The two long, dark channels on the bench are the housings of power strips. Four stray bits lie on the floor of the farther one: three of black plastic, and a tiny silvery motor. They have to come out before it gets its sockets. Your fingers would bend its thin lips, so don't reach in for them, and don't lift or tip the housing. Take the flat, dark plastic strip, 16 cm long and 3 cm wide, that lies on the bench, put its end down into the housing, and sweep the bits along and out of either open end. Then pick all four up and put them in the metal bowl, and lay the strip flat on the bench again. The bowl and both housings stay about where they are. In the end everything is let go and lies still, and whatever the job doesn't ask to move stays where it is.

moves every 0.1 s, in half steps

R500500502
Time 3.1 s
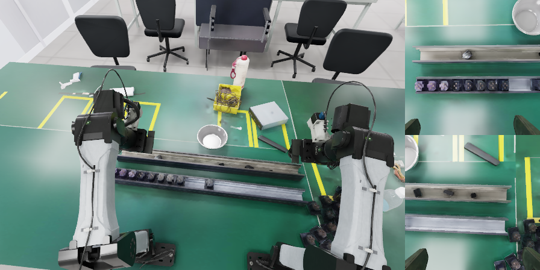C552 R581632335501588547600502494092 L447633344505588547600499491092

R503502508499506504500
R504504516499512508500
R508506525498518512500
R509504535501526518500
R513500547501534522500
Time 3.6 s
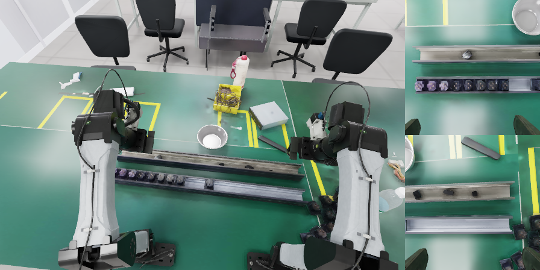C552 R582636338499591542599508486092 L447633344505588547600499491092

R516498556504542526500
R520500566504548530500
R522506570503554532500
R525512575501558534500
R526518579499564536500
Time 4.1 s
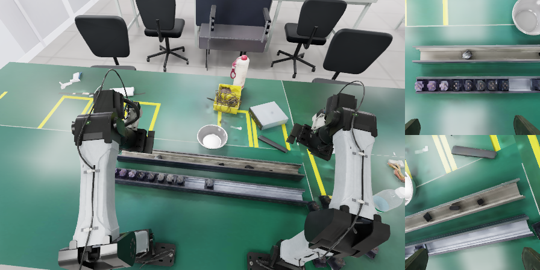C552 R586642351495592538588522457092 L447633344505588547600499491092

R528524581497568539500
R528532583498572541500
R530538585496574541500
R532544582494578541500
R532548582494578541500
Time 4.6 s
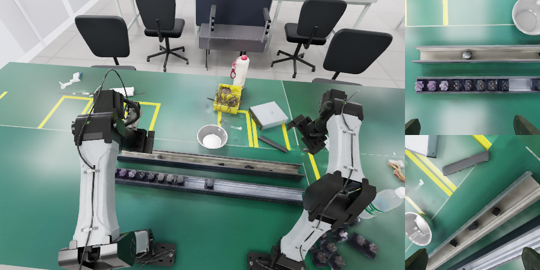C552 R592653367489594533554533423092 L447633344505588547600499491092

R534554580494580539500
R533558576492580540500
R533564572489580538500
R532566568489578536500
R529568564489578534500
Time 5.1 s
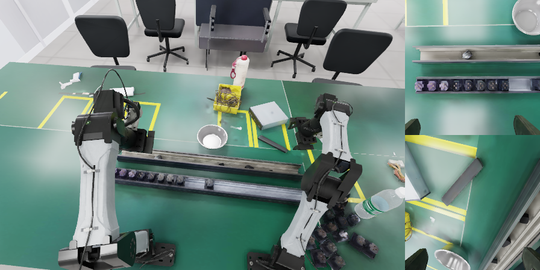C552 R598670380483594528505529405092 L447633344505588547600499491092

R529568559488576532500
R528568553488572532500
R527566547488568530500
R526562543490564526500
R524556539489558524500
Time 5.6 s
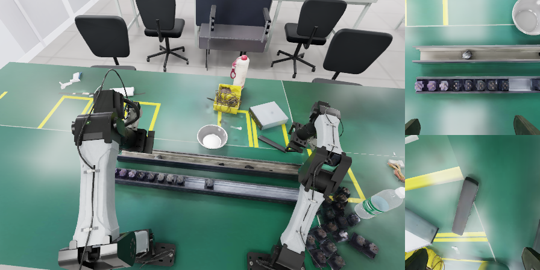C552 R602687388478594525462515409092 L447633344505588547600499491092

R519550536491552520500
R518544530492546517500
R515536522494538515500
R515524522497530510500
R515512518501522508500
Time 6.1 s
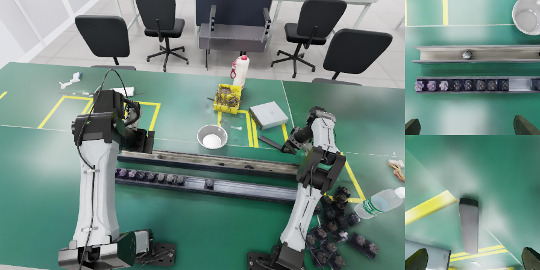C552 R604696391475594522441503420092 L447633344505588547600499491092

R512502516503516504500
R510498515504510501500
R510498513504506501500
R510498513504504499500
R510496513504504499500
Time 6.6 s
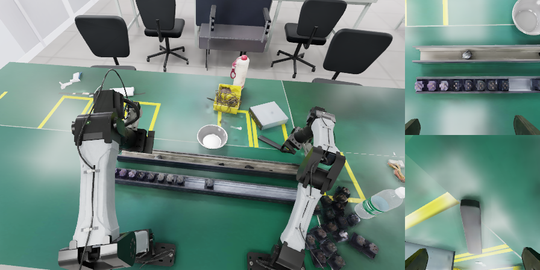C552 R604697392475594523438503422092 L447633344505588547600499491092

R510498513
R510498511
R509500509
R509500507
R507500507
R507500507
R507500507
R507500507
R507500507
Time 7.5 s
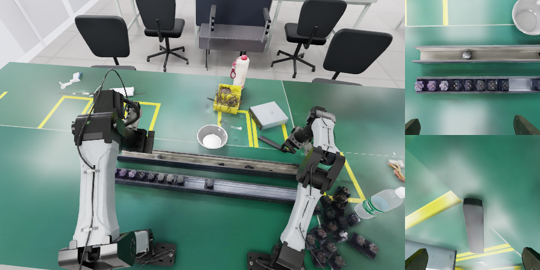C552 R604696392475594524437503422092 L447633344505588547600499491092

R507500507
R507500505
R507500505
R507500505
R507500505
R507500505
R507500505
R507500505
R507500505
R507500505
R507500505
R507500505
R507506505502502502464
R505512503500502502464
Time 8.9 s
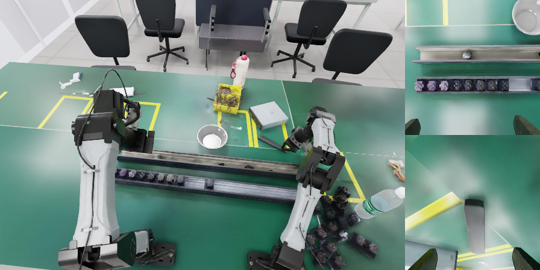C552 R605697392475594524437503423066 L447633344505588547600499491092

R502516502498502502482
R500518502
R500520502
R500518502498500500500
R497524494494500503500
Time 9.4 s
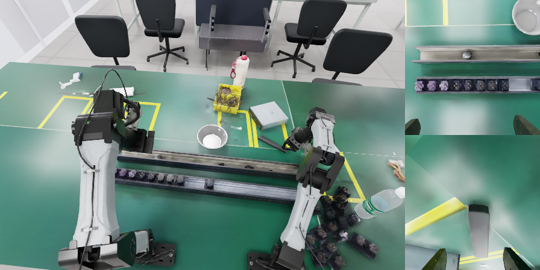C552 R605699393475594524436503423056 L447633344505588547600499491092

R497528494494500503500
R497526496
R497520496
R497524494
R495528493
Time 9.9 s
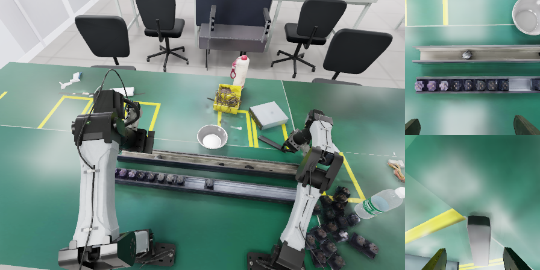C552 R606703393475594524436502423056 L447633344505588547600499491092

R495526493
R495524493
R497524494
R495526493
R495528493
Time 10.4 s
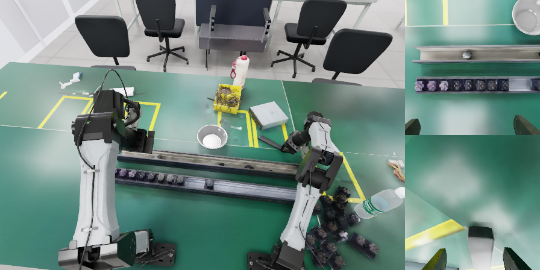C552 R606706393475594524436503423056 L447633344505588547600499491092

R495530491
R495528491
R495530491
R495530491
R495530493
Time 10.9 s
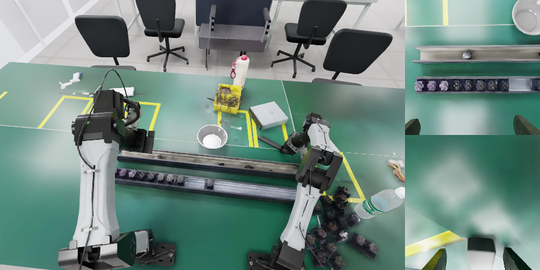C552 R606708394475594525436503423056 L447633344505588547600499491092

R495534491
R500500500500500500500
R500500500
hold
hold
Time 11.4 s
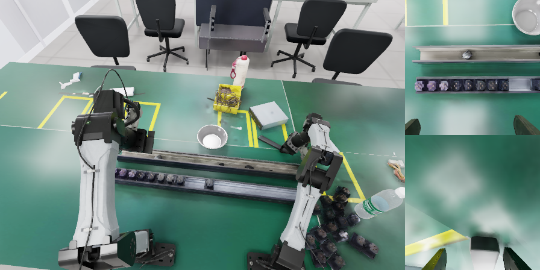C552 R606708394474593526436503423056 L447633344505588547600499491092

hold
hold
hold
hold
hold
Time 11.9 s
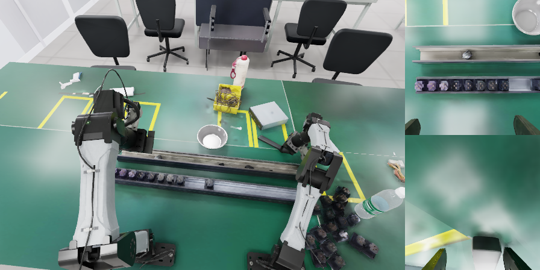C552 R606708395474593526436504423056 L447633344505588547600499491092

R497506494498500500484
R497510490496500501484
R496510488496500503492
R494510489
R494510489
R494510489
R494510489
R494510489
R494510489
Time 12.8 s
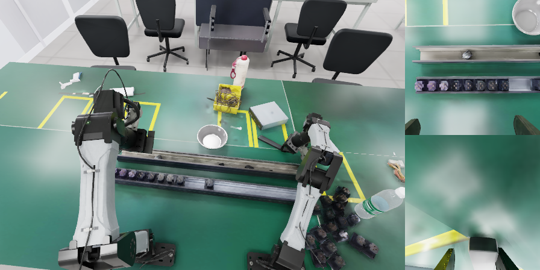C552 R606708395474593526436503423040 L447633344505588547600499491092

R494510489
R494510489
R497510490
R499508490
R499508490
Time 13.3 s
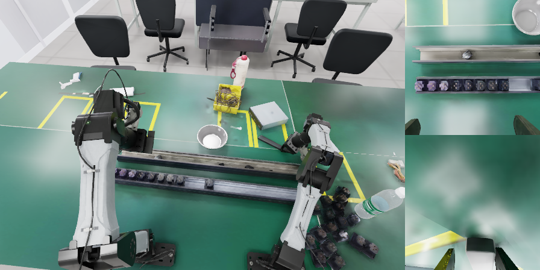C552 R606708394473593526436503423040 L447633344505588547600499491092

R499508492496500499460
R499510492496500499460
R503508495497500496477
R504508497497500494477
R504508497497500494477
R506508497
R507508495
R503480506507496493490
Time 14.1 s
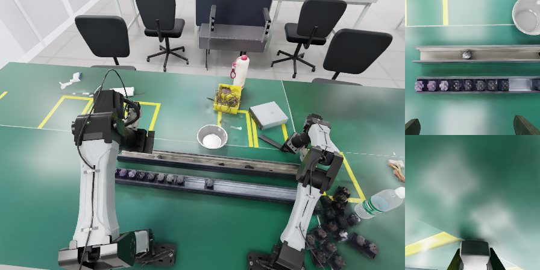C552 R605708393471592525436501423023 L447633344505588547600499491092

R496454517517490490490
R488430528526482486490
R479406539536474485490
R464388548544466484490
R453372553550462483490
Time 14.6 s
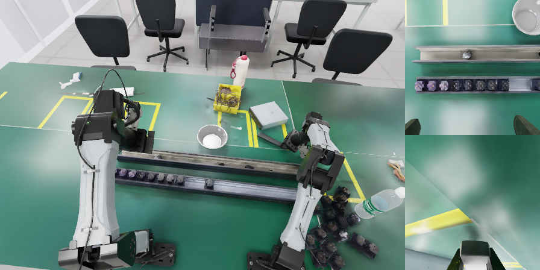C552 R603703397474591533444514419023 L447633344505588547600499491092

R445374550552458482490
R440382545552456484490
R437394537549454487490
R434400534549454487490
R432402532548454485490
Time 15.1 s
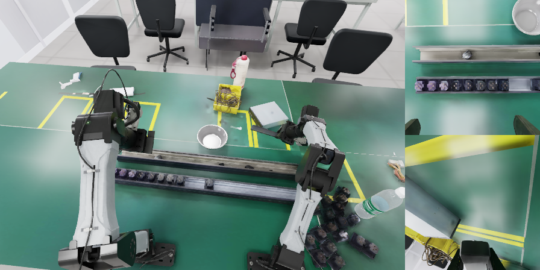C552 R594693404472582549466539415023 L447633344505588547600499491092

R427400529548452485490
R427398527550452485490
R427398525552452484490
R426402519550452485490
R423404515550452483490
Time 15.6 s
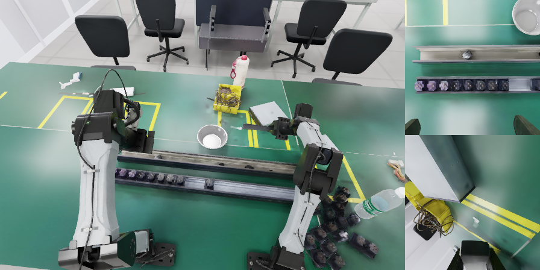C552 R583686408464572559491561421023 L447633344505588547600499491092

R421406511550454483490
R421404509552454482490
R422404503552454482490
R423406501552454482490
R423408497552454482490
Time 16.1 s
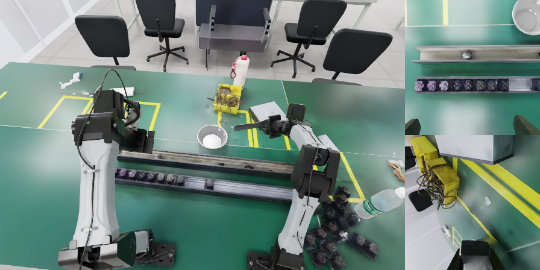C552 R571680410455560566515578439023 L447633344505588547600499491092

R420408493554454482490
R420410489554454482490
R419408485554454482490
R421410481554456482490
R420410479556456484490
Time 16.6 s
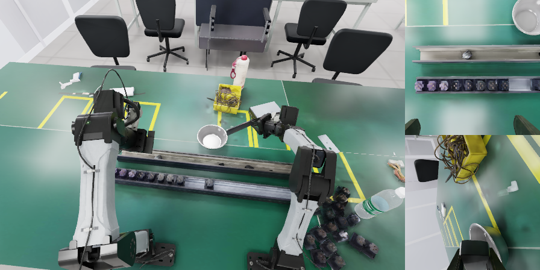C552 R558675408444548567534588466023 L447633344505588547600499491092

R422412475556456484490
R421414473556456484490
R423416469556456482490
R422416465558458482490
R424416460560458483490
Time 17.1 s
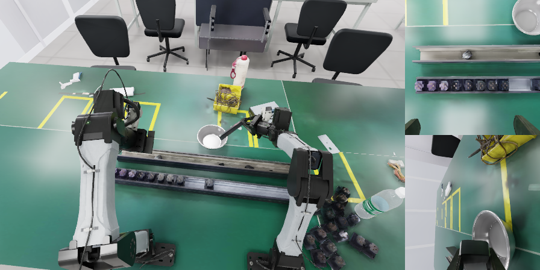C552 R546671404433536564546589499023 L447633344505588547600499491092

R425416458558458484490
R429420454558460484490
R428422452561460485490
R430422447561460485490
R429426444561462485490
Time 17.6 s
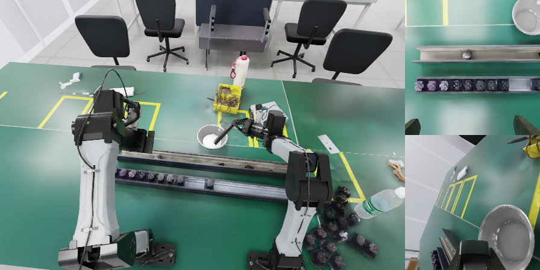C552 R535667398422525558550580533023 L447633344505588547600499491092

R433426441561462487490
R434428437561462487490
R436430434561464487490
R438432432563464487490
R439434430563464489490
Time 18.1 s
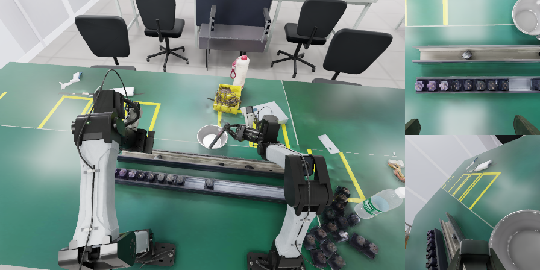C552 R524664388413515548546561564023 L447633344505588547600499491092

R443436429563464489490
R445438425563466491490
R446440423565466491490
R448442419564466493490
R452444418564466493490
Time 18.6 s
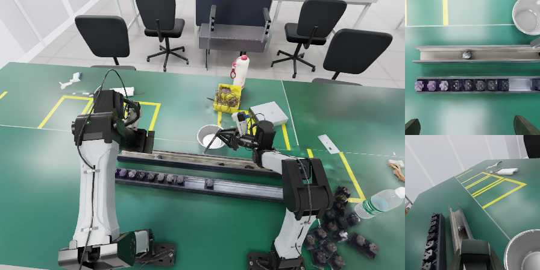C552 R516661377406507535535535587023 L447633344505588547600499491092

R450448418562468493490
R444450421562468493490
R437458440554472496490
R435464459544476498490
R454470472530484500490
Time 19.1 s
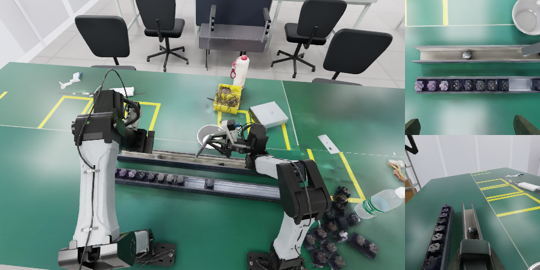C552 R505659367402503520521510597023 L447633344505588547600499491092

R460478488522488501490
R462482499516492502490
R462486503514492500490
R463480507514494502490
R469472510516496502490
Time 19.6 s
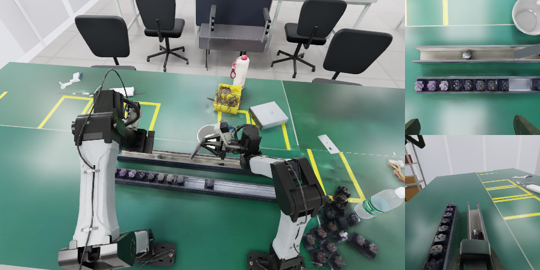C552 R499660365401503516516508598023 L447633344505588547600499491092

R471472512514498502490
R477472511514500502490
R477474511512500502490
R475474512512500502490
R473474512512498502490
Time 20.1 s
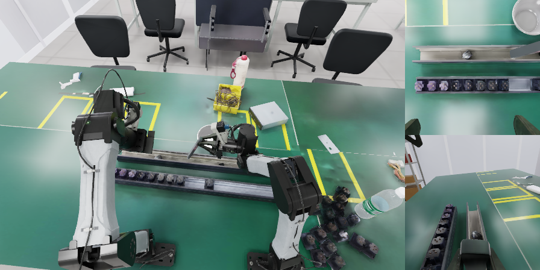C552 R496661366401503516516507599023 L447633344505588547600499491092

R475474510512498502490
R483472509512498502490
R487472506510500503490
R489472506512500502490
R489472506510498503490
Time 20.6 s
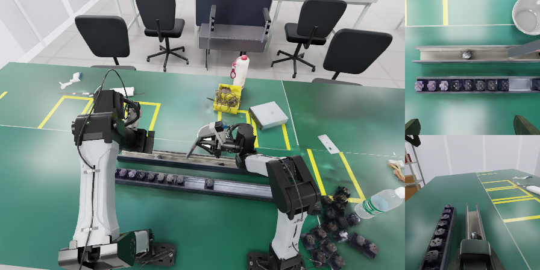C552 R495661367401503516516507598023 L447633344505588547600499491092

R488472504510498503490
R488472504512498502490
R488472504512498502490
R488472504510498503490
R488472504510498503490
R488472504510498503490
R488472504512498502490
R488472504512498502490
R490476503510498503490
R492478503508498503490
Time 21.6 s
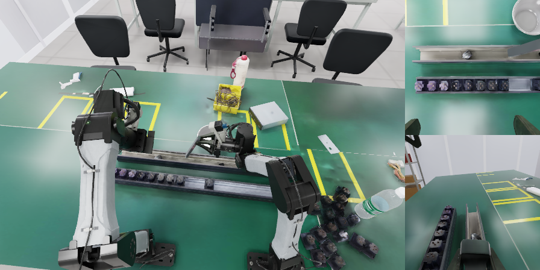C552 R495660367401503516516506599023 L447633344505588547600499491092

R492478503508498503490
R492480503508498501490
R492480503508498501490
R492480503508498501490
R492480503508498503490
R492482503508498503490
R492482503508498501490
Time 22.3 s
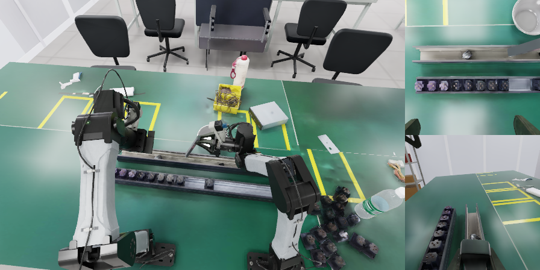C552 R495660367401503516516505599023 L447633344505588547600499491092

R492482501508498501490
R492480501508498501490
R492480501508498501490
R492480501508498501490
R492480501508498503490
R492480501508498503490
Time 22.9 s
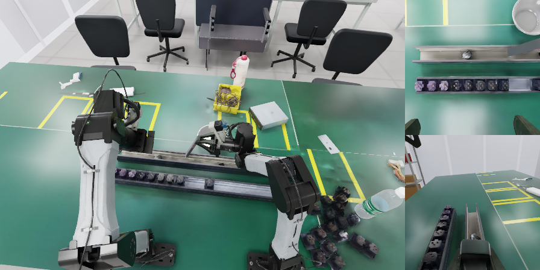C552 R495660367401503515516505599023 L447633344505588547600499491092

R484484500508498503505
R474490500510498503500
R462498503511498505500
R459504508511500505500
R457516510508502503500
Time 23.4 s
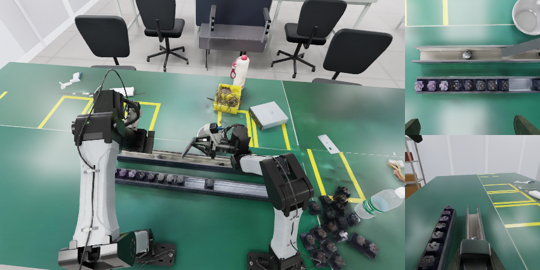C552 R490663367401501514514502599024 L447633344505588547600499491092

R457524512507502503500
R455528512507502503500
R455534512
R441530514
R430526516505502503500
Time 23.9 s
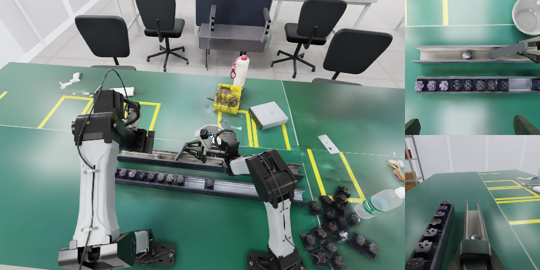C552 R480673368401502514514502599024 L447633344505588547600499491092

R436512515507502503500
R429500514507504503500
R424488517507508505500
R419486516507510505500
R415490514503512504500
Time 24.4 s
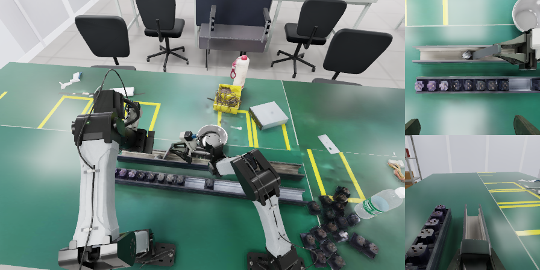C552 R465676369401500515515500599024 L447633344505588547600499491092

R415490516500516502500
R418488518501516504500
R415486516503516504500
R414486518501518504500
R420486518501518504500
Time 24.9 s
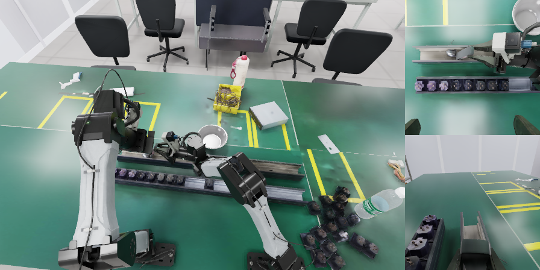C552 R448677370403502522522500598024 L447633344505588547600499491092

R417484516503518504500
R415482516503518504500
R419480516503518506500
R417480514503518506500
R415482514503518506500
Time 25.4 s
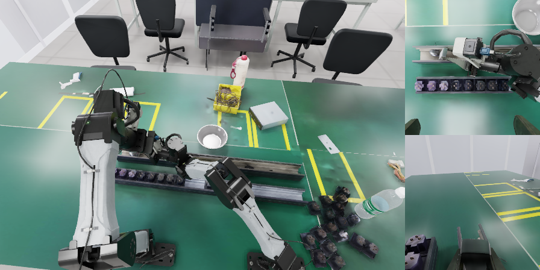C552 R430678371405502530530500595024 L447633344505588547600499491092

R421482515503518506500
R425482513503518506500
R429480512501516506500
R437480511501516506500
R445482508503514506500
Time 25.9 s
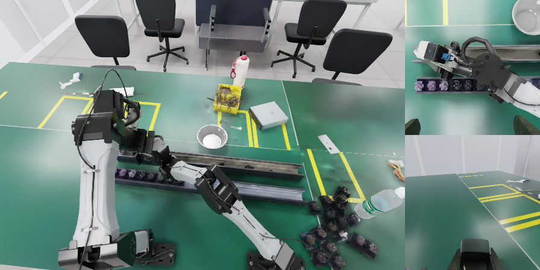C552 R415678373408502538538500592024 L447633344505588547600499491092

R455482509503512506500
R462484505501510506500
R472484504501508504500
R480482503501506504500
R517458508503498506500
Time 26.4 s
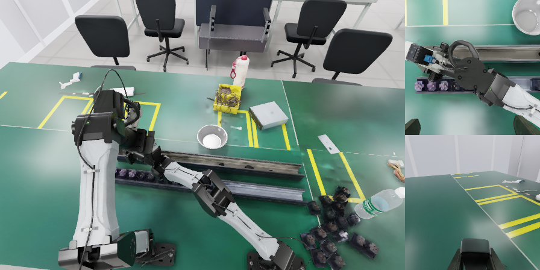C552 R409678374410502543543500590024 L447633344505588547600499491092

R548436513503492506500
R574444506503486504500
R590446505503482504500
R583450504505482505500
R580458497505482503500
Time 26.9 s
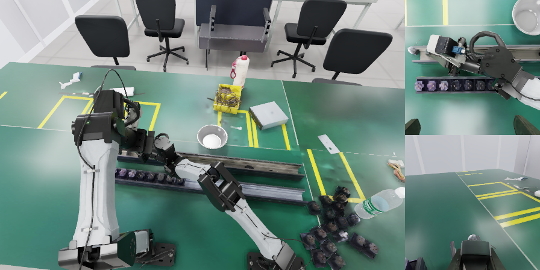C552 R423678375407503536536501593024 L447633344505588547600499491092

R579466489505480503500
R577472489506480501500
R581476488506480497500
R587478485507480493500
R581478484509482491500
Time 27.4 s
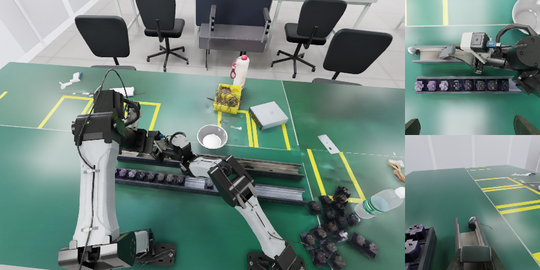C552 R438680373404506526526502596024 L447633344505588547600499491092

R583480488508482489500
R587480487508480487500
R581478488508482489500
R585480490508482487500
R589482489508480485500
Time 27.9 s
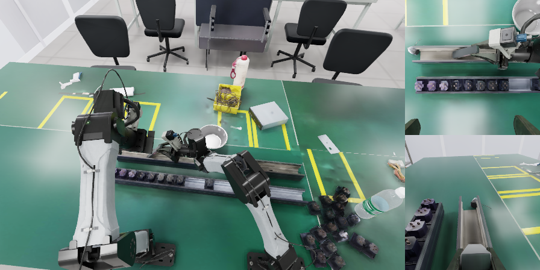C552 R454682371403517517517501599024 L447633344505588547600499491092

R583480488508482487500
R587478487510486488500
R589478483510490488500
R581474484511492490500
R583472486510494488500
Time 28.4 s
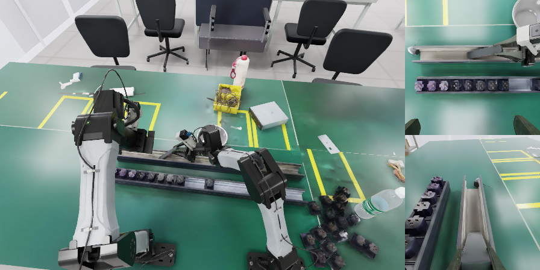C552 R470683370405528511512502599024 L447633344505588547600499491092

R585470488510494488500
R579468489513496490500
R578464493517496491500
R576462493519494489500
R580458495518496487500
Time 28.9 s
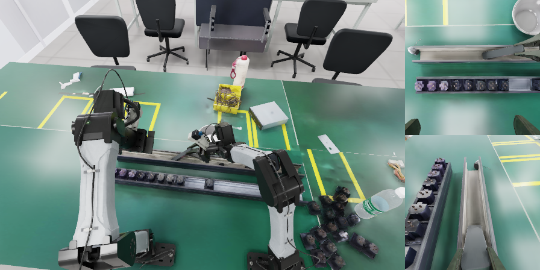C552 R486683368408539510512503599024 L447633344505588547600499491092

R583458498521496489500
R581456500523496489500
R581456500523496489500
R579458503522496487500
R578458505524496484500
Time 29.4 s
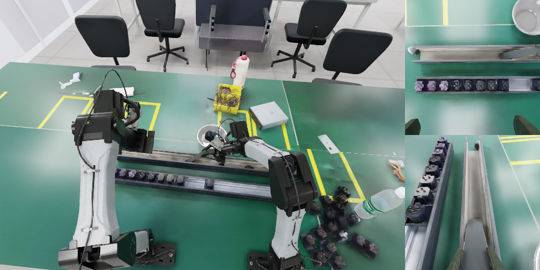C552 R503683366413549508511504599024 L447633344505588547600499491092

R578458507524496482500
R580460509523498480500
R576468511521498479500
R570476512519498479500
R561480514517498479500
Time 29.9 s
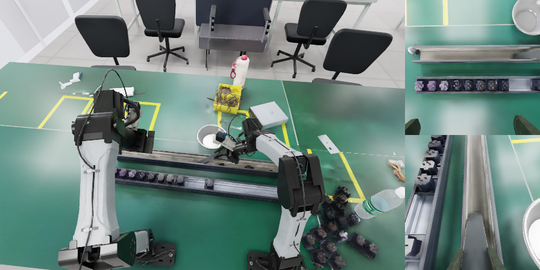C552 R516682364420559506510504599024 L447633344505588547600499491092

R552486513514498482500
R546488514512500484500
R540490512510500484500
R536494513508500487500
R534496511508500489500
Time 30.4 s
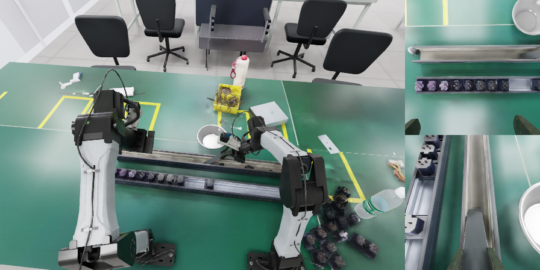C552 R522682363424565505509502600024 L447633344505588547600499491092

R528496512507502491500
R528500510505502491500
R529502508503502490500
R531504508503502490500
R525504508503502492500
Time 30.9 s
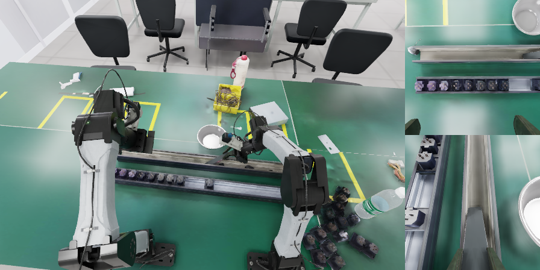C552 R525682363426567505509502600024 L447633344505588547600499491092

R522502509503502493500
R520502509503502493500
R518502510503502493500
R518502510501502494500
R518502510501504494500
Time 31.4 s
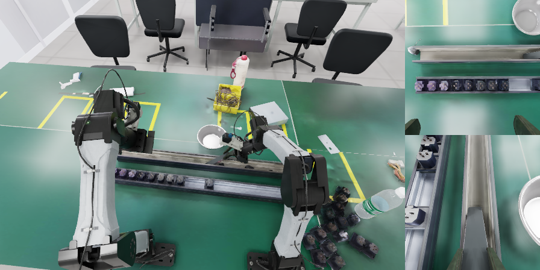C552 R525682363426567505508502600024 L447633344505588547600499491092

R518502512503504493500
R518504510503504493500
R518504510501502494500
R517504508501502494500
R516502510503502495500
R516502510503504495500
R516504510501504496500
R517504508501504494500
R517504508501502494500
R517504508501502494500
R516502510503502495500
R516502510503504495500
R516502510501504496500
R515504508501504494500
R515504508501502494500
R515504508501502494500
R516502510503502495500
R516502510503504495500
R516502510501504496500
R523500503501504494490 L486512512497490496468
R530496498501506492490 L469526523495478493468
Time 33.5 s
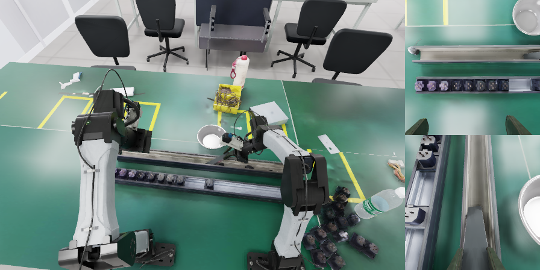C552 R525682363426568505508502600023 L446633345505588547600498493069

R551498505502506486490 L458538532492470489484
R568500508501506482490 L454548533488466486500
R588500510503504475490 L454550531488464486500
R598500510504500473490 L454548531490464483500
R602502510506498471490 L456548531490464483500
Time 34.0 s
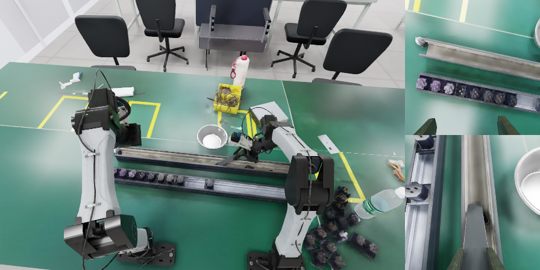C552 R538681362433574504512506599023 L436640352501590544599492514061

R602506508506496471490 L456548531490464483500
R602506504504496471490 L458550530490464483500
R604504503504496469490 L456550529490464483500
R605502501504496469490 L456548529490462483500
R607500499503494467490 L454548531490462483500
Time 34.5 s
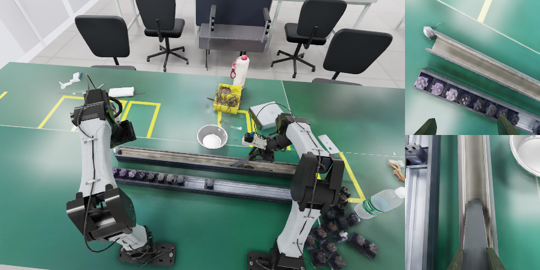C552 R554680361443582502513506599024 L428650358500593537592486537061

R609498496503494467490 L454544533492462485500
R609498496503494467490 L453536537494462487500
R606496495503494467490 L451528539498462486500
R606494495501494467490 L447524542498462488500
R606492493501496467490 L447524540498460488500
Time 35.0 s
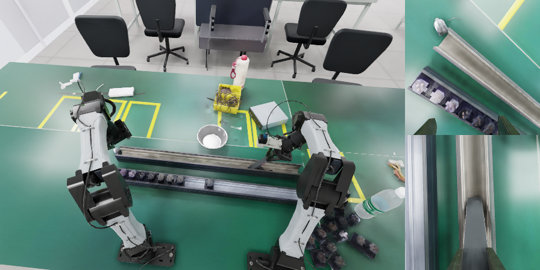C552 R573679359457590501512504599023 L419660365501595530580481558061

R606492493502496469490 L449524542498462488500
R604490491500496470490 L447524542498460488500
R604490489500496472490 L447526542498460488500
R600490492500496472490 L447528540496460488500
R600488492500496472490 L447528540496462488500
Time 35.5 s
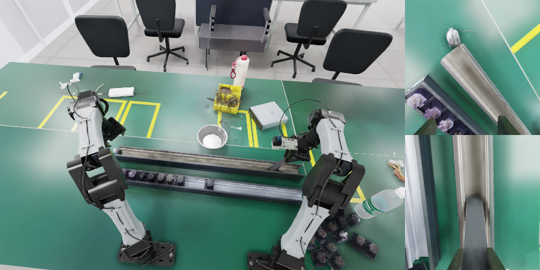C552 R591677357473596500513503599023 L410667372501597526563479575061

R598490492500496474490 L447528538496462488500
R598490492498496474490 L449530536496460486500
R598492490498496474490 L451532535494460487500
R598492490498496474490 L451534535494460487500
R595492488500496474490 L453538535494462489500
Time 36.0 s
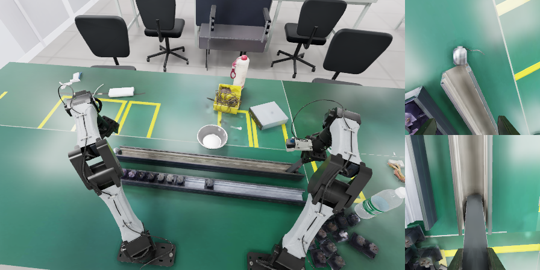C552 R608676356487599499514502599023 L400675380503598521542480588061

R593492489500496474490 L454540531494464489500
R568494492501496482490 L467526521497474490500
R556496496502496484490 L474528516495478493500
R551496501502498486490 L478528515495482493500
R553496502502498486490 L478532515495484495500
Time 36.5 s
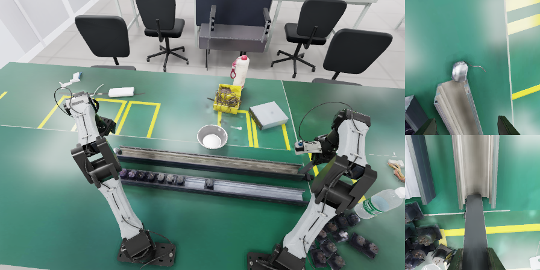C552 R618676354496600498513503599023 L395681384505598517529482594061

R549496501502500488490 L481536509495488495500
R535496501503498490490 L486532502495490495500
R527494504505498491490 L488524502497494496500
R523494505505498493490 L488520502497494496500
R523496503503498493490 L490520501497496496500
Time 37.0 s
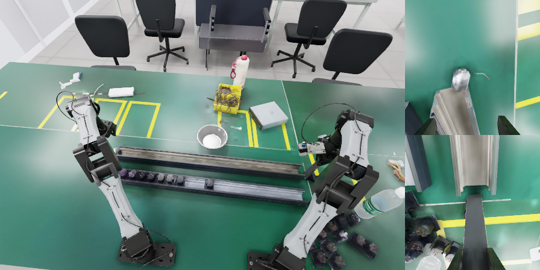C552 R622676353500600498513502599023 L394687385507599514525484596061

R520496501503500495490 L490522501
R520496501 L490518499
R520496501 L492514497
R520498501503498495490 L492514497
R517498504 L493514497
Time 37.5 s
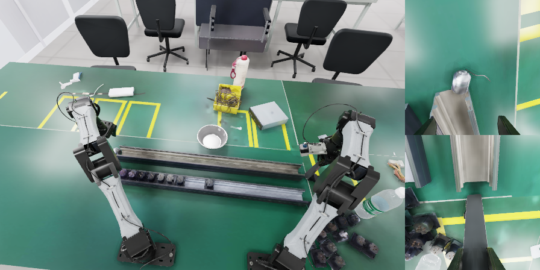C552 R624676353501600498513502599023 L394688385508599514525485596061

R515498504 L493514497
R512498502 L493514497
R512498502 L493514497495496497500
R512498502 L493514497495496497500
R512498502 L494512499
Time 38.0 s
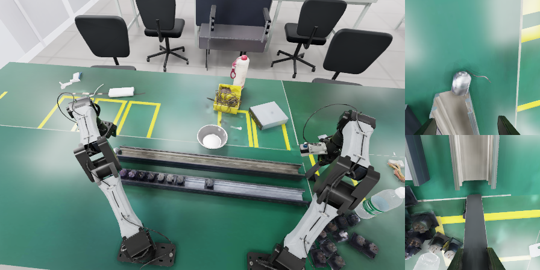C552 R624676353502600499513501599023 L394689385508599513525485596061

R510498501 L492508499
R506498501 L492504499
R504498501 L492504499
R503498504 L492504499
R503498504 L492504499
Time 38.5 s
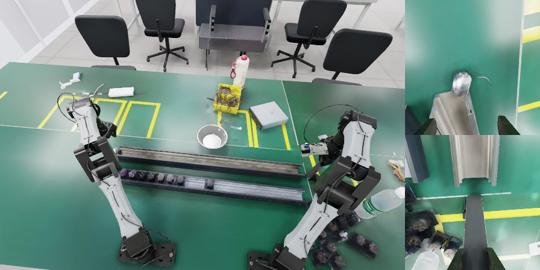C552 R625676353503600499512501599023 L394689385508599513524486596061

R503498504 L494504499
R503498504 L496504499
R503498504
hold
hold
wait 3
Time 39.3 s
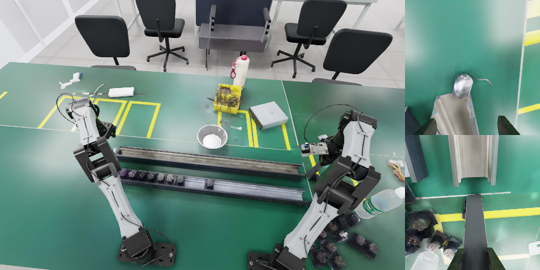C552 R625676353503600499512501599023 L393689385509599513523486596061

hold
hold
R492474515499500494506 L500516498
R486452532499500490500 L501532496
R493452548497500476500 L505548489
R495470561497500464500 L507542481
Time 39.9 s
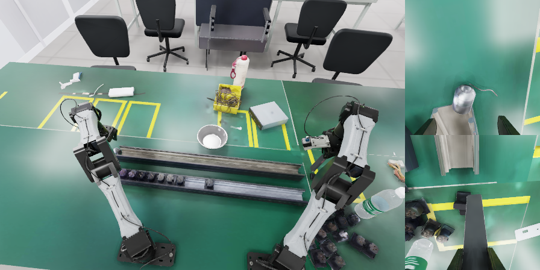C552 R627669360512599502511497599023 L393697385509599511523487596061

R503500560492502457500 L506526485
R515518548487504453500 L504516487
R527524545487506449500 L505506491
R533520548490506445500 L505500495505502503500
R531516548492504443500 L504496497507502503500
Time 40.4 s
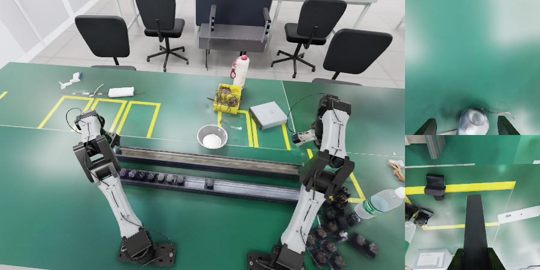C552 R630674372540592497509499600023 L393707384510599510522488597061

R531512548491504441500 L506496497505502503500
R516518540490504447500 L506486497
R505526534491504453500 L505482495
R481530519493504467500 L506482497
R462538501491504481500 L506482497
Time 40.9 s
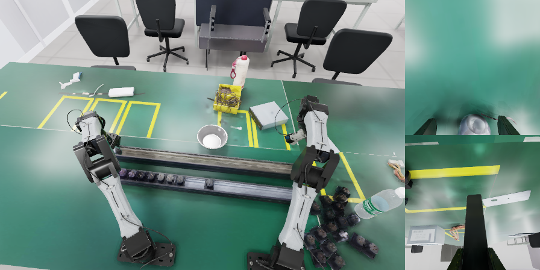C552 R632680382564577496508499600024 L393708384510599511522487597061

R450546493491504493500 L505482495
R445542496 L505482495
R441546498501502508500 L506482497
R431558498501500522500 L506482497
R427568498504500544500 L505482495
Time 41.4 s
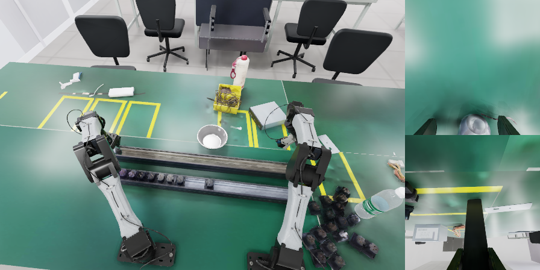C552 R626686382568573493509501600024 L393708384510599511522487597061

R425578499505500560500 L506482497
R425586499504498570506 L505482495
R423590499504496572500 L506482497
R433578500503496560500 L506482497
R437578497498496555500 L506482497
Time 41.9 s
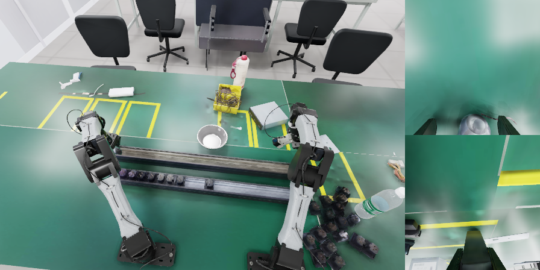C552 R620694383545589498510497599024 L393708384510599511522487597061

R443576496497494551500 L505482495
R445574496495494549500 L506482497
R451564495496494543500 L506484497
R457554496497496535500 L504482497
R461548496498496529500 L504482497
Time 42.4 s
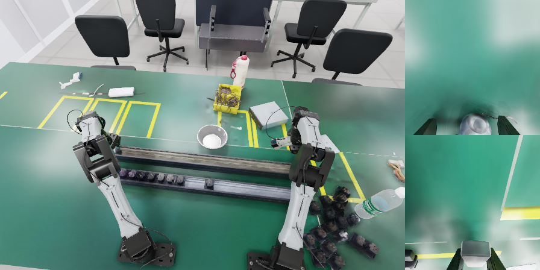C552 R616701383529596498510499600024 L393708384510599511522487597061

R463544495497496525500 L504484497
R463548493495496523500 L504484497
R462550491495496523500 L504484497
R464546491493496521500 L504484497
R464540489493496519500 L504482497
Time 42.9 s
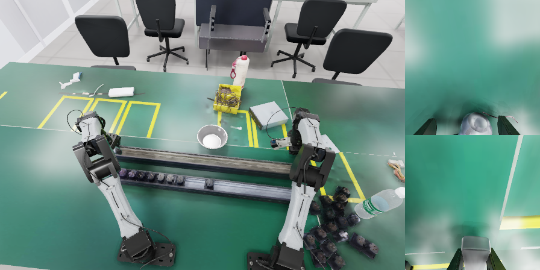C552 R616704384525597500509498600024 L394708383510599511522487597061

R466536491494496517500 L504484499
R466530491494498517500 L502486502
R468528490494498515500 L502490502
R470528490494498515500 L502494502
R470528490494498515500 L502494502
R470528490494498515500 L502494502
R470528490494498515500 L502494502
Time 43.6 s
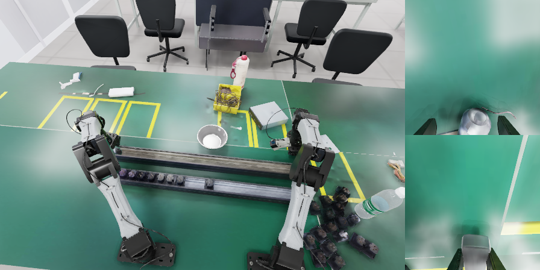C552 R615705384524597499509498600024 L394707383509599512522487597061

R470526490494498515500 L502492502
R473524492496498513500 L502494502
R479520493497498510500 L502494500
R482516490495498509500 L502496500
R484512490497500508500 L502496500
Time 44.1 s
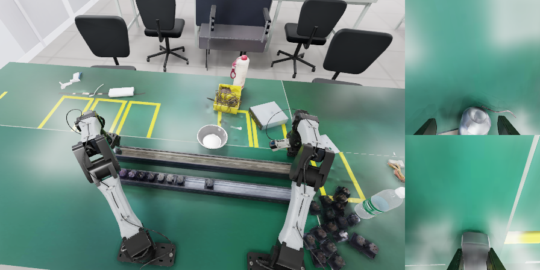C552 R614707383521598499509499600024 L394706383509599512522486597061

R485512492497500507500 L500496500
R485512492497500507500 L500496500
R485512492497500507500 L500496502
R485512492497500507500
R485512492497500507500
R485512492497500507500
R487508494497500507500
R489506494
R490506497
R490506497
R490506497
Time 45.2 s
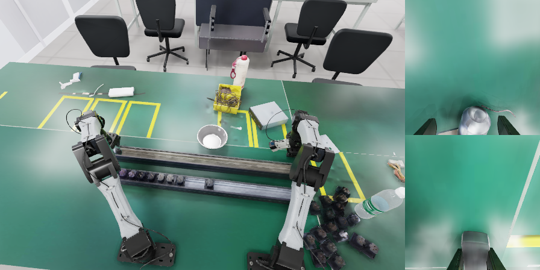C552 R614707383520598498508500600024 L394706383509599512522486596061

R490506497499500504533 L500498500502500500460
R490506497499500504533 L500498500502500500460
R498502498500500500518 L500498498500500500461
R501500496 L502504498498500500472
R501500494 L502506498498500500473
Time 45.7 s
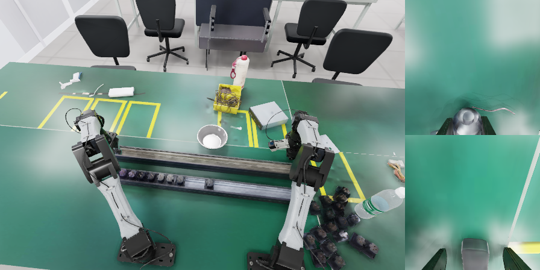C552 R612708383516599499508500600056 L393705384509599513523485596029

R501502492 L502506498498500498473
R501502492 L501506496
R501502492 L502506498
R501474496501502496500 L502506498
R504448499507502493500 L502506498
R505422505515502492500 L488500500
R508398511521502489500 L472494502
R516376514526512486500 L467466511507500505490
R522362515532524483500 L467456513511500508490
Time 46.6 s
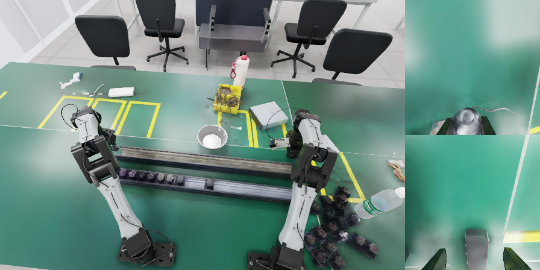C552 R611703383515599503510496599056 L391700384507599515523484596029

R527374506530536486500 L480448505511500508490
R530392498529544488500 L483420509518500510490
R529412492525550490500 L483396510522500513490
R531422490523554493500 L485390510522500513490
R537424491523556493500 L504406512518506512490
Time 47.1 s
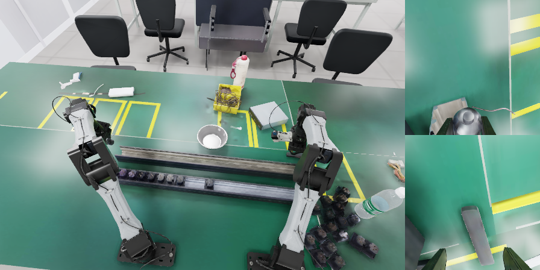C552 R611694382516598508533487594056 L390686386501597524524476594029

R539424488525558492500 L522424515514514510490
R538424484523560493500 L551450519507522507490
R536424487523560493500 L574470522503528506490
R536426487523560493500 L588486522499532506490
R534430483523558493500 L591500513495534505490
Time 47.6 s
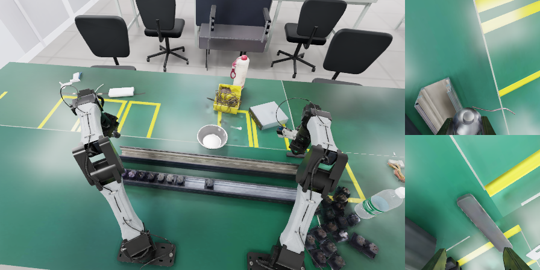C552 R614692379516598508561483577056 L402677389502596528538473588029

R534432481521558493500 L586508510492532503490
R534430485523558493500 L582510510492532503490
R536432487523560493500 L582510508493532505490
R536432485523560493500 L584508506495532505490
R536434485523560491500 L583506504495532507490
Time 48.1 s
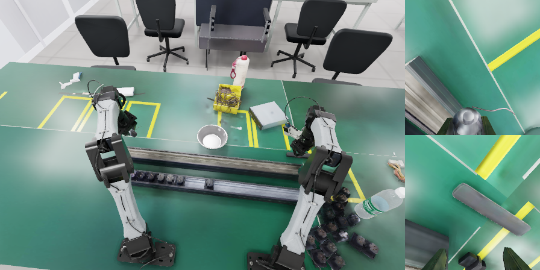C552 R615691376516598507583483553056 L420678392506597524557476579029

R534434483523560491500 L582504506497532507490
R534436485521558491500 L580504509499534508490
R536436485521560491500 L580506509501534508490
R536438483521560491500 L580506509503534510490
R536438481521560491500 L580506509503534510490
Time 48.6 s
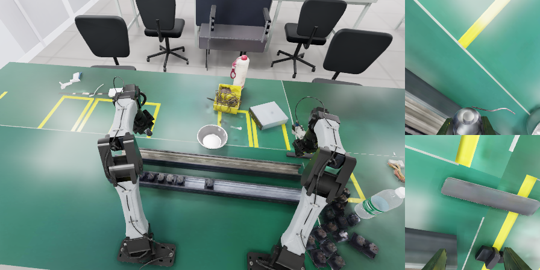C552 R617691373516599506596483522056 L438679395508597524574478564029

R536438481521560491500 L580504509503534510490
R534438483521560489500 L580506511505536509490
R534440483521560489500 L580506511508536511490
R534440483521558489500 L580506509508536511490
R536440483521558489500 L580506507508536511490
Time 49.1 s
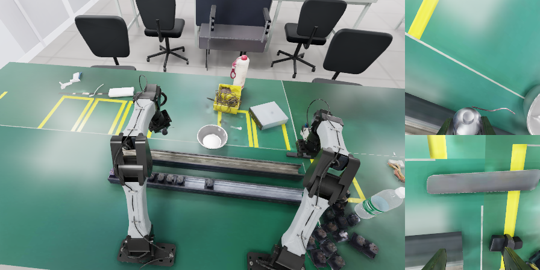C552 R619691369515599504598486489056 L456679398510596527588479543029

R536440483521560489500 L578506509510536511490
R536442483521560489500 L578506509510536513490
R534442483520560487500 L578506509510536513490
R534442483520560487500 L580506509510536513490
R534442483520560487500 L578510509508536511490
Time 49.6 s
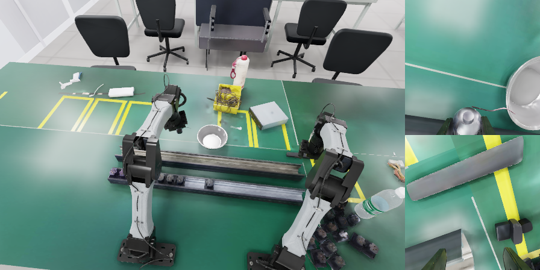C552 R620691366514599503590488457056 L474679400512594532596482519028

R536444483520560487500 L578512511508536511490
R536444483518560487500 L579514517510538513490
R536446481518560487500 L582514525512538512490
R534446481518558487500 L585518528512538512490
R533448479518558485500 L585524528510538513490
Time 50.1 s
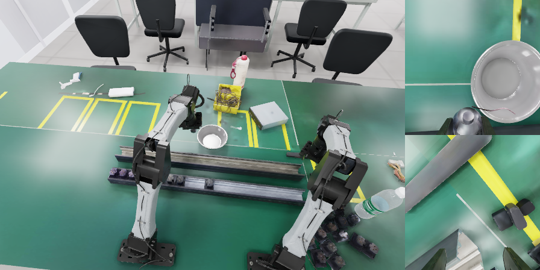C552 R621692362513599502571492430056 L492677401515592536599486493028

R536446483518560485500 L583528528510536513490
R536448481516560486500 L585526528510536513490
R536450481516560486500 L585526528512536512490
R533452477514560486500 L585530526510538513490
R531452477514560486500 L584536524508538513490
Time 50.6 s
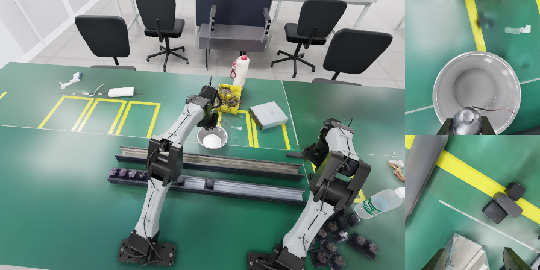C552 R623693359512599500544494411056 L510678405520590539595493469028

R533452479514560484500 L572558522504532514490
R533454479514560484500 L559578518500528514490
R533454479514556484500 L536592513494518513490
R534454481514550484500 L518590512492512511490
R532452485514544482500 L507580509491506509490
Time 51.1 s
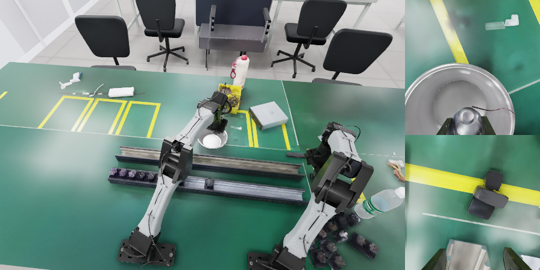C552 R624695355510599497515495401056 L519689406520591536590498456028

R531448491512532482500 L503556508495504507490
R531448493510526482500 L503550508497502505490
R531448493509524480500 L503548508497502505490
R531450491509522480500 L503556506495502505490
R531450491507522481500 L501562506493502507490
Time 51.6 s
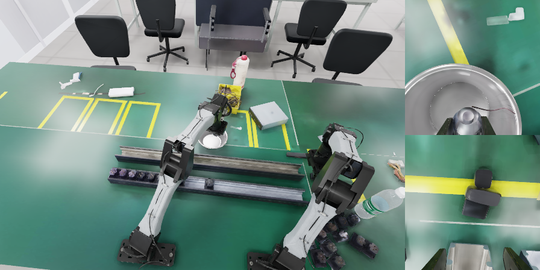C552 R624695355510599497502496400056 L519693407519592534589498455028

R531450491507520481500 L501562506493500507490
R533450491509518480500 L503556506495500505490
R533450491507518481500 L501548504495500505490
R533450491507516481500 L503544506
R532448495507514481500 L503544506
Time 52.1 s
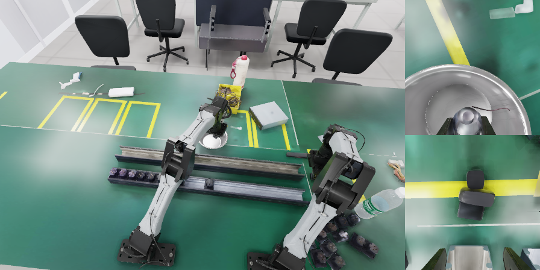C552 R624696354510599496494497400056 L519697407518593532589498455028

R532448495507510481500 L503540504
R530448496507508481500 L501536504
R530448496507506481500 L503534504
R530448496507506481500 L503534504
R530448496507506481500 L503534504
R532448495507506481500 L503534504
R532448495507506481500 L503534504
R532448497507506481500 L503534504
R530448498507506481500 L503534504
R530446498507506481500 L501534504
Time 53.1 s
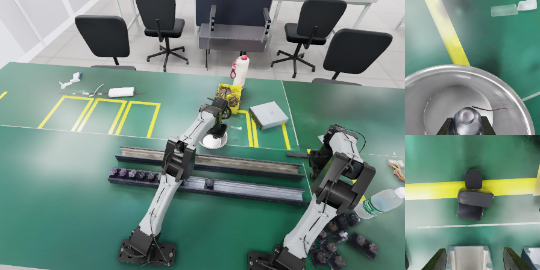C552 R624696354509600496492497400056 L519699407518593531589498455028

R530446498507506481500 L501528504
R530448498507504479500 L503516504
R530446498507504479500 L503504504
R532446497507504479500 L503502504
R532446497507504479500 L503504504
R530446498507504479500 L503504504
R530446498507504479500 L503504504
R532446497507504479500 L503504504
R532446497507504479500 L503504504
R532446497507504479500 L503504504
R532446497507504479500 L503504504
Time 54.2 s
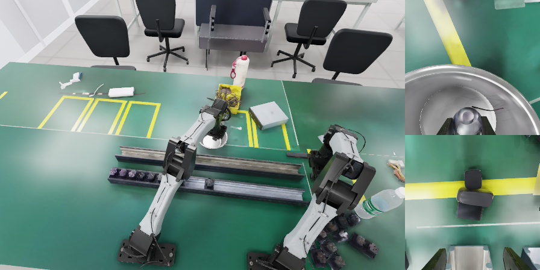C552 R624696354509600496492497400056 L519701407517594530589499455028

R532446497507504479500 L503504504
R530454496505504481500 L503504504
R524470497502504486500 L503504504
R516488498499504492500 L503504504
R510496499497502494500 L503504504
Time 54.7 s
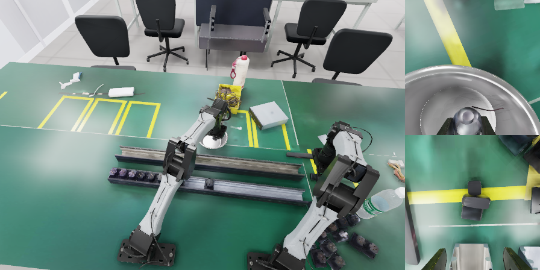C552 R627690353516599500491501400056 L519701407517594530589499455028

R510496501 L502504502
R508496501 L502504502
R508496501 L502504502
R508496501 L502506502
R509516505499508496500 L502506502500502500516
R511534506499516496500 L502506502500502500516
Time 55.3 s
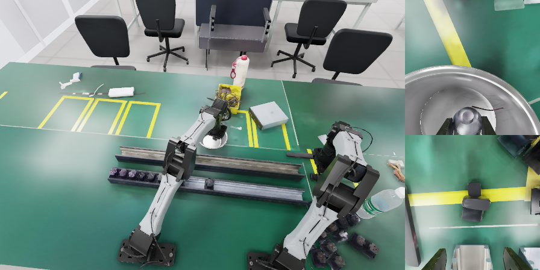C552 R628690354517598501489502401056 L519701407517594530589499455035

R509550509498520498500 L502504502500502500514
R504568501494520501500 L502504502
R500580498490518503500 L503476504506500497500
R497586492489514506500 L505448505511500494500
R495580493489510506500 L505420505515500494500
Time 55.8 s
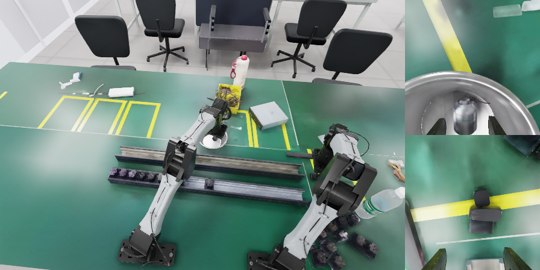C552 R630696356519598501479506402056 L519700408518593533589499455043

R495574493488506504500 L502396500517500491500
R495572491488504504500 L498378498519500491500
R494570489488502504500 L495374497519500489500
R492560487488500504500 L474398486513496492500
R492548489490500503500 L450420475507490495500
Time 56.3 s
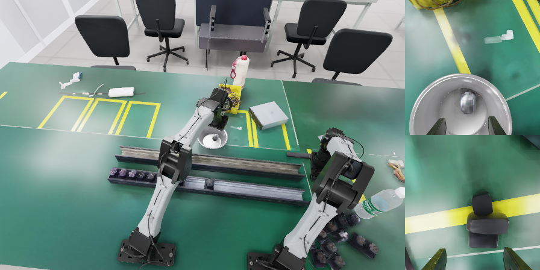C552 R630702356519598501477505403056 L519681408522588542589499455043

R493540491490500503500 L430448466502486498500
R495538491490500503500 L412464466498482498500
R493538491490500503500 L400474466496478501500
R493538491490500503500 L400480466496478501500
R493538491490500503500 L404478463496478501500
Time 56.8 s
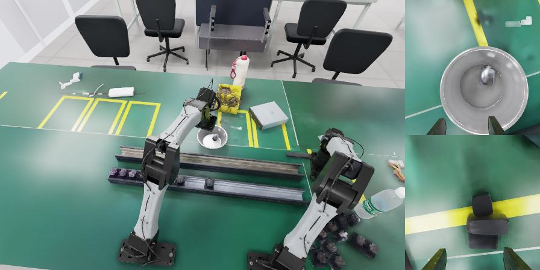C552 R630703356519598501477505403056 L504677402518589542593499463043

R495538491490500503500 L408478463496478499500
R493538491490500503500 L408476463498478498500
R495532491490500503500 L407478461498478498500
R497524492492500501500 L407480459496478499500
R497522494494500501500 L407482459496478501500
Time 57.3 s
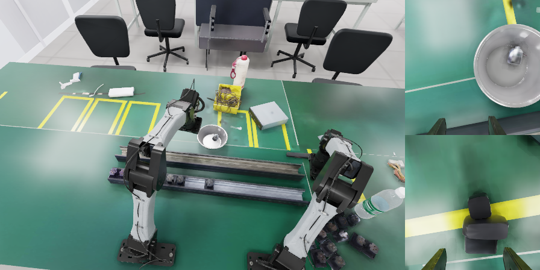C552 R630705356518598499476503403056 L487675396512590541597498475043

R497522494494500501500 L409484459496478501500
R497522494494500503500 L409488455494478501500
R497522492494500503500 L409488455494478499500
R495522495494500503500 L408490453494480499500
R495522495494498503500 L408490451494480501500
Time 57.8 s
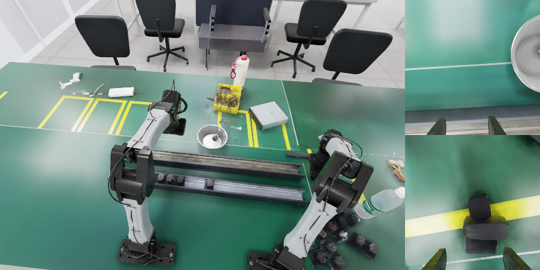C552 R630705356518598499476503403056 L469673390506591540599499489043

R495522495494498503500 L412490448492480501500
R495522495494498503500 L442492460494488499500
R493522495494498503500 L446494463496490499500
R493522495494498503500 L450498463496490501500
R495520495494500501500 L446498459494490501500
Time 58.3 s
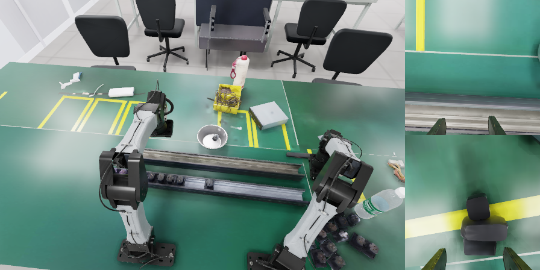C552 R630705355518598498476503403056 L457671385501592538600499499043

R497516496 L461496467496494501500
R497516496 L467496470496494501500
R499516496 L471498470496496499500
R499516496 L469500468496494499500
R499516496 L471498470496496499500
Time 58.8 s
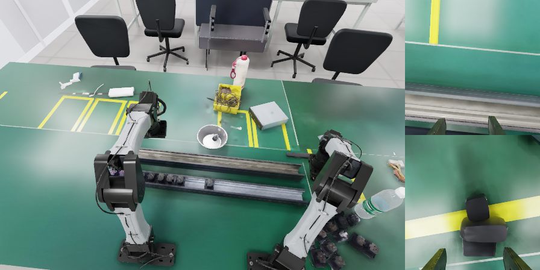C552 R630705355518598498476502403056 L450671383499593537600500503043

R499514496 L477498469
R499514496 L480498471496498499500
R499514496 L480498473496496499500
R497514496 L480498473
R497514496 L484498476
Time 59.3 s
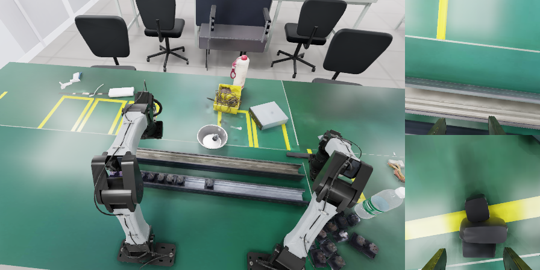C552 R630706355518598498476502403056 L447671381498593536600500505043

R499512496 L491498477
R499510496 L495500477
R499510496 L497500476
R499510496 L497500478
R498510498 L497498478
R498510498 L497500478
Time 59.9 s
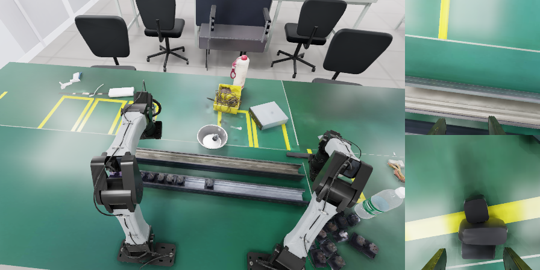C552 R630706355518598497476502403056 L446671381498593536600500505043

R500508498 L497500478
R500506498 L497500478
R500506498 L497500478
R500506498 L497500478
R500506498 L498498484
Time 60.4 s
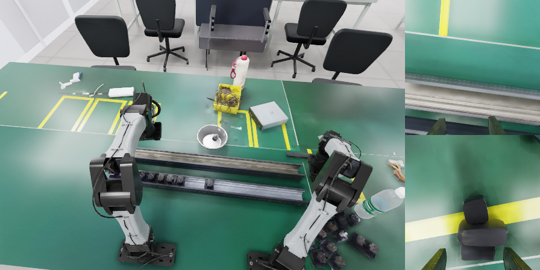C552 R630707355518598497476501403056 L446671379498594535600500506043

R498506498 L499498492
R498506498 L501502496
R500506498 L501502496
R500504498
R500504498
R498504500
R498504500
R500504500
R500504500
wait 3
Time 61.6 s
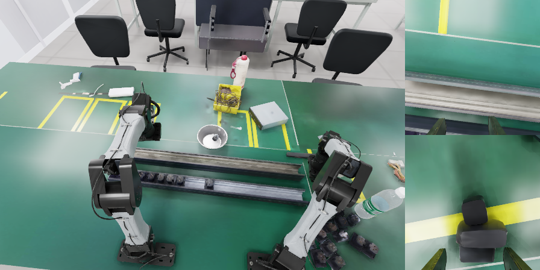C552 R630707355518598496476501403056 L446670378499594535600499505043

hold
hold
hold
hold
R500498500500498500460
R500498500500498500460
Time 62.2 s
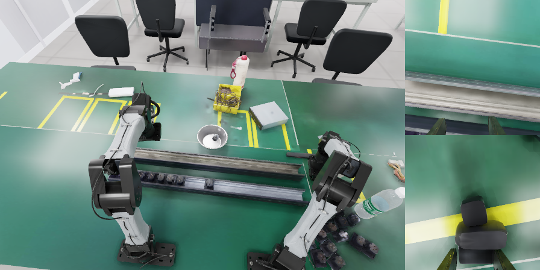C552 R630707354518598496476500403034 L446670378499594535600499505043

R500498500500498500464
R500498500500500500469
R500498502500498500469
R500498502500498500469
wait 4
R501470504508500497490
R503440508515500492490
R506414511521500489490
R506388513526500484490
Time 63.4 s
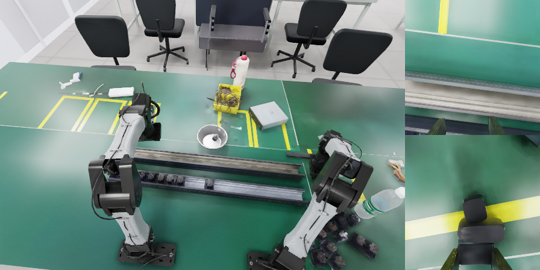C552 R630703355520598499476504403032 L446670378499594535600499505043

R507376517528498484490
R504378514528498484490
R487392520522490487490
R469400525518482487490
R447418536511472490490
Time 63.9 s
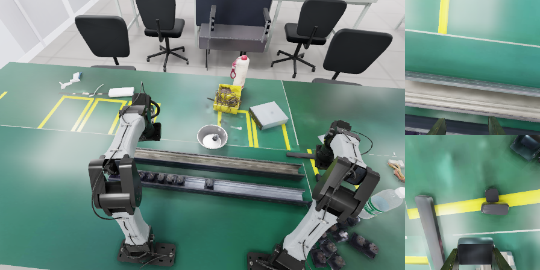C552 R629688359527596512481517403032 L446670378499594535600499505043

R429432541505464493490
R425444543501460494490
R426448545501458494490
R426450545501458494490
R425456543499458494490
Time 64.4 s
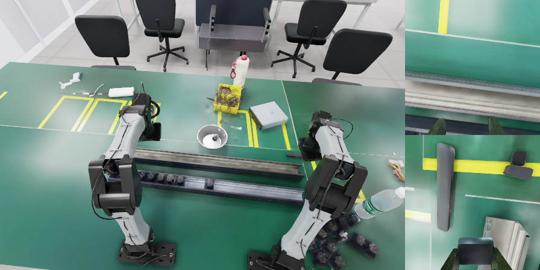C552 R613683367524596515506513401032 L446670378499594535600499505043

R423462543499458496490
R425470541499458496490
R425480539497456496490
R423488537497456496490
R419490538497454496490
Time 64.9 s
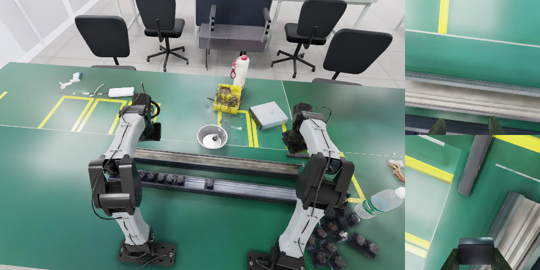C552 R597680374521596518533510406032 L446670378499594535600499505043

R419488538499454496490
R419488538501454496490
R418488536501454496490
R416490536503454495490
R415488539505454495490
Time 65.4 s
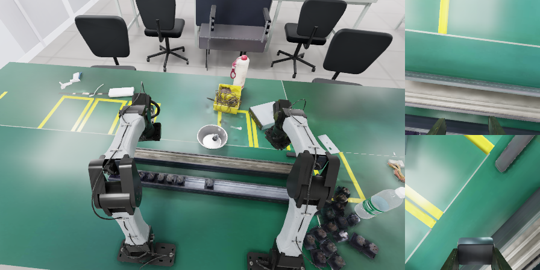C552 R580681379518596522559507420032 L446670378499594535600499505043

R415488539509454495490
R415488541512452496490
R414490537510452497490
R413494531507452495490
R410496533508452497490
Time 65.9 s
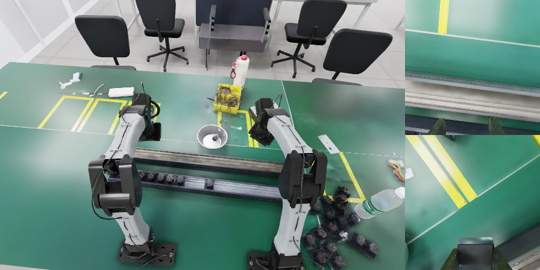C552 R564681386514594532580508441032 L446670378499594535600499505043

R408494535510450497490
R408490535510450499490
R408488535510450499490
R406486536512450498490
R406488536512450498490
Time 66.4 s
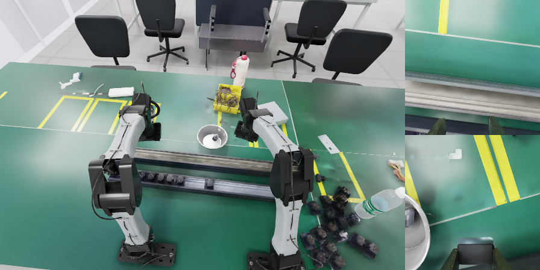C552 R548682391507592539594507467032 L446670378499594535600499505043

R404488534510450499490
R404488536510450499490
R404488536512448498490
R402488534512448498490
R402486532510448499490
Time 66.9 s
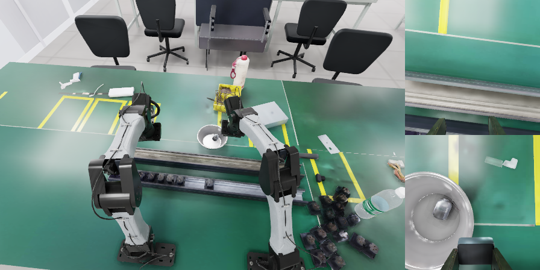C552 R531683397498590544600504497032 L446670378499594535600499505043

R402486532510448499490
R403490530510448499490
R404494524508448497490
R410510519504452497490
R414522518502454498490
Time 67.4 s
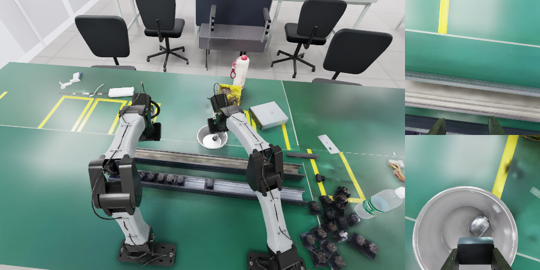C552 R515685404488588546597500526032 L446670378499594535600499505043

R437538511496466499490
R456544504494476499490
R472538500494484501490
R478516499496488503490
R480508499499490504490
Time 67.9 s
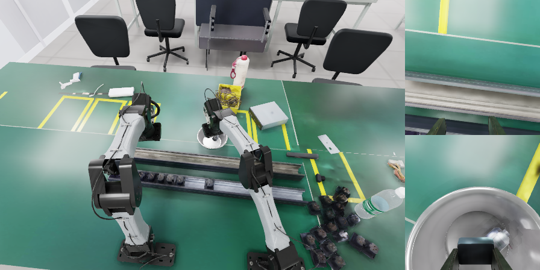C552 R511695405487590541593497536032 L446670378499594535600499505043

R480504501499492506490
R480510499497494505490
R480514499497494505490
R481514497497494505490
R483508496497494505490
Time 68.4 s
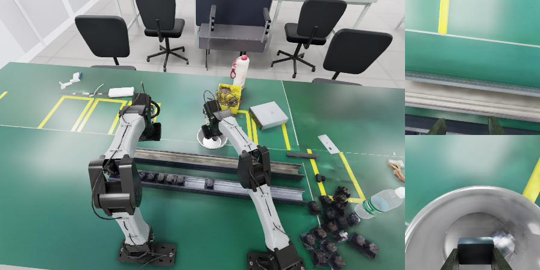C552 R510699406487591539593497536032 L446670378499594535600499505043

R482508499497494505490
R482508499499494506490
R481502497499494506490
R483498494499494506490
R485496494499494506490
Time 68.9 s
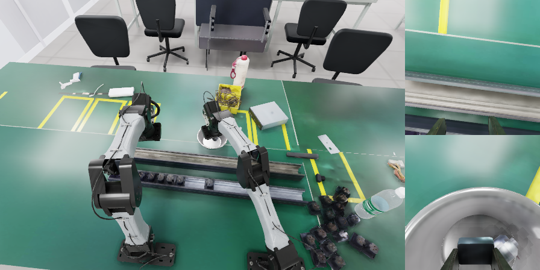C552 R510700406487591538593498537032 L446670378499594535600499505043

R485496494499494504490
R485498494499496504490
R485496494499496506490
R485496494499496506490
R485498494499496504490
R485498494499496504490
R485496494499496506490
R485496494499496506490
R485498494499496504490
R485498494499496504490
R485496494499496506490
R485496494499496506490
R485498494499496504490
R485498494499496504490
R485496494499496506490
R485496494499496506490
R485498494499496504490
R485498494499496504490
R485496494499496506490
R485496494499496506490
R485498494499496504490
R485498494499496504490
R485496494499496506514
R485496494499496506513
R485498494499496504511
R485498494499496504500
R485496494499496506500
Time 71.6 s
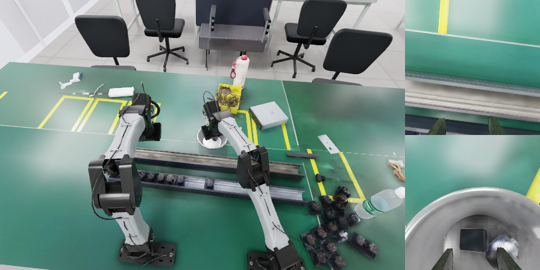C552 R510700406487591538593498537043 L446670378499594535600499505043

R485496494499496506500
R485498494499496504500
R485496494499496504500
R483468494503496508500
R483440496509496509500
R484412498514496512500
R482382499518494514500
R490354499523500517500
R501346496523504519500
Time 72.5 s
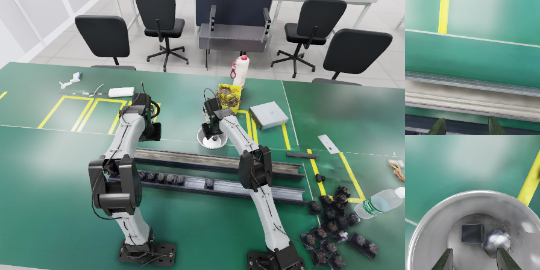C552 R510692406486589542593498537043 L446670378499594535600499505043

R528376484517514518500
R551410473509524517500
R568442466498532516500
R582456468496536517500
R585456472499540518500
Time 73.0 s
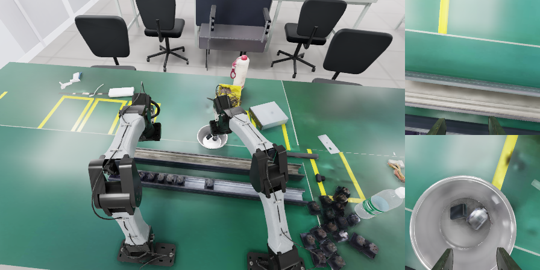C552 R520685400488589544597503523043 L446670378499594535600499505043

R582452468499540518500
R578446469501540518500
R578448469502538516500
R580452468502538516500
R580456468500540514500
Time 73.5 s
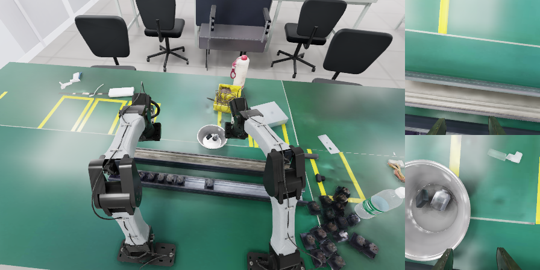C552 R537684394493591541600508498043 L446670378499594535600499505043

R580456468500540514500
R580458466500540514500
R581460462498540514500
R581462460498538514500
R579464460498538514500
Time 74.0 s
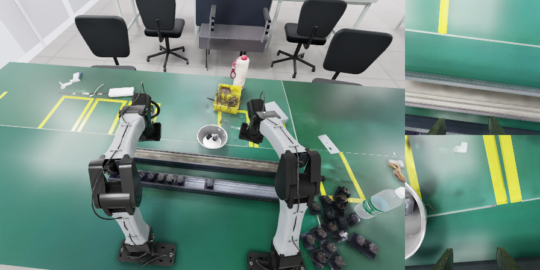C552 R554683388499593537596512473043 L446670378499594535600499505043

R577466459498538514500
R575466457498538514500
R573468457498538514500
R573468457498538514500
R573468459498536514500
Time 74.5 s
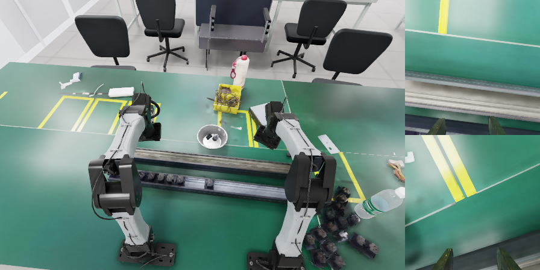C552 R571682382504595531585513450043 L446670378499594535600499505043

R571470459498536514500
R571470459498536514500
R569470458500536516500
R569468460500538514500
R569468460500538514500
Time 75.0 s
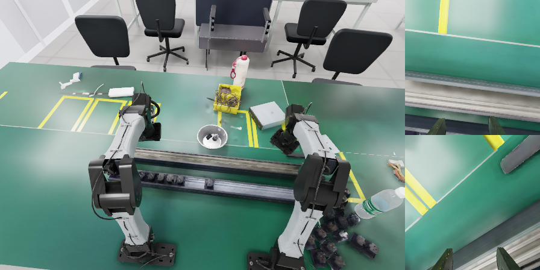C552 R587683374505597523570513430043 L446670378499594535600499505043

R567466462500536514500
R570464468502536512500
R571462476504536512500
R572464480506536511500
R572474478502538512500
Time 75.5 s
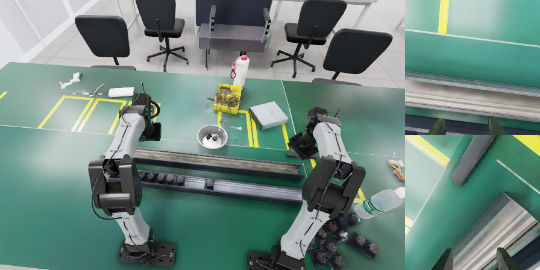C552 R603680367505598517551512415043 L446670378499594535600499505043

R571484476500538512500
R571492476498536512500
R571494476498536512500
R574490477498536512500
R574490477497538510500
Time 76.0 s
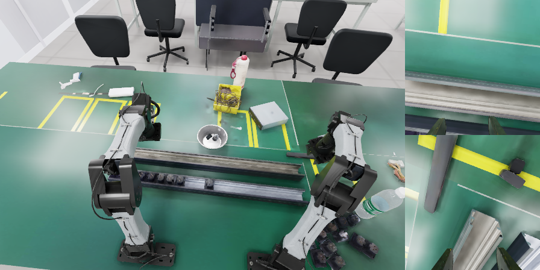C552 R620680360503599510528509404043 L446670378499594535600499505043

R574490477497538510500
R573492475497538510500
R575492477497538510500
R551492487501526506500
R543502490503524506500
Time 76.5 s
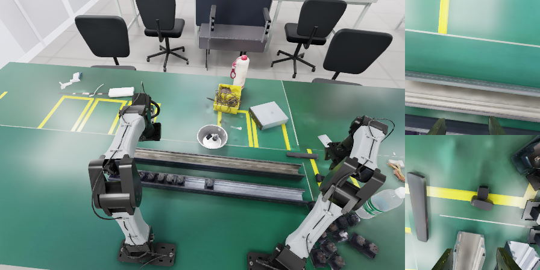C552 R635681354500600504507504400043 L446670378499594535600499505043

R535506489501522508500
R535510491499522508500
R527508492501516506500
R514512498503512506500
R502510502503508504500
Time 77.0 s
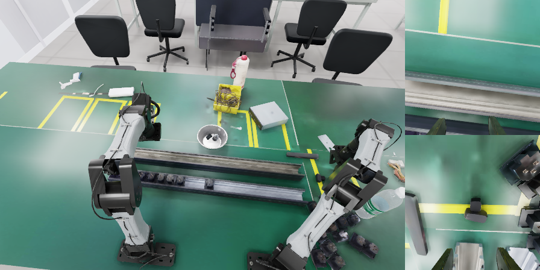C552 R640684352498600501498501400044 L446670378499594535600499505043

R500514502503506504500
R500520500501506506500
R498526498499504506500
R497528496499504508500
R497528496499504506500
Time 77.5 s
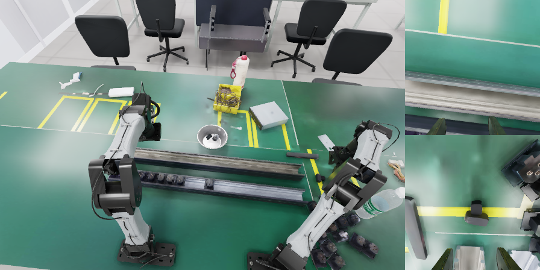C552 R640686353498600501498501400044 L446670378499594535600499505043

R497526496499504506500
R497520496501506506500
R497514496501506506500
R497510496501504506500
R497508496501504506500
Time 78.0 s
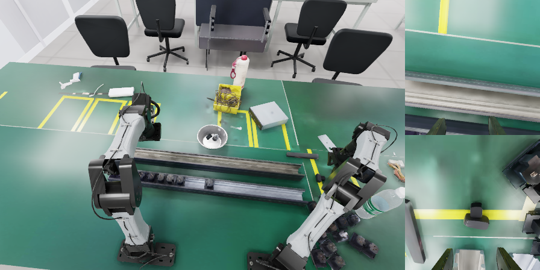C552 R640688353497600500498500400044 L446670378499594535600499505043

R498506498501504506500
R498506498501504506500
R500504498503504504500
R500500500505504503500
R498498498503504504500
R498498498503504504500
R500498498503504504500
R500498498503504504500
R500522498502504502500
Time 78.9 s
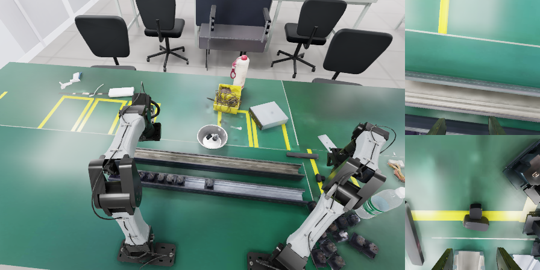C552 R640690353497600500498500400044 L446670378499594535600499505043

R500544498
R497558492
R497548490500504502500
R497530492
R499522492
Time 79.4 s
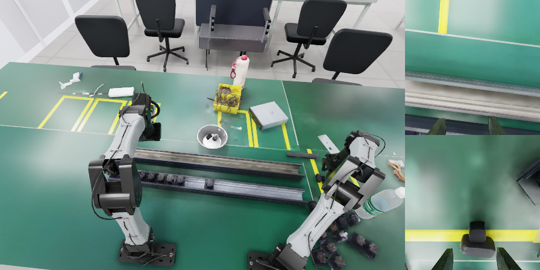C552 R640701353496600499498499400044 L446670378499594535600499505043

R499518496
R499516496
R499510494
R499510494
R499512494
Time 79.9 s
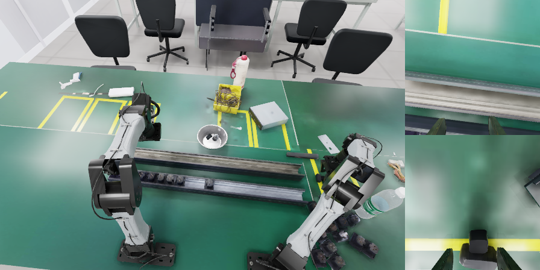C552 R640704353497600500498500400044 L446670378499594535600499505043

R499516494
R499518494
R499514494
R499510494
R499510492
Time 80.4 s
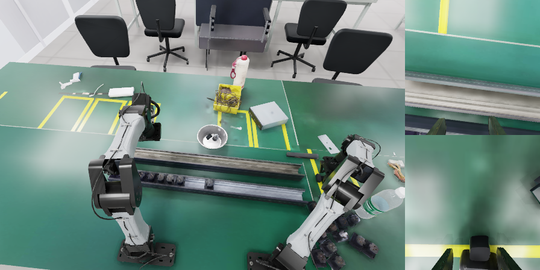C552 R640706353497600500498500400044 L446670378499594535600499505043

R499508494
R499508492
R497508492
R499508492
R499508494
R499506494
R499506494
R499506494
R499506494
R499506494
R499504494
R499502496
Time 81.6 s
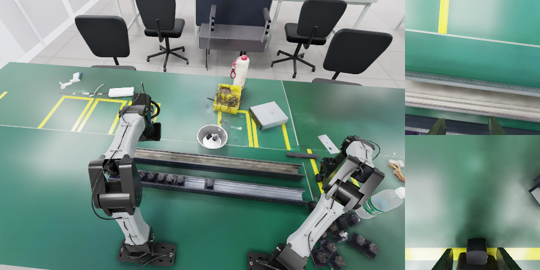C552 R640707352497600500497500400044 L446670378499594535600499505043

hold
hold
hold
R500500500502502500460
R500498502502502500460
R498496500502502500480
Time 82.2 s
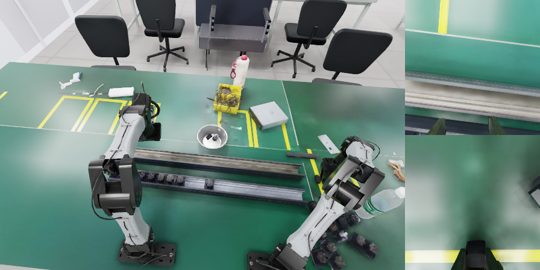C552 R640707352497600500496500400018 L446670378499594535600499505043

R500496500502500500482
R498496500502500500483
R498496500502500500482
R498496500
R498496500
R498496500
R498496500
R500466502507500495490
R503438506513500490490
R505410509518500487490
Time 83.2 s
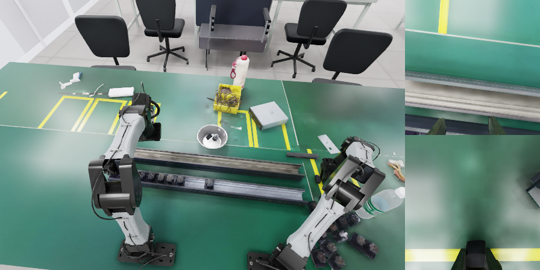C552 R640707352497600501496500400018 L446670378499594535600499505043

R510384515522500483490
R513366518525500478490
R509364519527498478490
R489378524523492480490
R470390531518484485490
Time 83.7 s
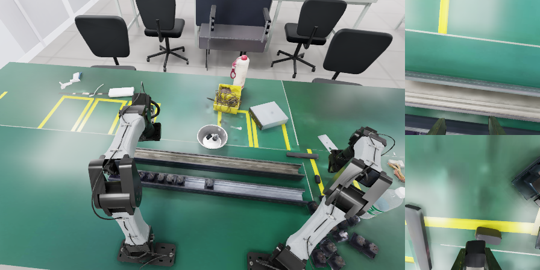C552 R642689354508599512496513401018 L446670378499594535600499505043

R447416538511474490490
R424436549507466493490
R417442556507460493490
R417442554505460493490
R418442550505460493490
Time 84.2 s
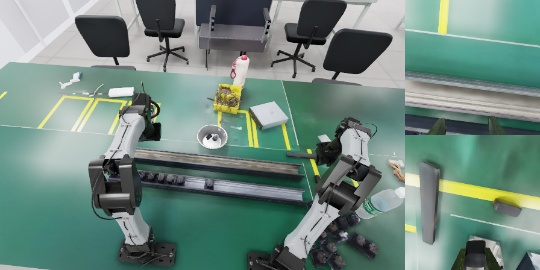C552 R627686361505599512515511402018 L446670378499594535600499505043

R421440552507460493490
R421444552507458493490
R420448550507458493490
R418454548507458493490
R415460544507458495490
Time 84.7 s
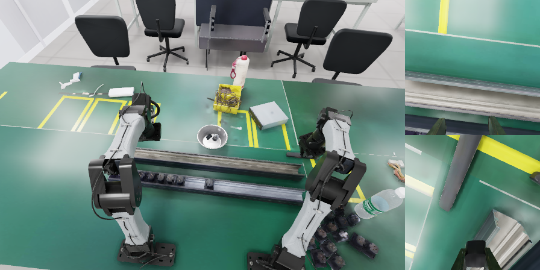C552 R611684370503599512538510408018 L446670378499594535600499505043

R415462543507458495490
R415464541509458495490
R415464541509456493490
R412466537509456493490
R410466537511456492490
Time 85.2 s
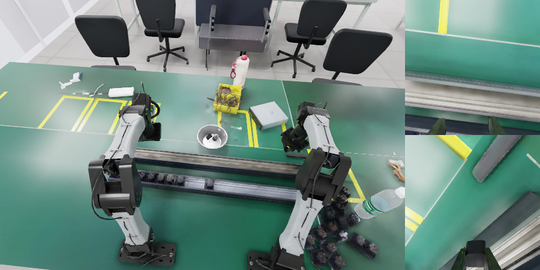C552 R594683376501599512559509420018 L446670378499594535600499505043

R412468537513456492490
R412468535515456492490
R412470531515456492490
R411472525515456492490
R410472521515454492490
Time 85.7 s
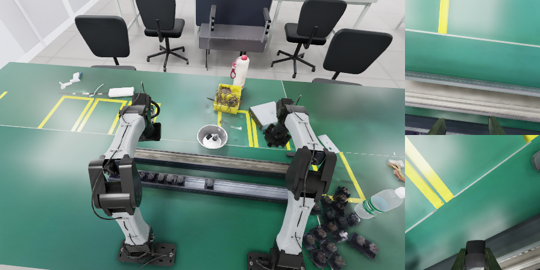C552 R576684382499598518578512438018 L446670378499594535600499505043

R410468519515454490490
R410464521517454490490
R410464521517456490490
R412466521517456491490
R412468521517456491490
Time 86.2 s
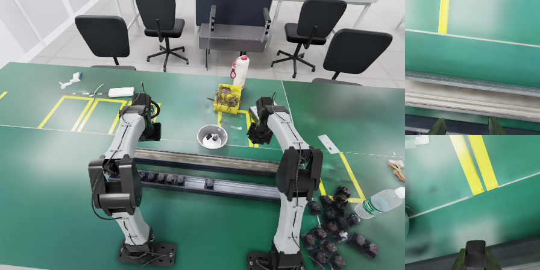C552 R559684386497597524592512462018 L446670378499594535600499505043

R410470523515454492490
R408472523515454492490
R407474530517454491490
R408480533517454491490
R408486531515454492490
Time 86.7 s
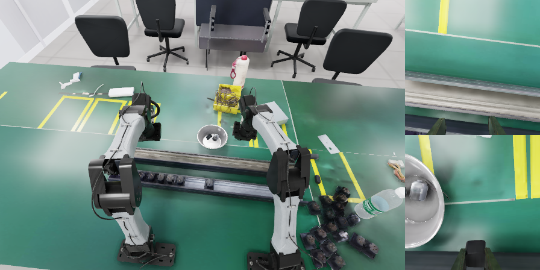C552 R542683389494595529599510488018 L446670378499594535600499505043

R406486532515454492490
R404484534515454492490
R404482534517454491490
R403484530517454491490
R405486526515456492490
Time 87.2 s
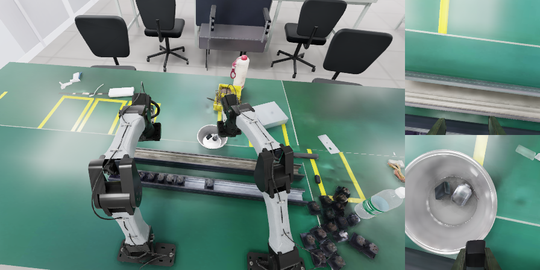C552 R525684395489593534599507514018 L446670378499594535600499505043

R405486526515456492490
R412504523511458490490
R420520518507460491490
R443538512503470492490
R462544505501478494490
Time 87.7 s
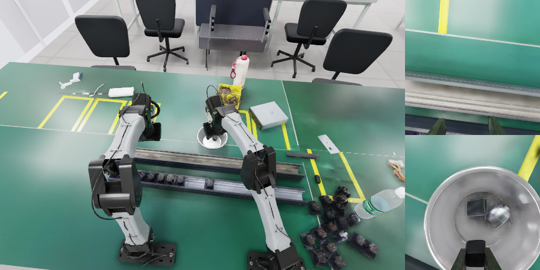C552 R511690399486593533594502534018 L446670378499594535600499505043

R474534504501484496490
R478514503502488498490
R483522496497490496490
R481526497498492498490
R481518497500492498490
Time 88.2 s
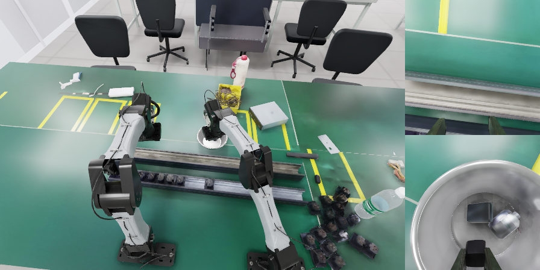C552 R511696399486594532593501537018 L446670378499594535600499505043

R482512499502492500490
R481516497500492498490
R485520492498492498490
R483520492498492498490
R483518492498492498490
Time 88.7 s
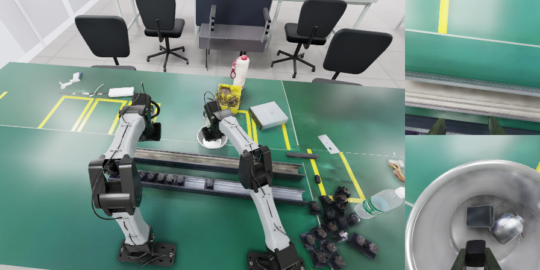C552 R510698400486594532593501537018 L446670378499594535600499505043

R483516492500492498490
R483512494500492498490
R485508492500492498490
R483502492500492498490
R483502492500492498490
R483502494500492498490
R483502494500492498490
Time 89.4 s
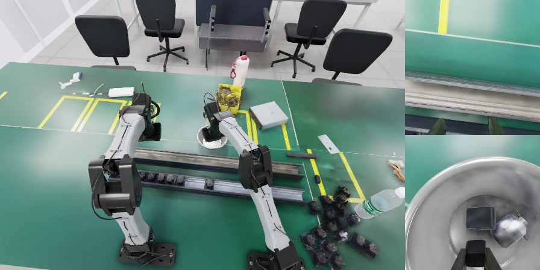C552 R510700400486594531593501537018 L446670378499594535600499505043

R483502494500492498490
R483498494500492500490
R483494494502492500490
R485492496502494500490
R487494496
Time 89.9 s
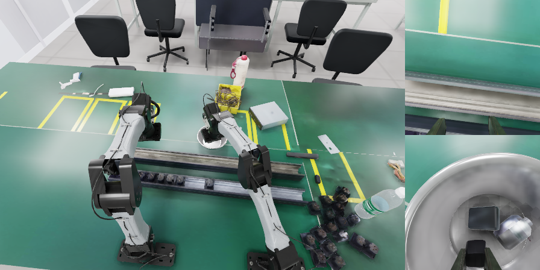C552 R510701399487594531593501538018 L446670378499594535600499505043

R488494498
R488494498
R488492498
R488492498
R488492498
R488492498
R488494498
R490492497
R494492501
R498494502
R498492502
R498494502
R498492502
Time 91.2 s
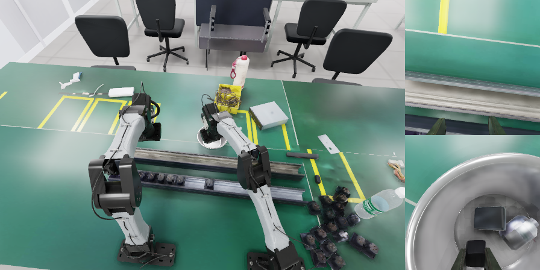C552 R509701399486594530592501539018 L446670378499594535600499505043

R498492502502498500525
R498494502502498500525
R498492502502498500520
R498492502
R498494502
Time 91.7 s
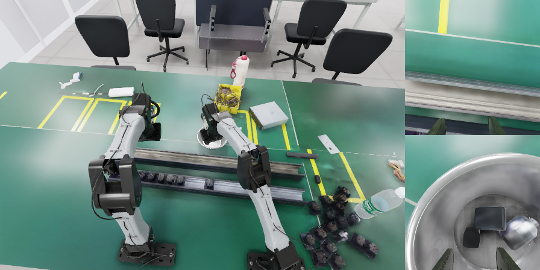C552 R509701399486594530592501540043 L446670378499594535600499505043

R498492502
R498492502
R498492502
R498492502
R497464505507500503500
R497436507511500506500
R497408507517500508500
R495382509522500509500
R505360505524500511500
R514356500524502511500
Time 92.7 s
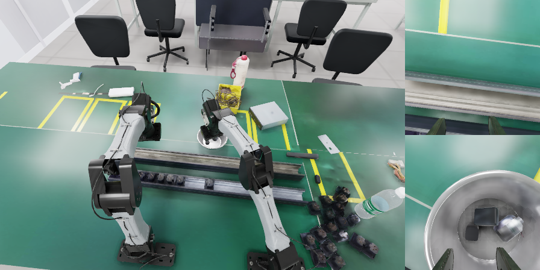C552 R508691400484592536592500540043 L446670378499594535600499505043

R541384488518506510500
R565416476509510507500
R583448472501512504500
R593462474496514503500
R591466475499514504500
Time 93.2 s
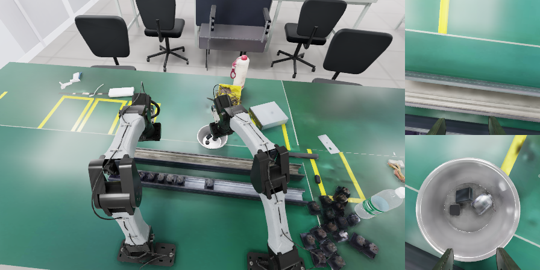C552 R520684395486592537594500534043 L446670378499594535600499505043

R587462469499512504500
R582458468501512506500
R583456470501512506500
R582460468501512506500
R584464468499512504500
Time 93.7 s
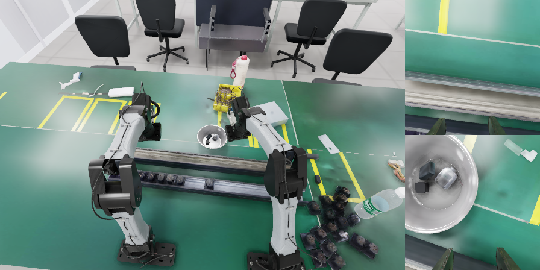C552 R537683389490594533597502525043 L446670378499594535600499505043

R582468466499512504500
R582468464497510505500
R583470458497510505500
R583470460497510505500
R581472458497510505500
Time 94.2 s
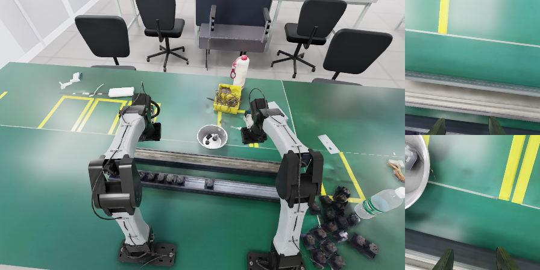C552 R554682383493596528599503516043 L446670378499594535600499505043

R581472460496510503500
R579474458496510503500
R579474458496510503500
R579474456496510503500
R579474458498510502500
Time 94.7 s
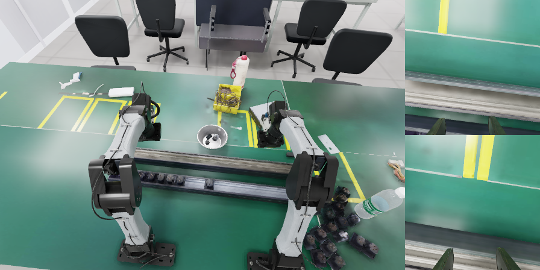C552 R571682377496597522600503507043 L446670378499594535600499505043

R579474458498510502500
R579476456496510503500
R577476457496510503500
R577476459498510502500
R577474461498510502500
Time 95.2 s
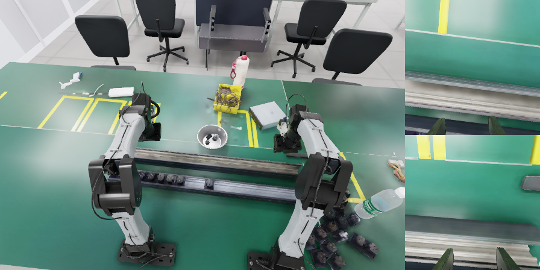C552 R587682369497599515600503498043 L446670378499594535600499505043

R577474463498510502500
R578472467500510502500
R579472472502510500500
R579476474500510500500
R581482472498510500500
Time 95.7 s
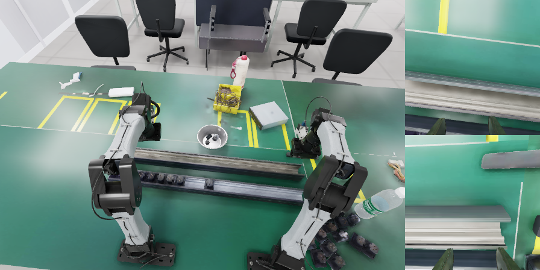C552 R603679362498599511599503489043 L446670378499594535600499505043

R583490474496510501500
R585498470494510499500
R585500470494510499500
R584498468494510499500
R586496467493512497500
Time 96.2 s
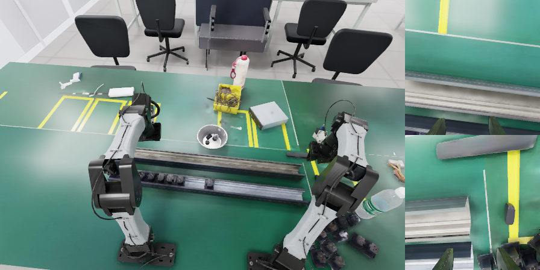C552 R619679356498600506598503480043 L446670378499594535600499505043

R586498467492512497500
R581510470492510497500
R577522473493510497500
R555542476496506499500
R538554482496504499500
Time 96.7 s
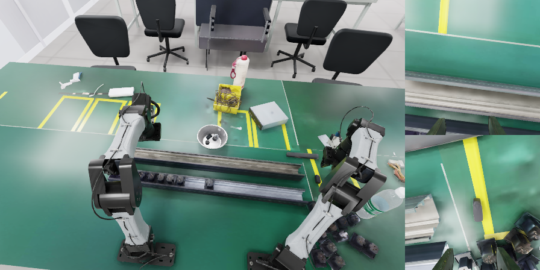C552 R633683352500600502596501474043 L446670378499594535600499505043

R519564489
R504576487494502503500
R498580486495502505500
R496572484495502505500
R496554486
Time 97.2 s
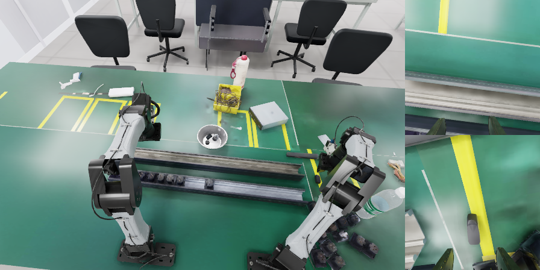C552 R634696352500600501596500474043 L446670378499594535600499505043

R496544486
R497540490
R497540490
R498534488
R498530486
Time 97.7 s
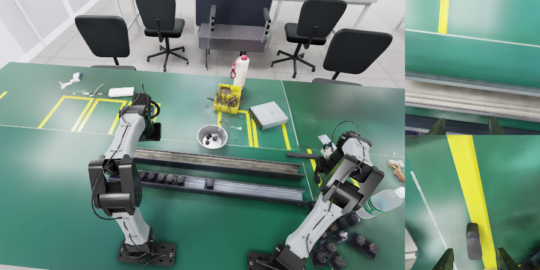C552 R634701352500600501596500474043 L446670378499594535600499505043

R496528488
R497530490
R496532488
R498530488
R496524486
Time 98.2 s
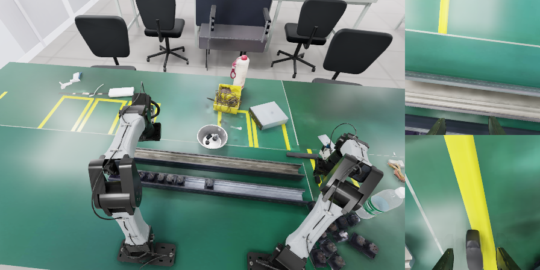C552 R634704352500600501596500474043 L446670378499594535600499505043

R498518488
R498516488
R499514490
R499514490
R499514490
R499514490
R499514490
R499512490
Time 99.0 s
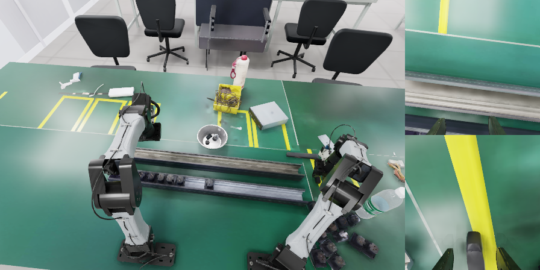C552 R634706351500600500596501474043 L446670378499594535600499505043

R499508494
hold
hold
hold
R500500498500502500460
R500500498500502500460
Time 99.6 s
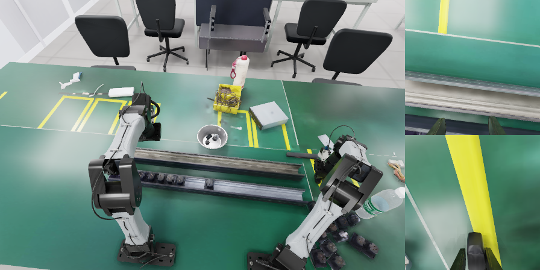C552 R633706351499600500596501474018 L446670378499594535600499505043

R500500498500502500481
R500500500500500500485
R500500500500500500485
R500500500500500500485
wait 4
R502470502507500495490
R505442505513500490490
R507416509518500487490
R510390513522500483490
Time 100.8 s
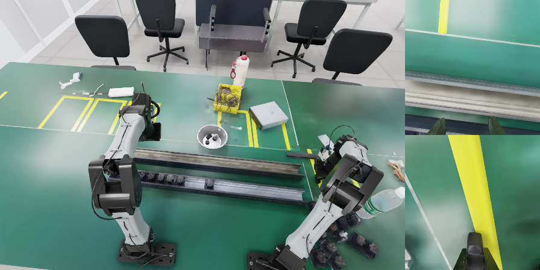C552 R633704351501600502596500474015 L446670378499594535600499505043

R512370516527500480490
R509366517527500478490
R489380524524498482490
R474394530518496487490
R451416539511492494490
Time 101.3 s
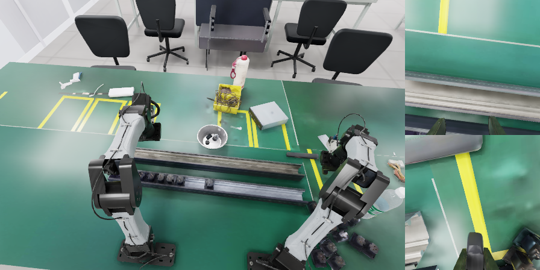C552 R633688354509599512596495474015 L446670378499594535600499505043

R436428550508490497490
R431434556508490499490
R431444556506492499490
R431454554504492501490
R429468555501492504490
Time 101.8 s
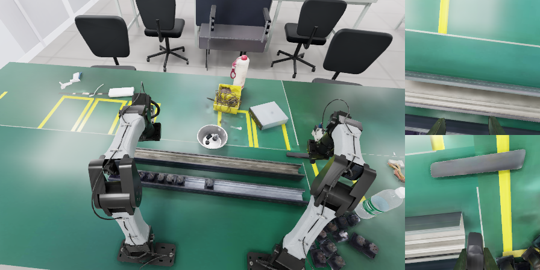C552 R618681363506599512598496483015 L446670378499594535600499505043

R428480551499492506490
R426484549501492506490
R424482545503490506490
R421478544505490505490
R417478544505490505490
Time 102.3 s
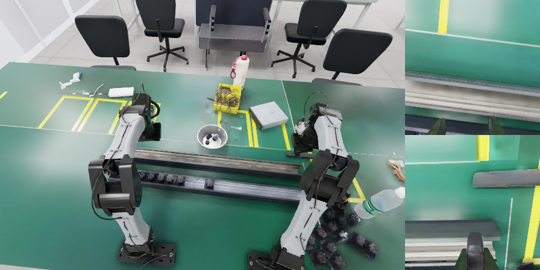C552 R604681371502600509600498491015 L446670378499594535600499505043

R417480542505490505490
R415482539507490507490
R414482537507490507490
R412482533509490507490
R410484533509490505490
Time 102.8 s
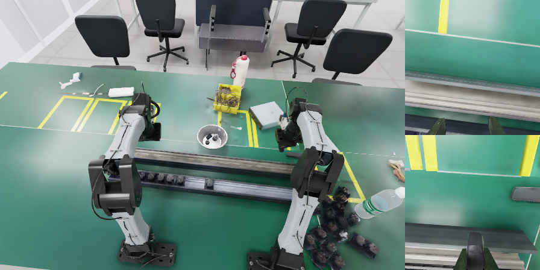C552 R587681377499600510600501500015 L446670378499594535600499505043

R409484529511490505490
R410486531513490504490
R411488527511490505490
R410490519509490505490
R410490519509490507490
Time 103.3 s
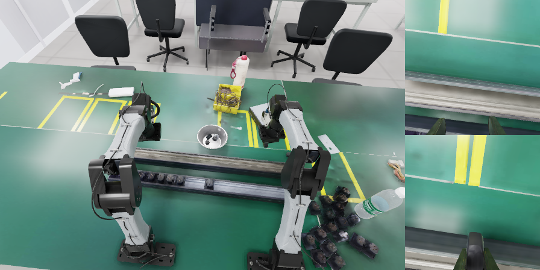C552 R570681383498599516600501509015 L446670378499594535600499505043

R410492517509488507490
R410494517509488505490
R410496517509488505490
R408498517509490505490
R410500519507490505490
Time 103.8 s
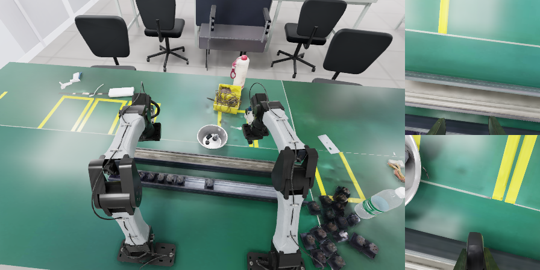C552 R553681386495598521598501518015 L446670378499594535600499505043

R412498519507490503490
R411492527510490503490
R412480531515488504490
R410476533517488504490
R412478531517490504490
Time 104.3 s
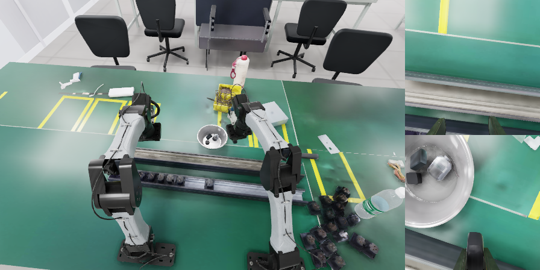C552 R536684389491597523596502527015 L446670378499594535600499505043

R412480531515490504490
R415486530512490502490
R417492528512490502490
R432514520506492499490
R442530516502494498490
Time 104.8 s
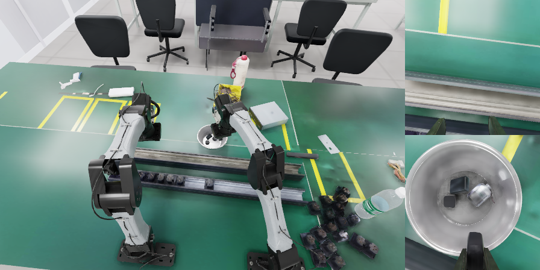C552 R519687394488595527594501535015 L446670378499594535600499505043

R464542513500496498490
R481542507497498496490
R491530505500500498490
R493514505
R492514503500500498490
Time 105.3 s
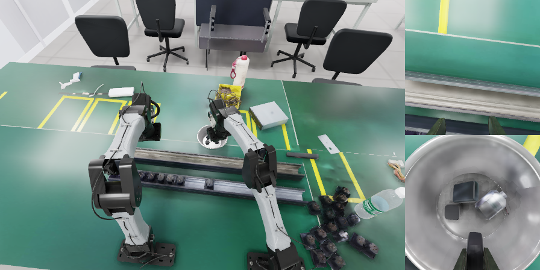C552 R517696396489596525593501536015 L446670378499594535600499505043

R494520499
R494524501498500498490
R492516501
R492514501498500498490
R492514501
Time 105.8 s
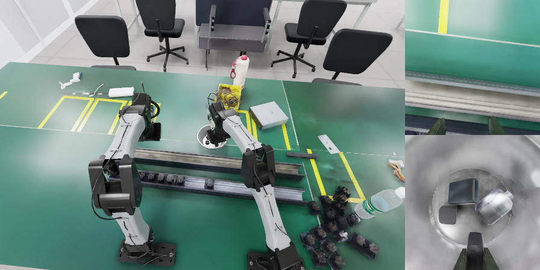C552 R517701395490597522593501536015 L446670378499594535600499505043

R492512503
R492502503500500500490
R492496503
R492494501
R492490501
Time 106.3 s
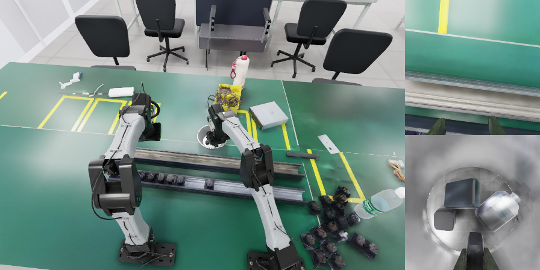C552 R517704395491597521593501536015 L446670378499594535600499505043

R492488501
R492488501
R492488501
R492488501
R492488501
R492490501
R492490503
R492490501
R492490501
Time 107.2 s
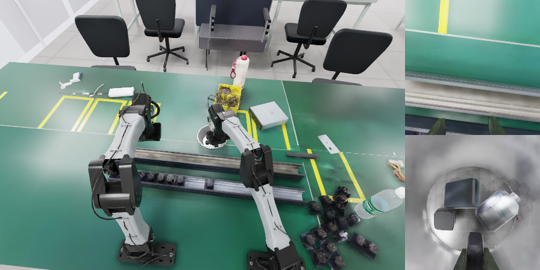C552 R517704395491597521593501536015 L446670378499594535600499505043

R492490501
R492490501
R492490501
R492490501
R492490501
R492488501
R494488503
R494490503
R494492503
R496492503
R496494503
R496492503
R496492503
R496492503502500500516
R496492503502500500516
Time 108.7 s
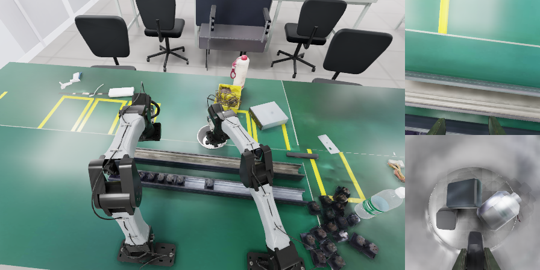C552 R516703395491597521593501536023 L446670378499594535600499505043

R496492503502500500513
R496492503
R496492503
R496494501
R496496501
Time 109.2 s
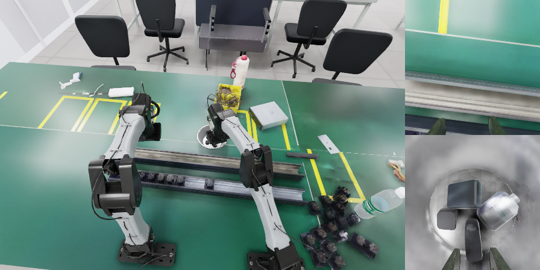C552 R516703396491597521593501536030 L446670378499594535600499505043

R496496501
R496472503507500503500
R497446505513500504500
R497422505517500506500
R495394505519500507500
R494368511526500510500
R492358511528500510500
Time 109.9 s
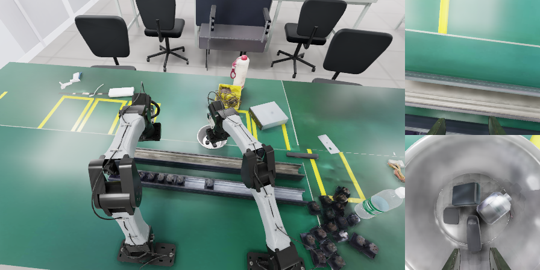C552 R516696396489596526593501536030 L446670378499594535600499505043

R493360509528500510500
R493364509528500510500
R495388507522500509500
R497410505519500507500
R498428500515500506500
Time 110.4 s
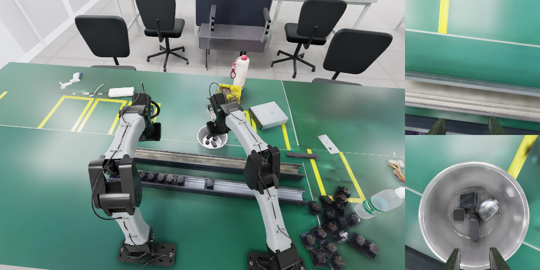C552 R515685398486593533593501536030 L446670378499594535600499505043

R498438498513500504500
R498444498511500505500
R498448498510500503500
R498448498510500503500
R498448500510500503500
R498448500511500505500
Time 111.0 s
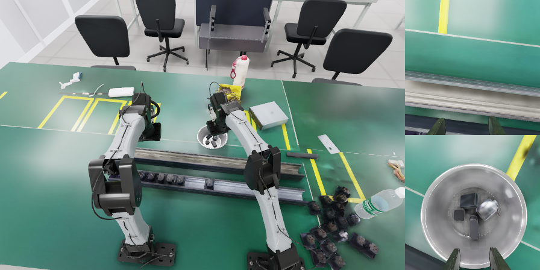C552 R515684398486593534593500536030 L446670378499594535600499505043

R498448500511500505500
R498448498511500505500
R498448500511500505500
R500448498509500505500
R498448498511500505500
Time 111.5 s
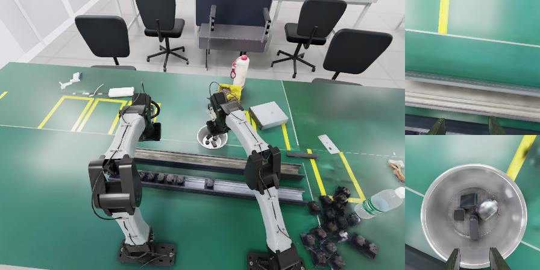C552 R515684398486593534593500536030 L446670378499594535600499505043

R498448500511500505500
R498448498509500505500
R498448498511498505500
R498448500511500505500
R498448498511500505500
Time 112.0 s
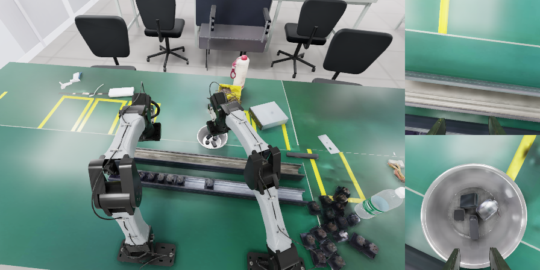C552 R515684398486593534593500536030 L446670378499594535600499505043

R498448498511498505500
R498448498509498505500
R498448498511498505500
R498448500511500505500
R498448498511498505500
R498448500511498505500
R498448498511500505500
R498448498511498505500
R498448498511498505500
R498448498511500505500
R498448498511498505500
R498448498509498505500
R498448498509500505500
R498448500511498505500
R498448500511498505500
R498448500511498505500
done
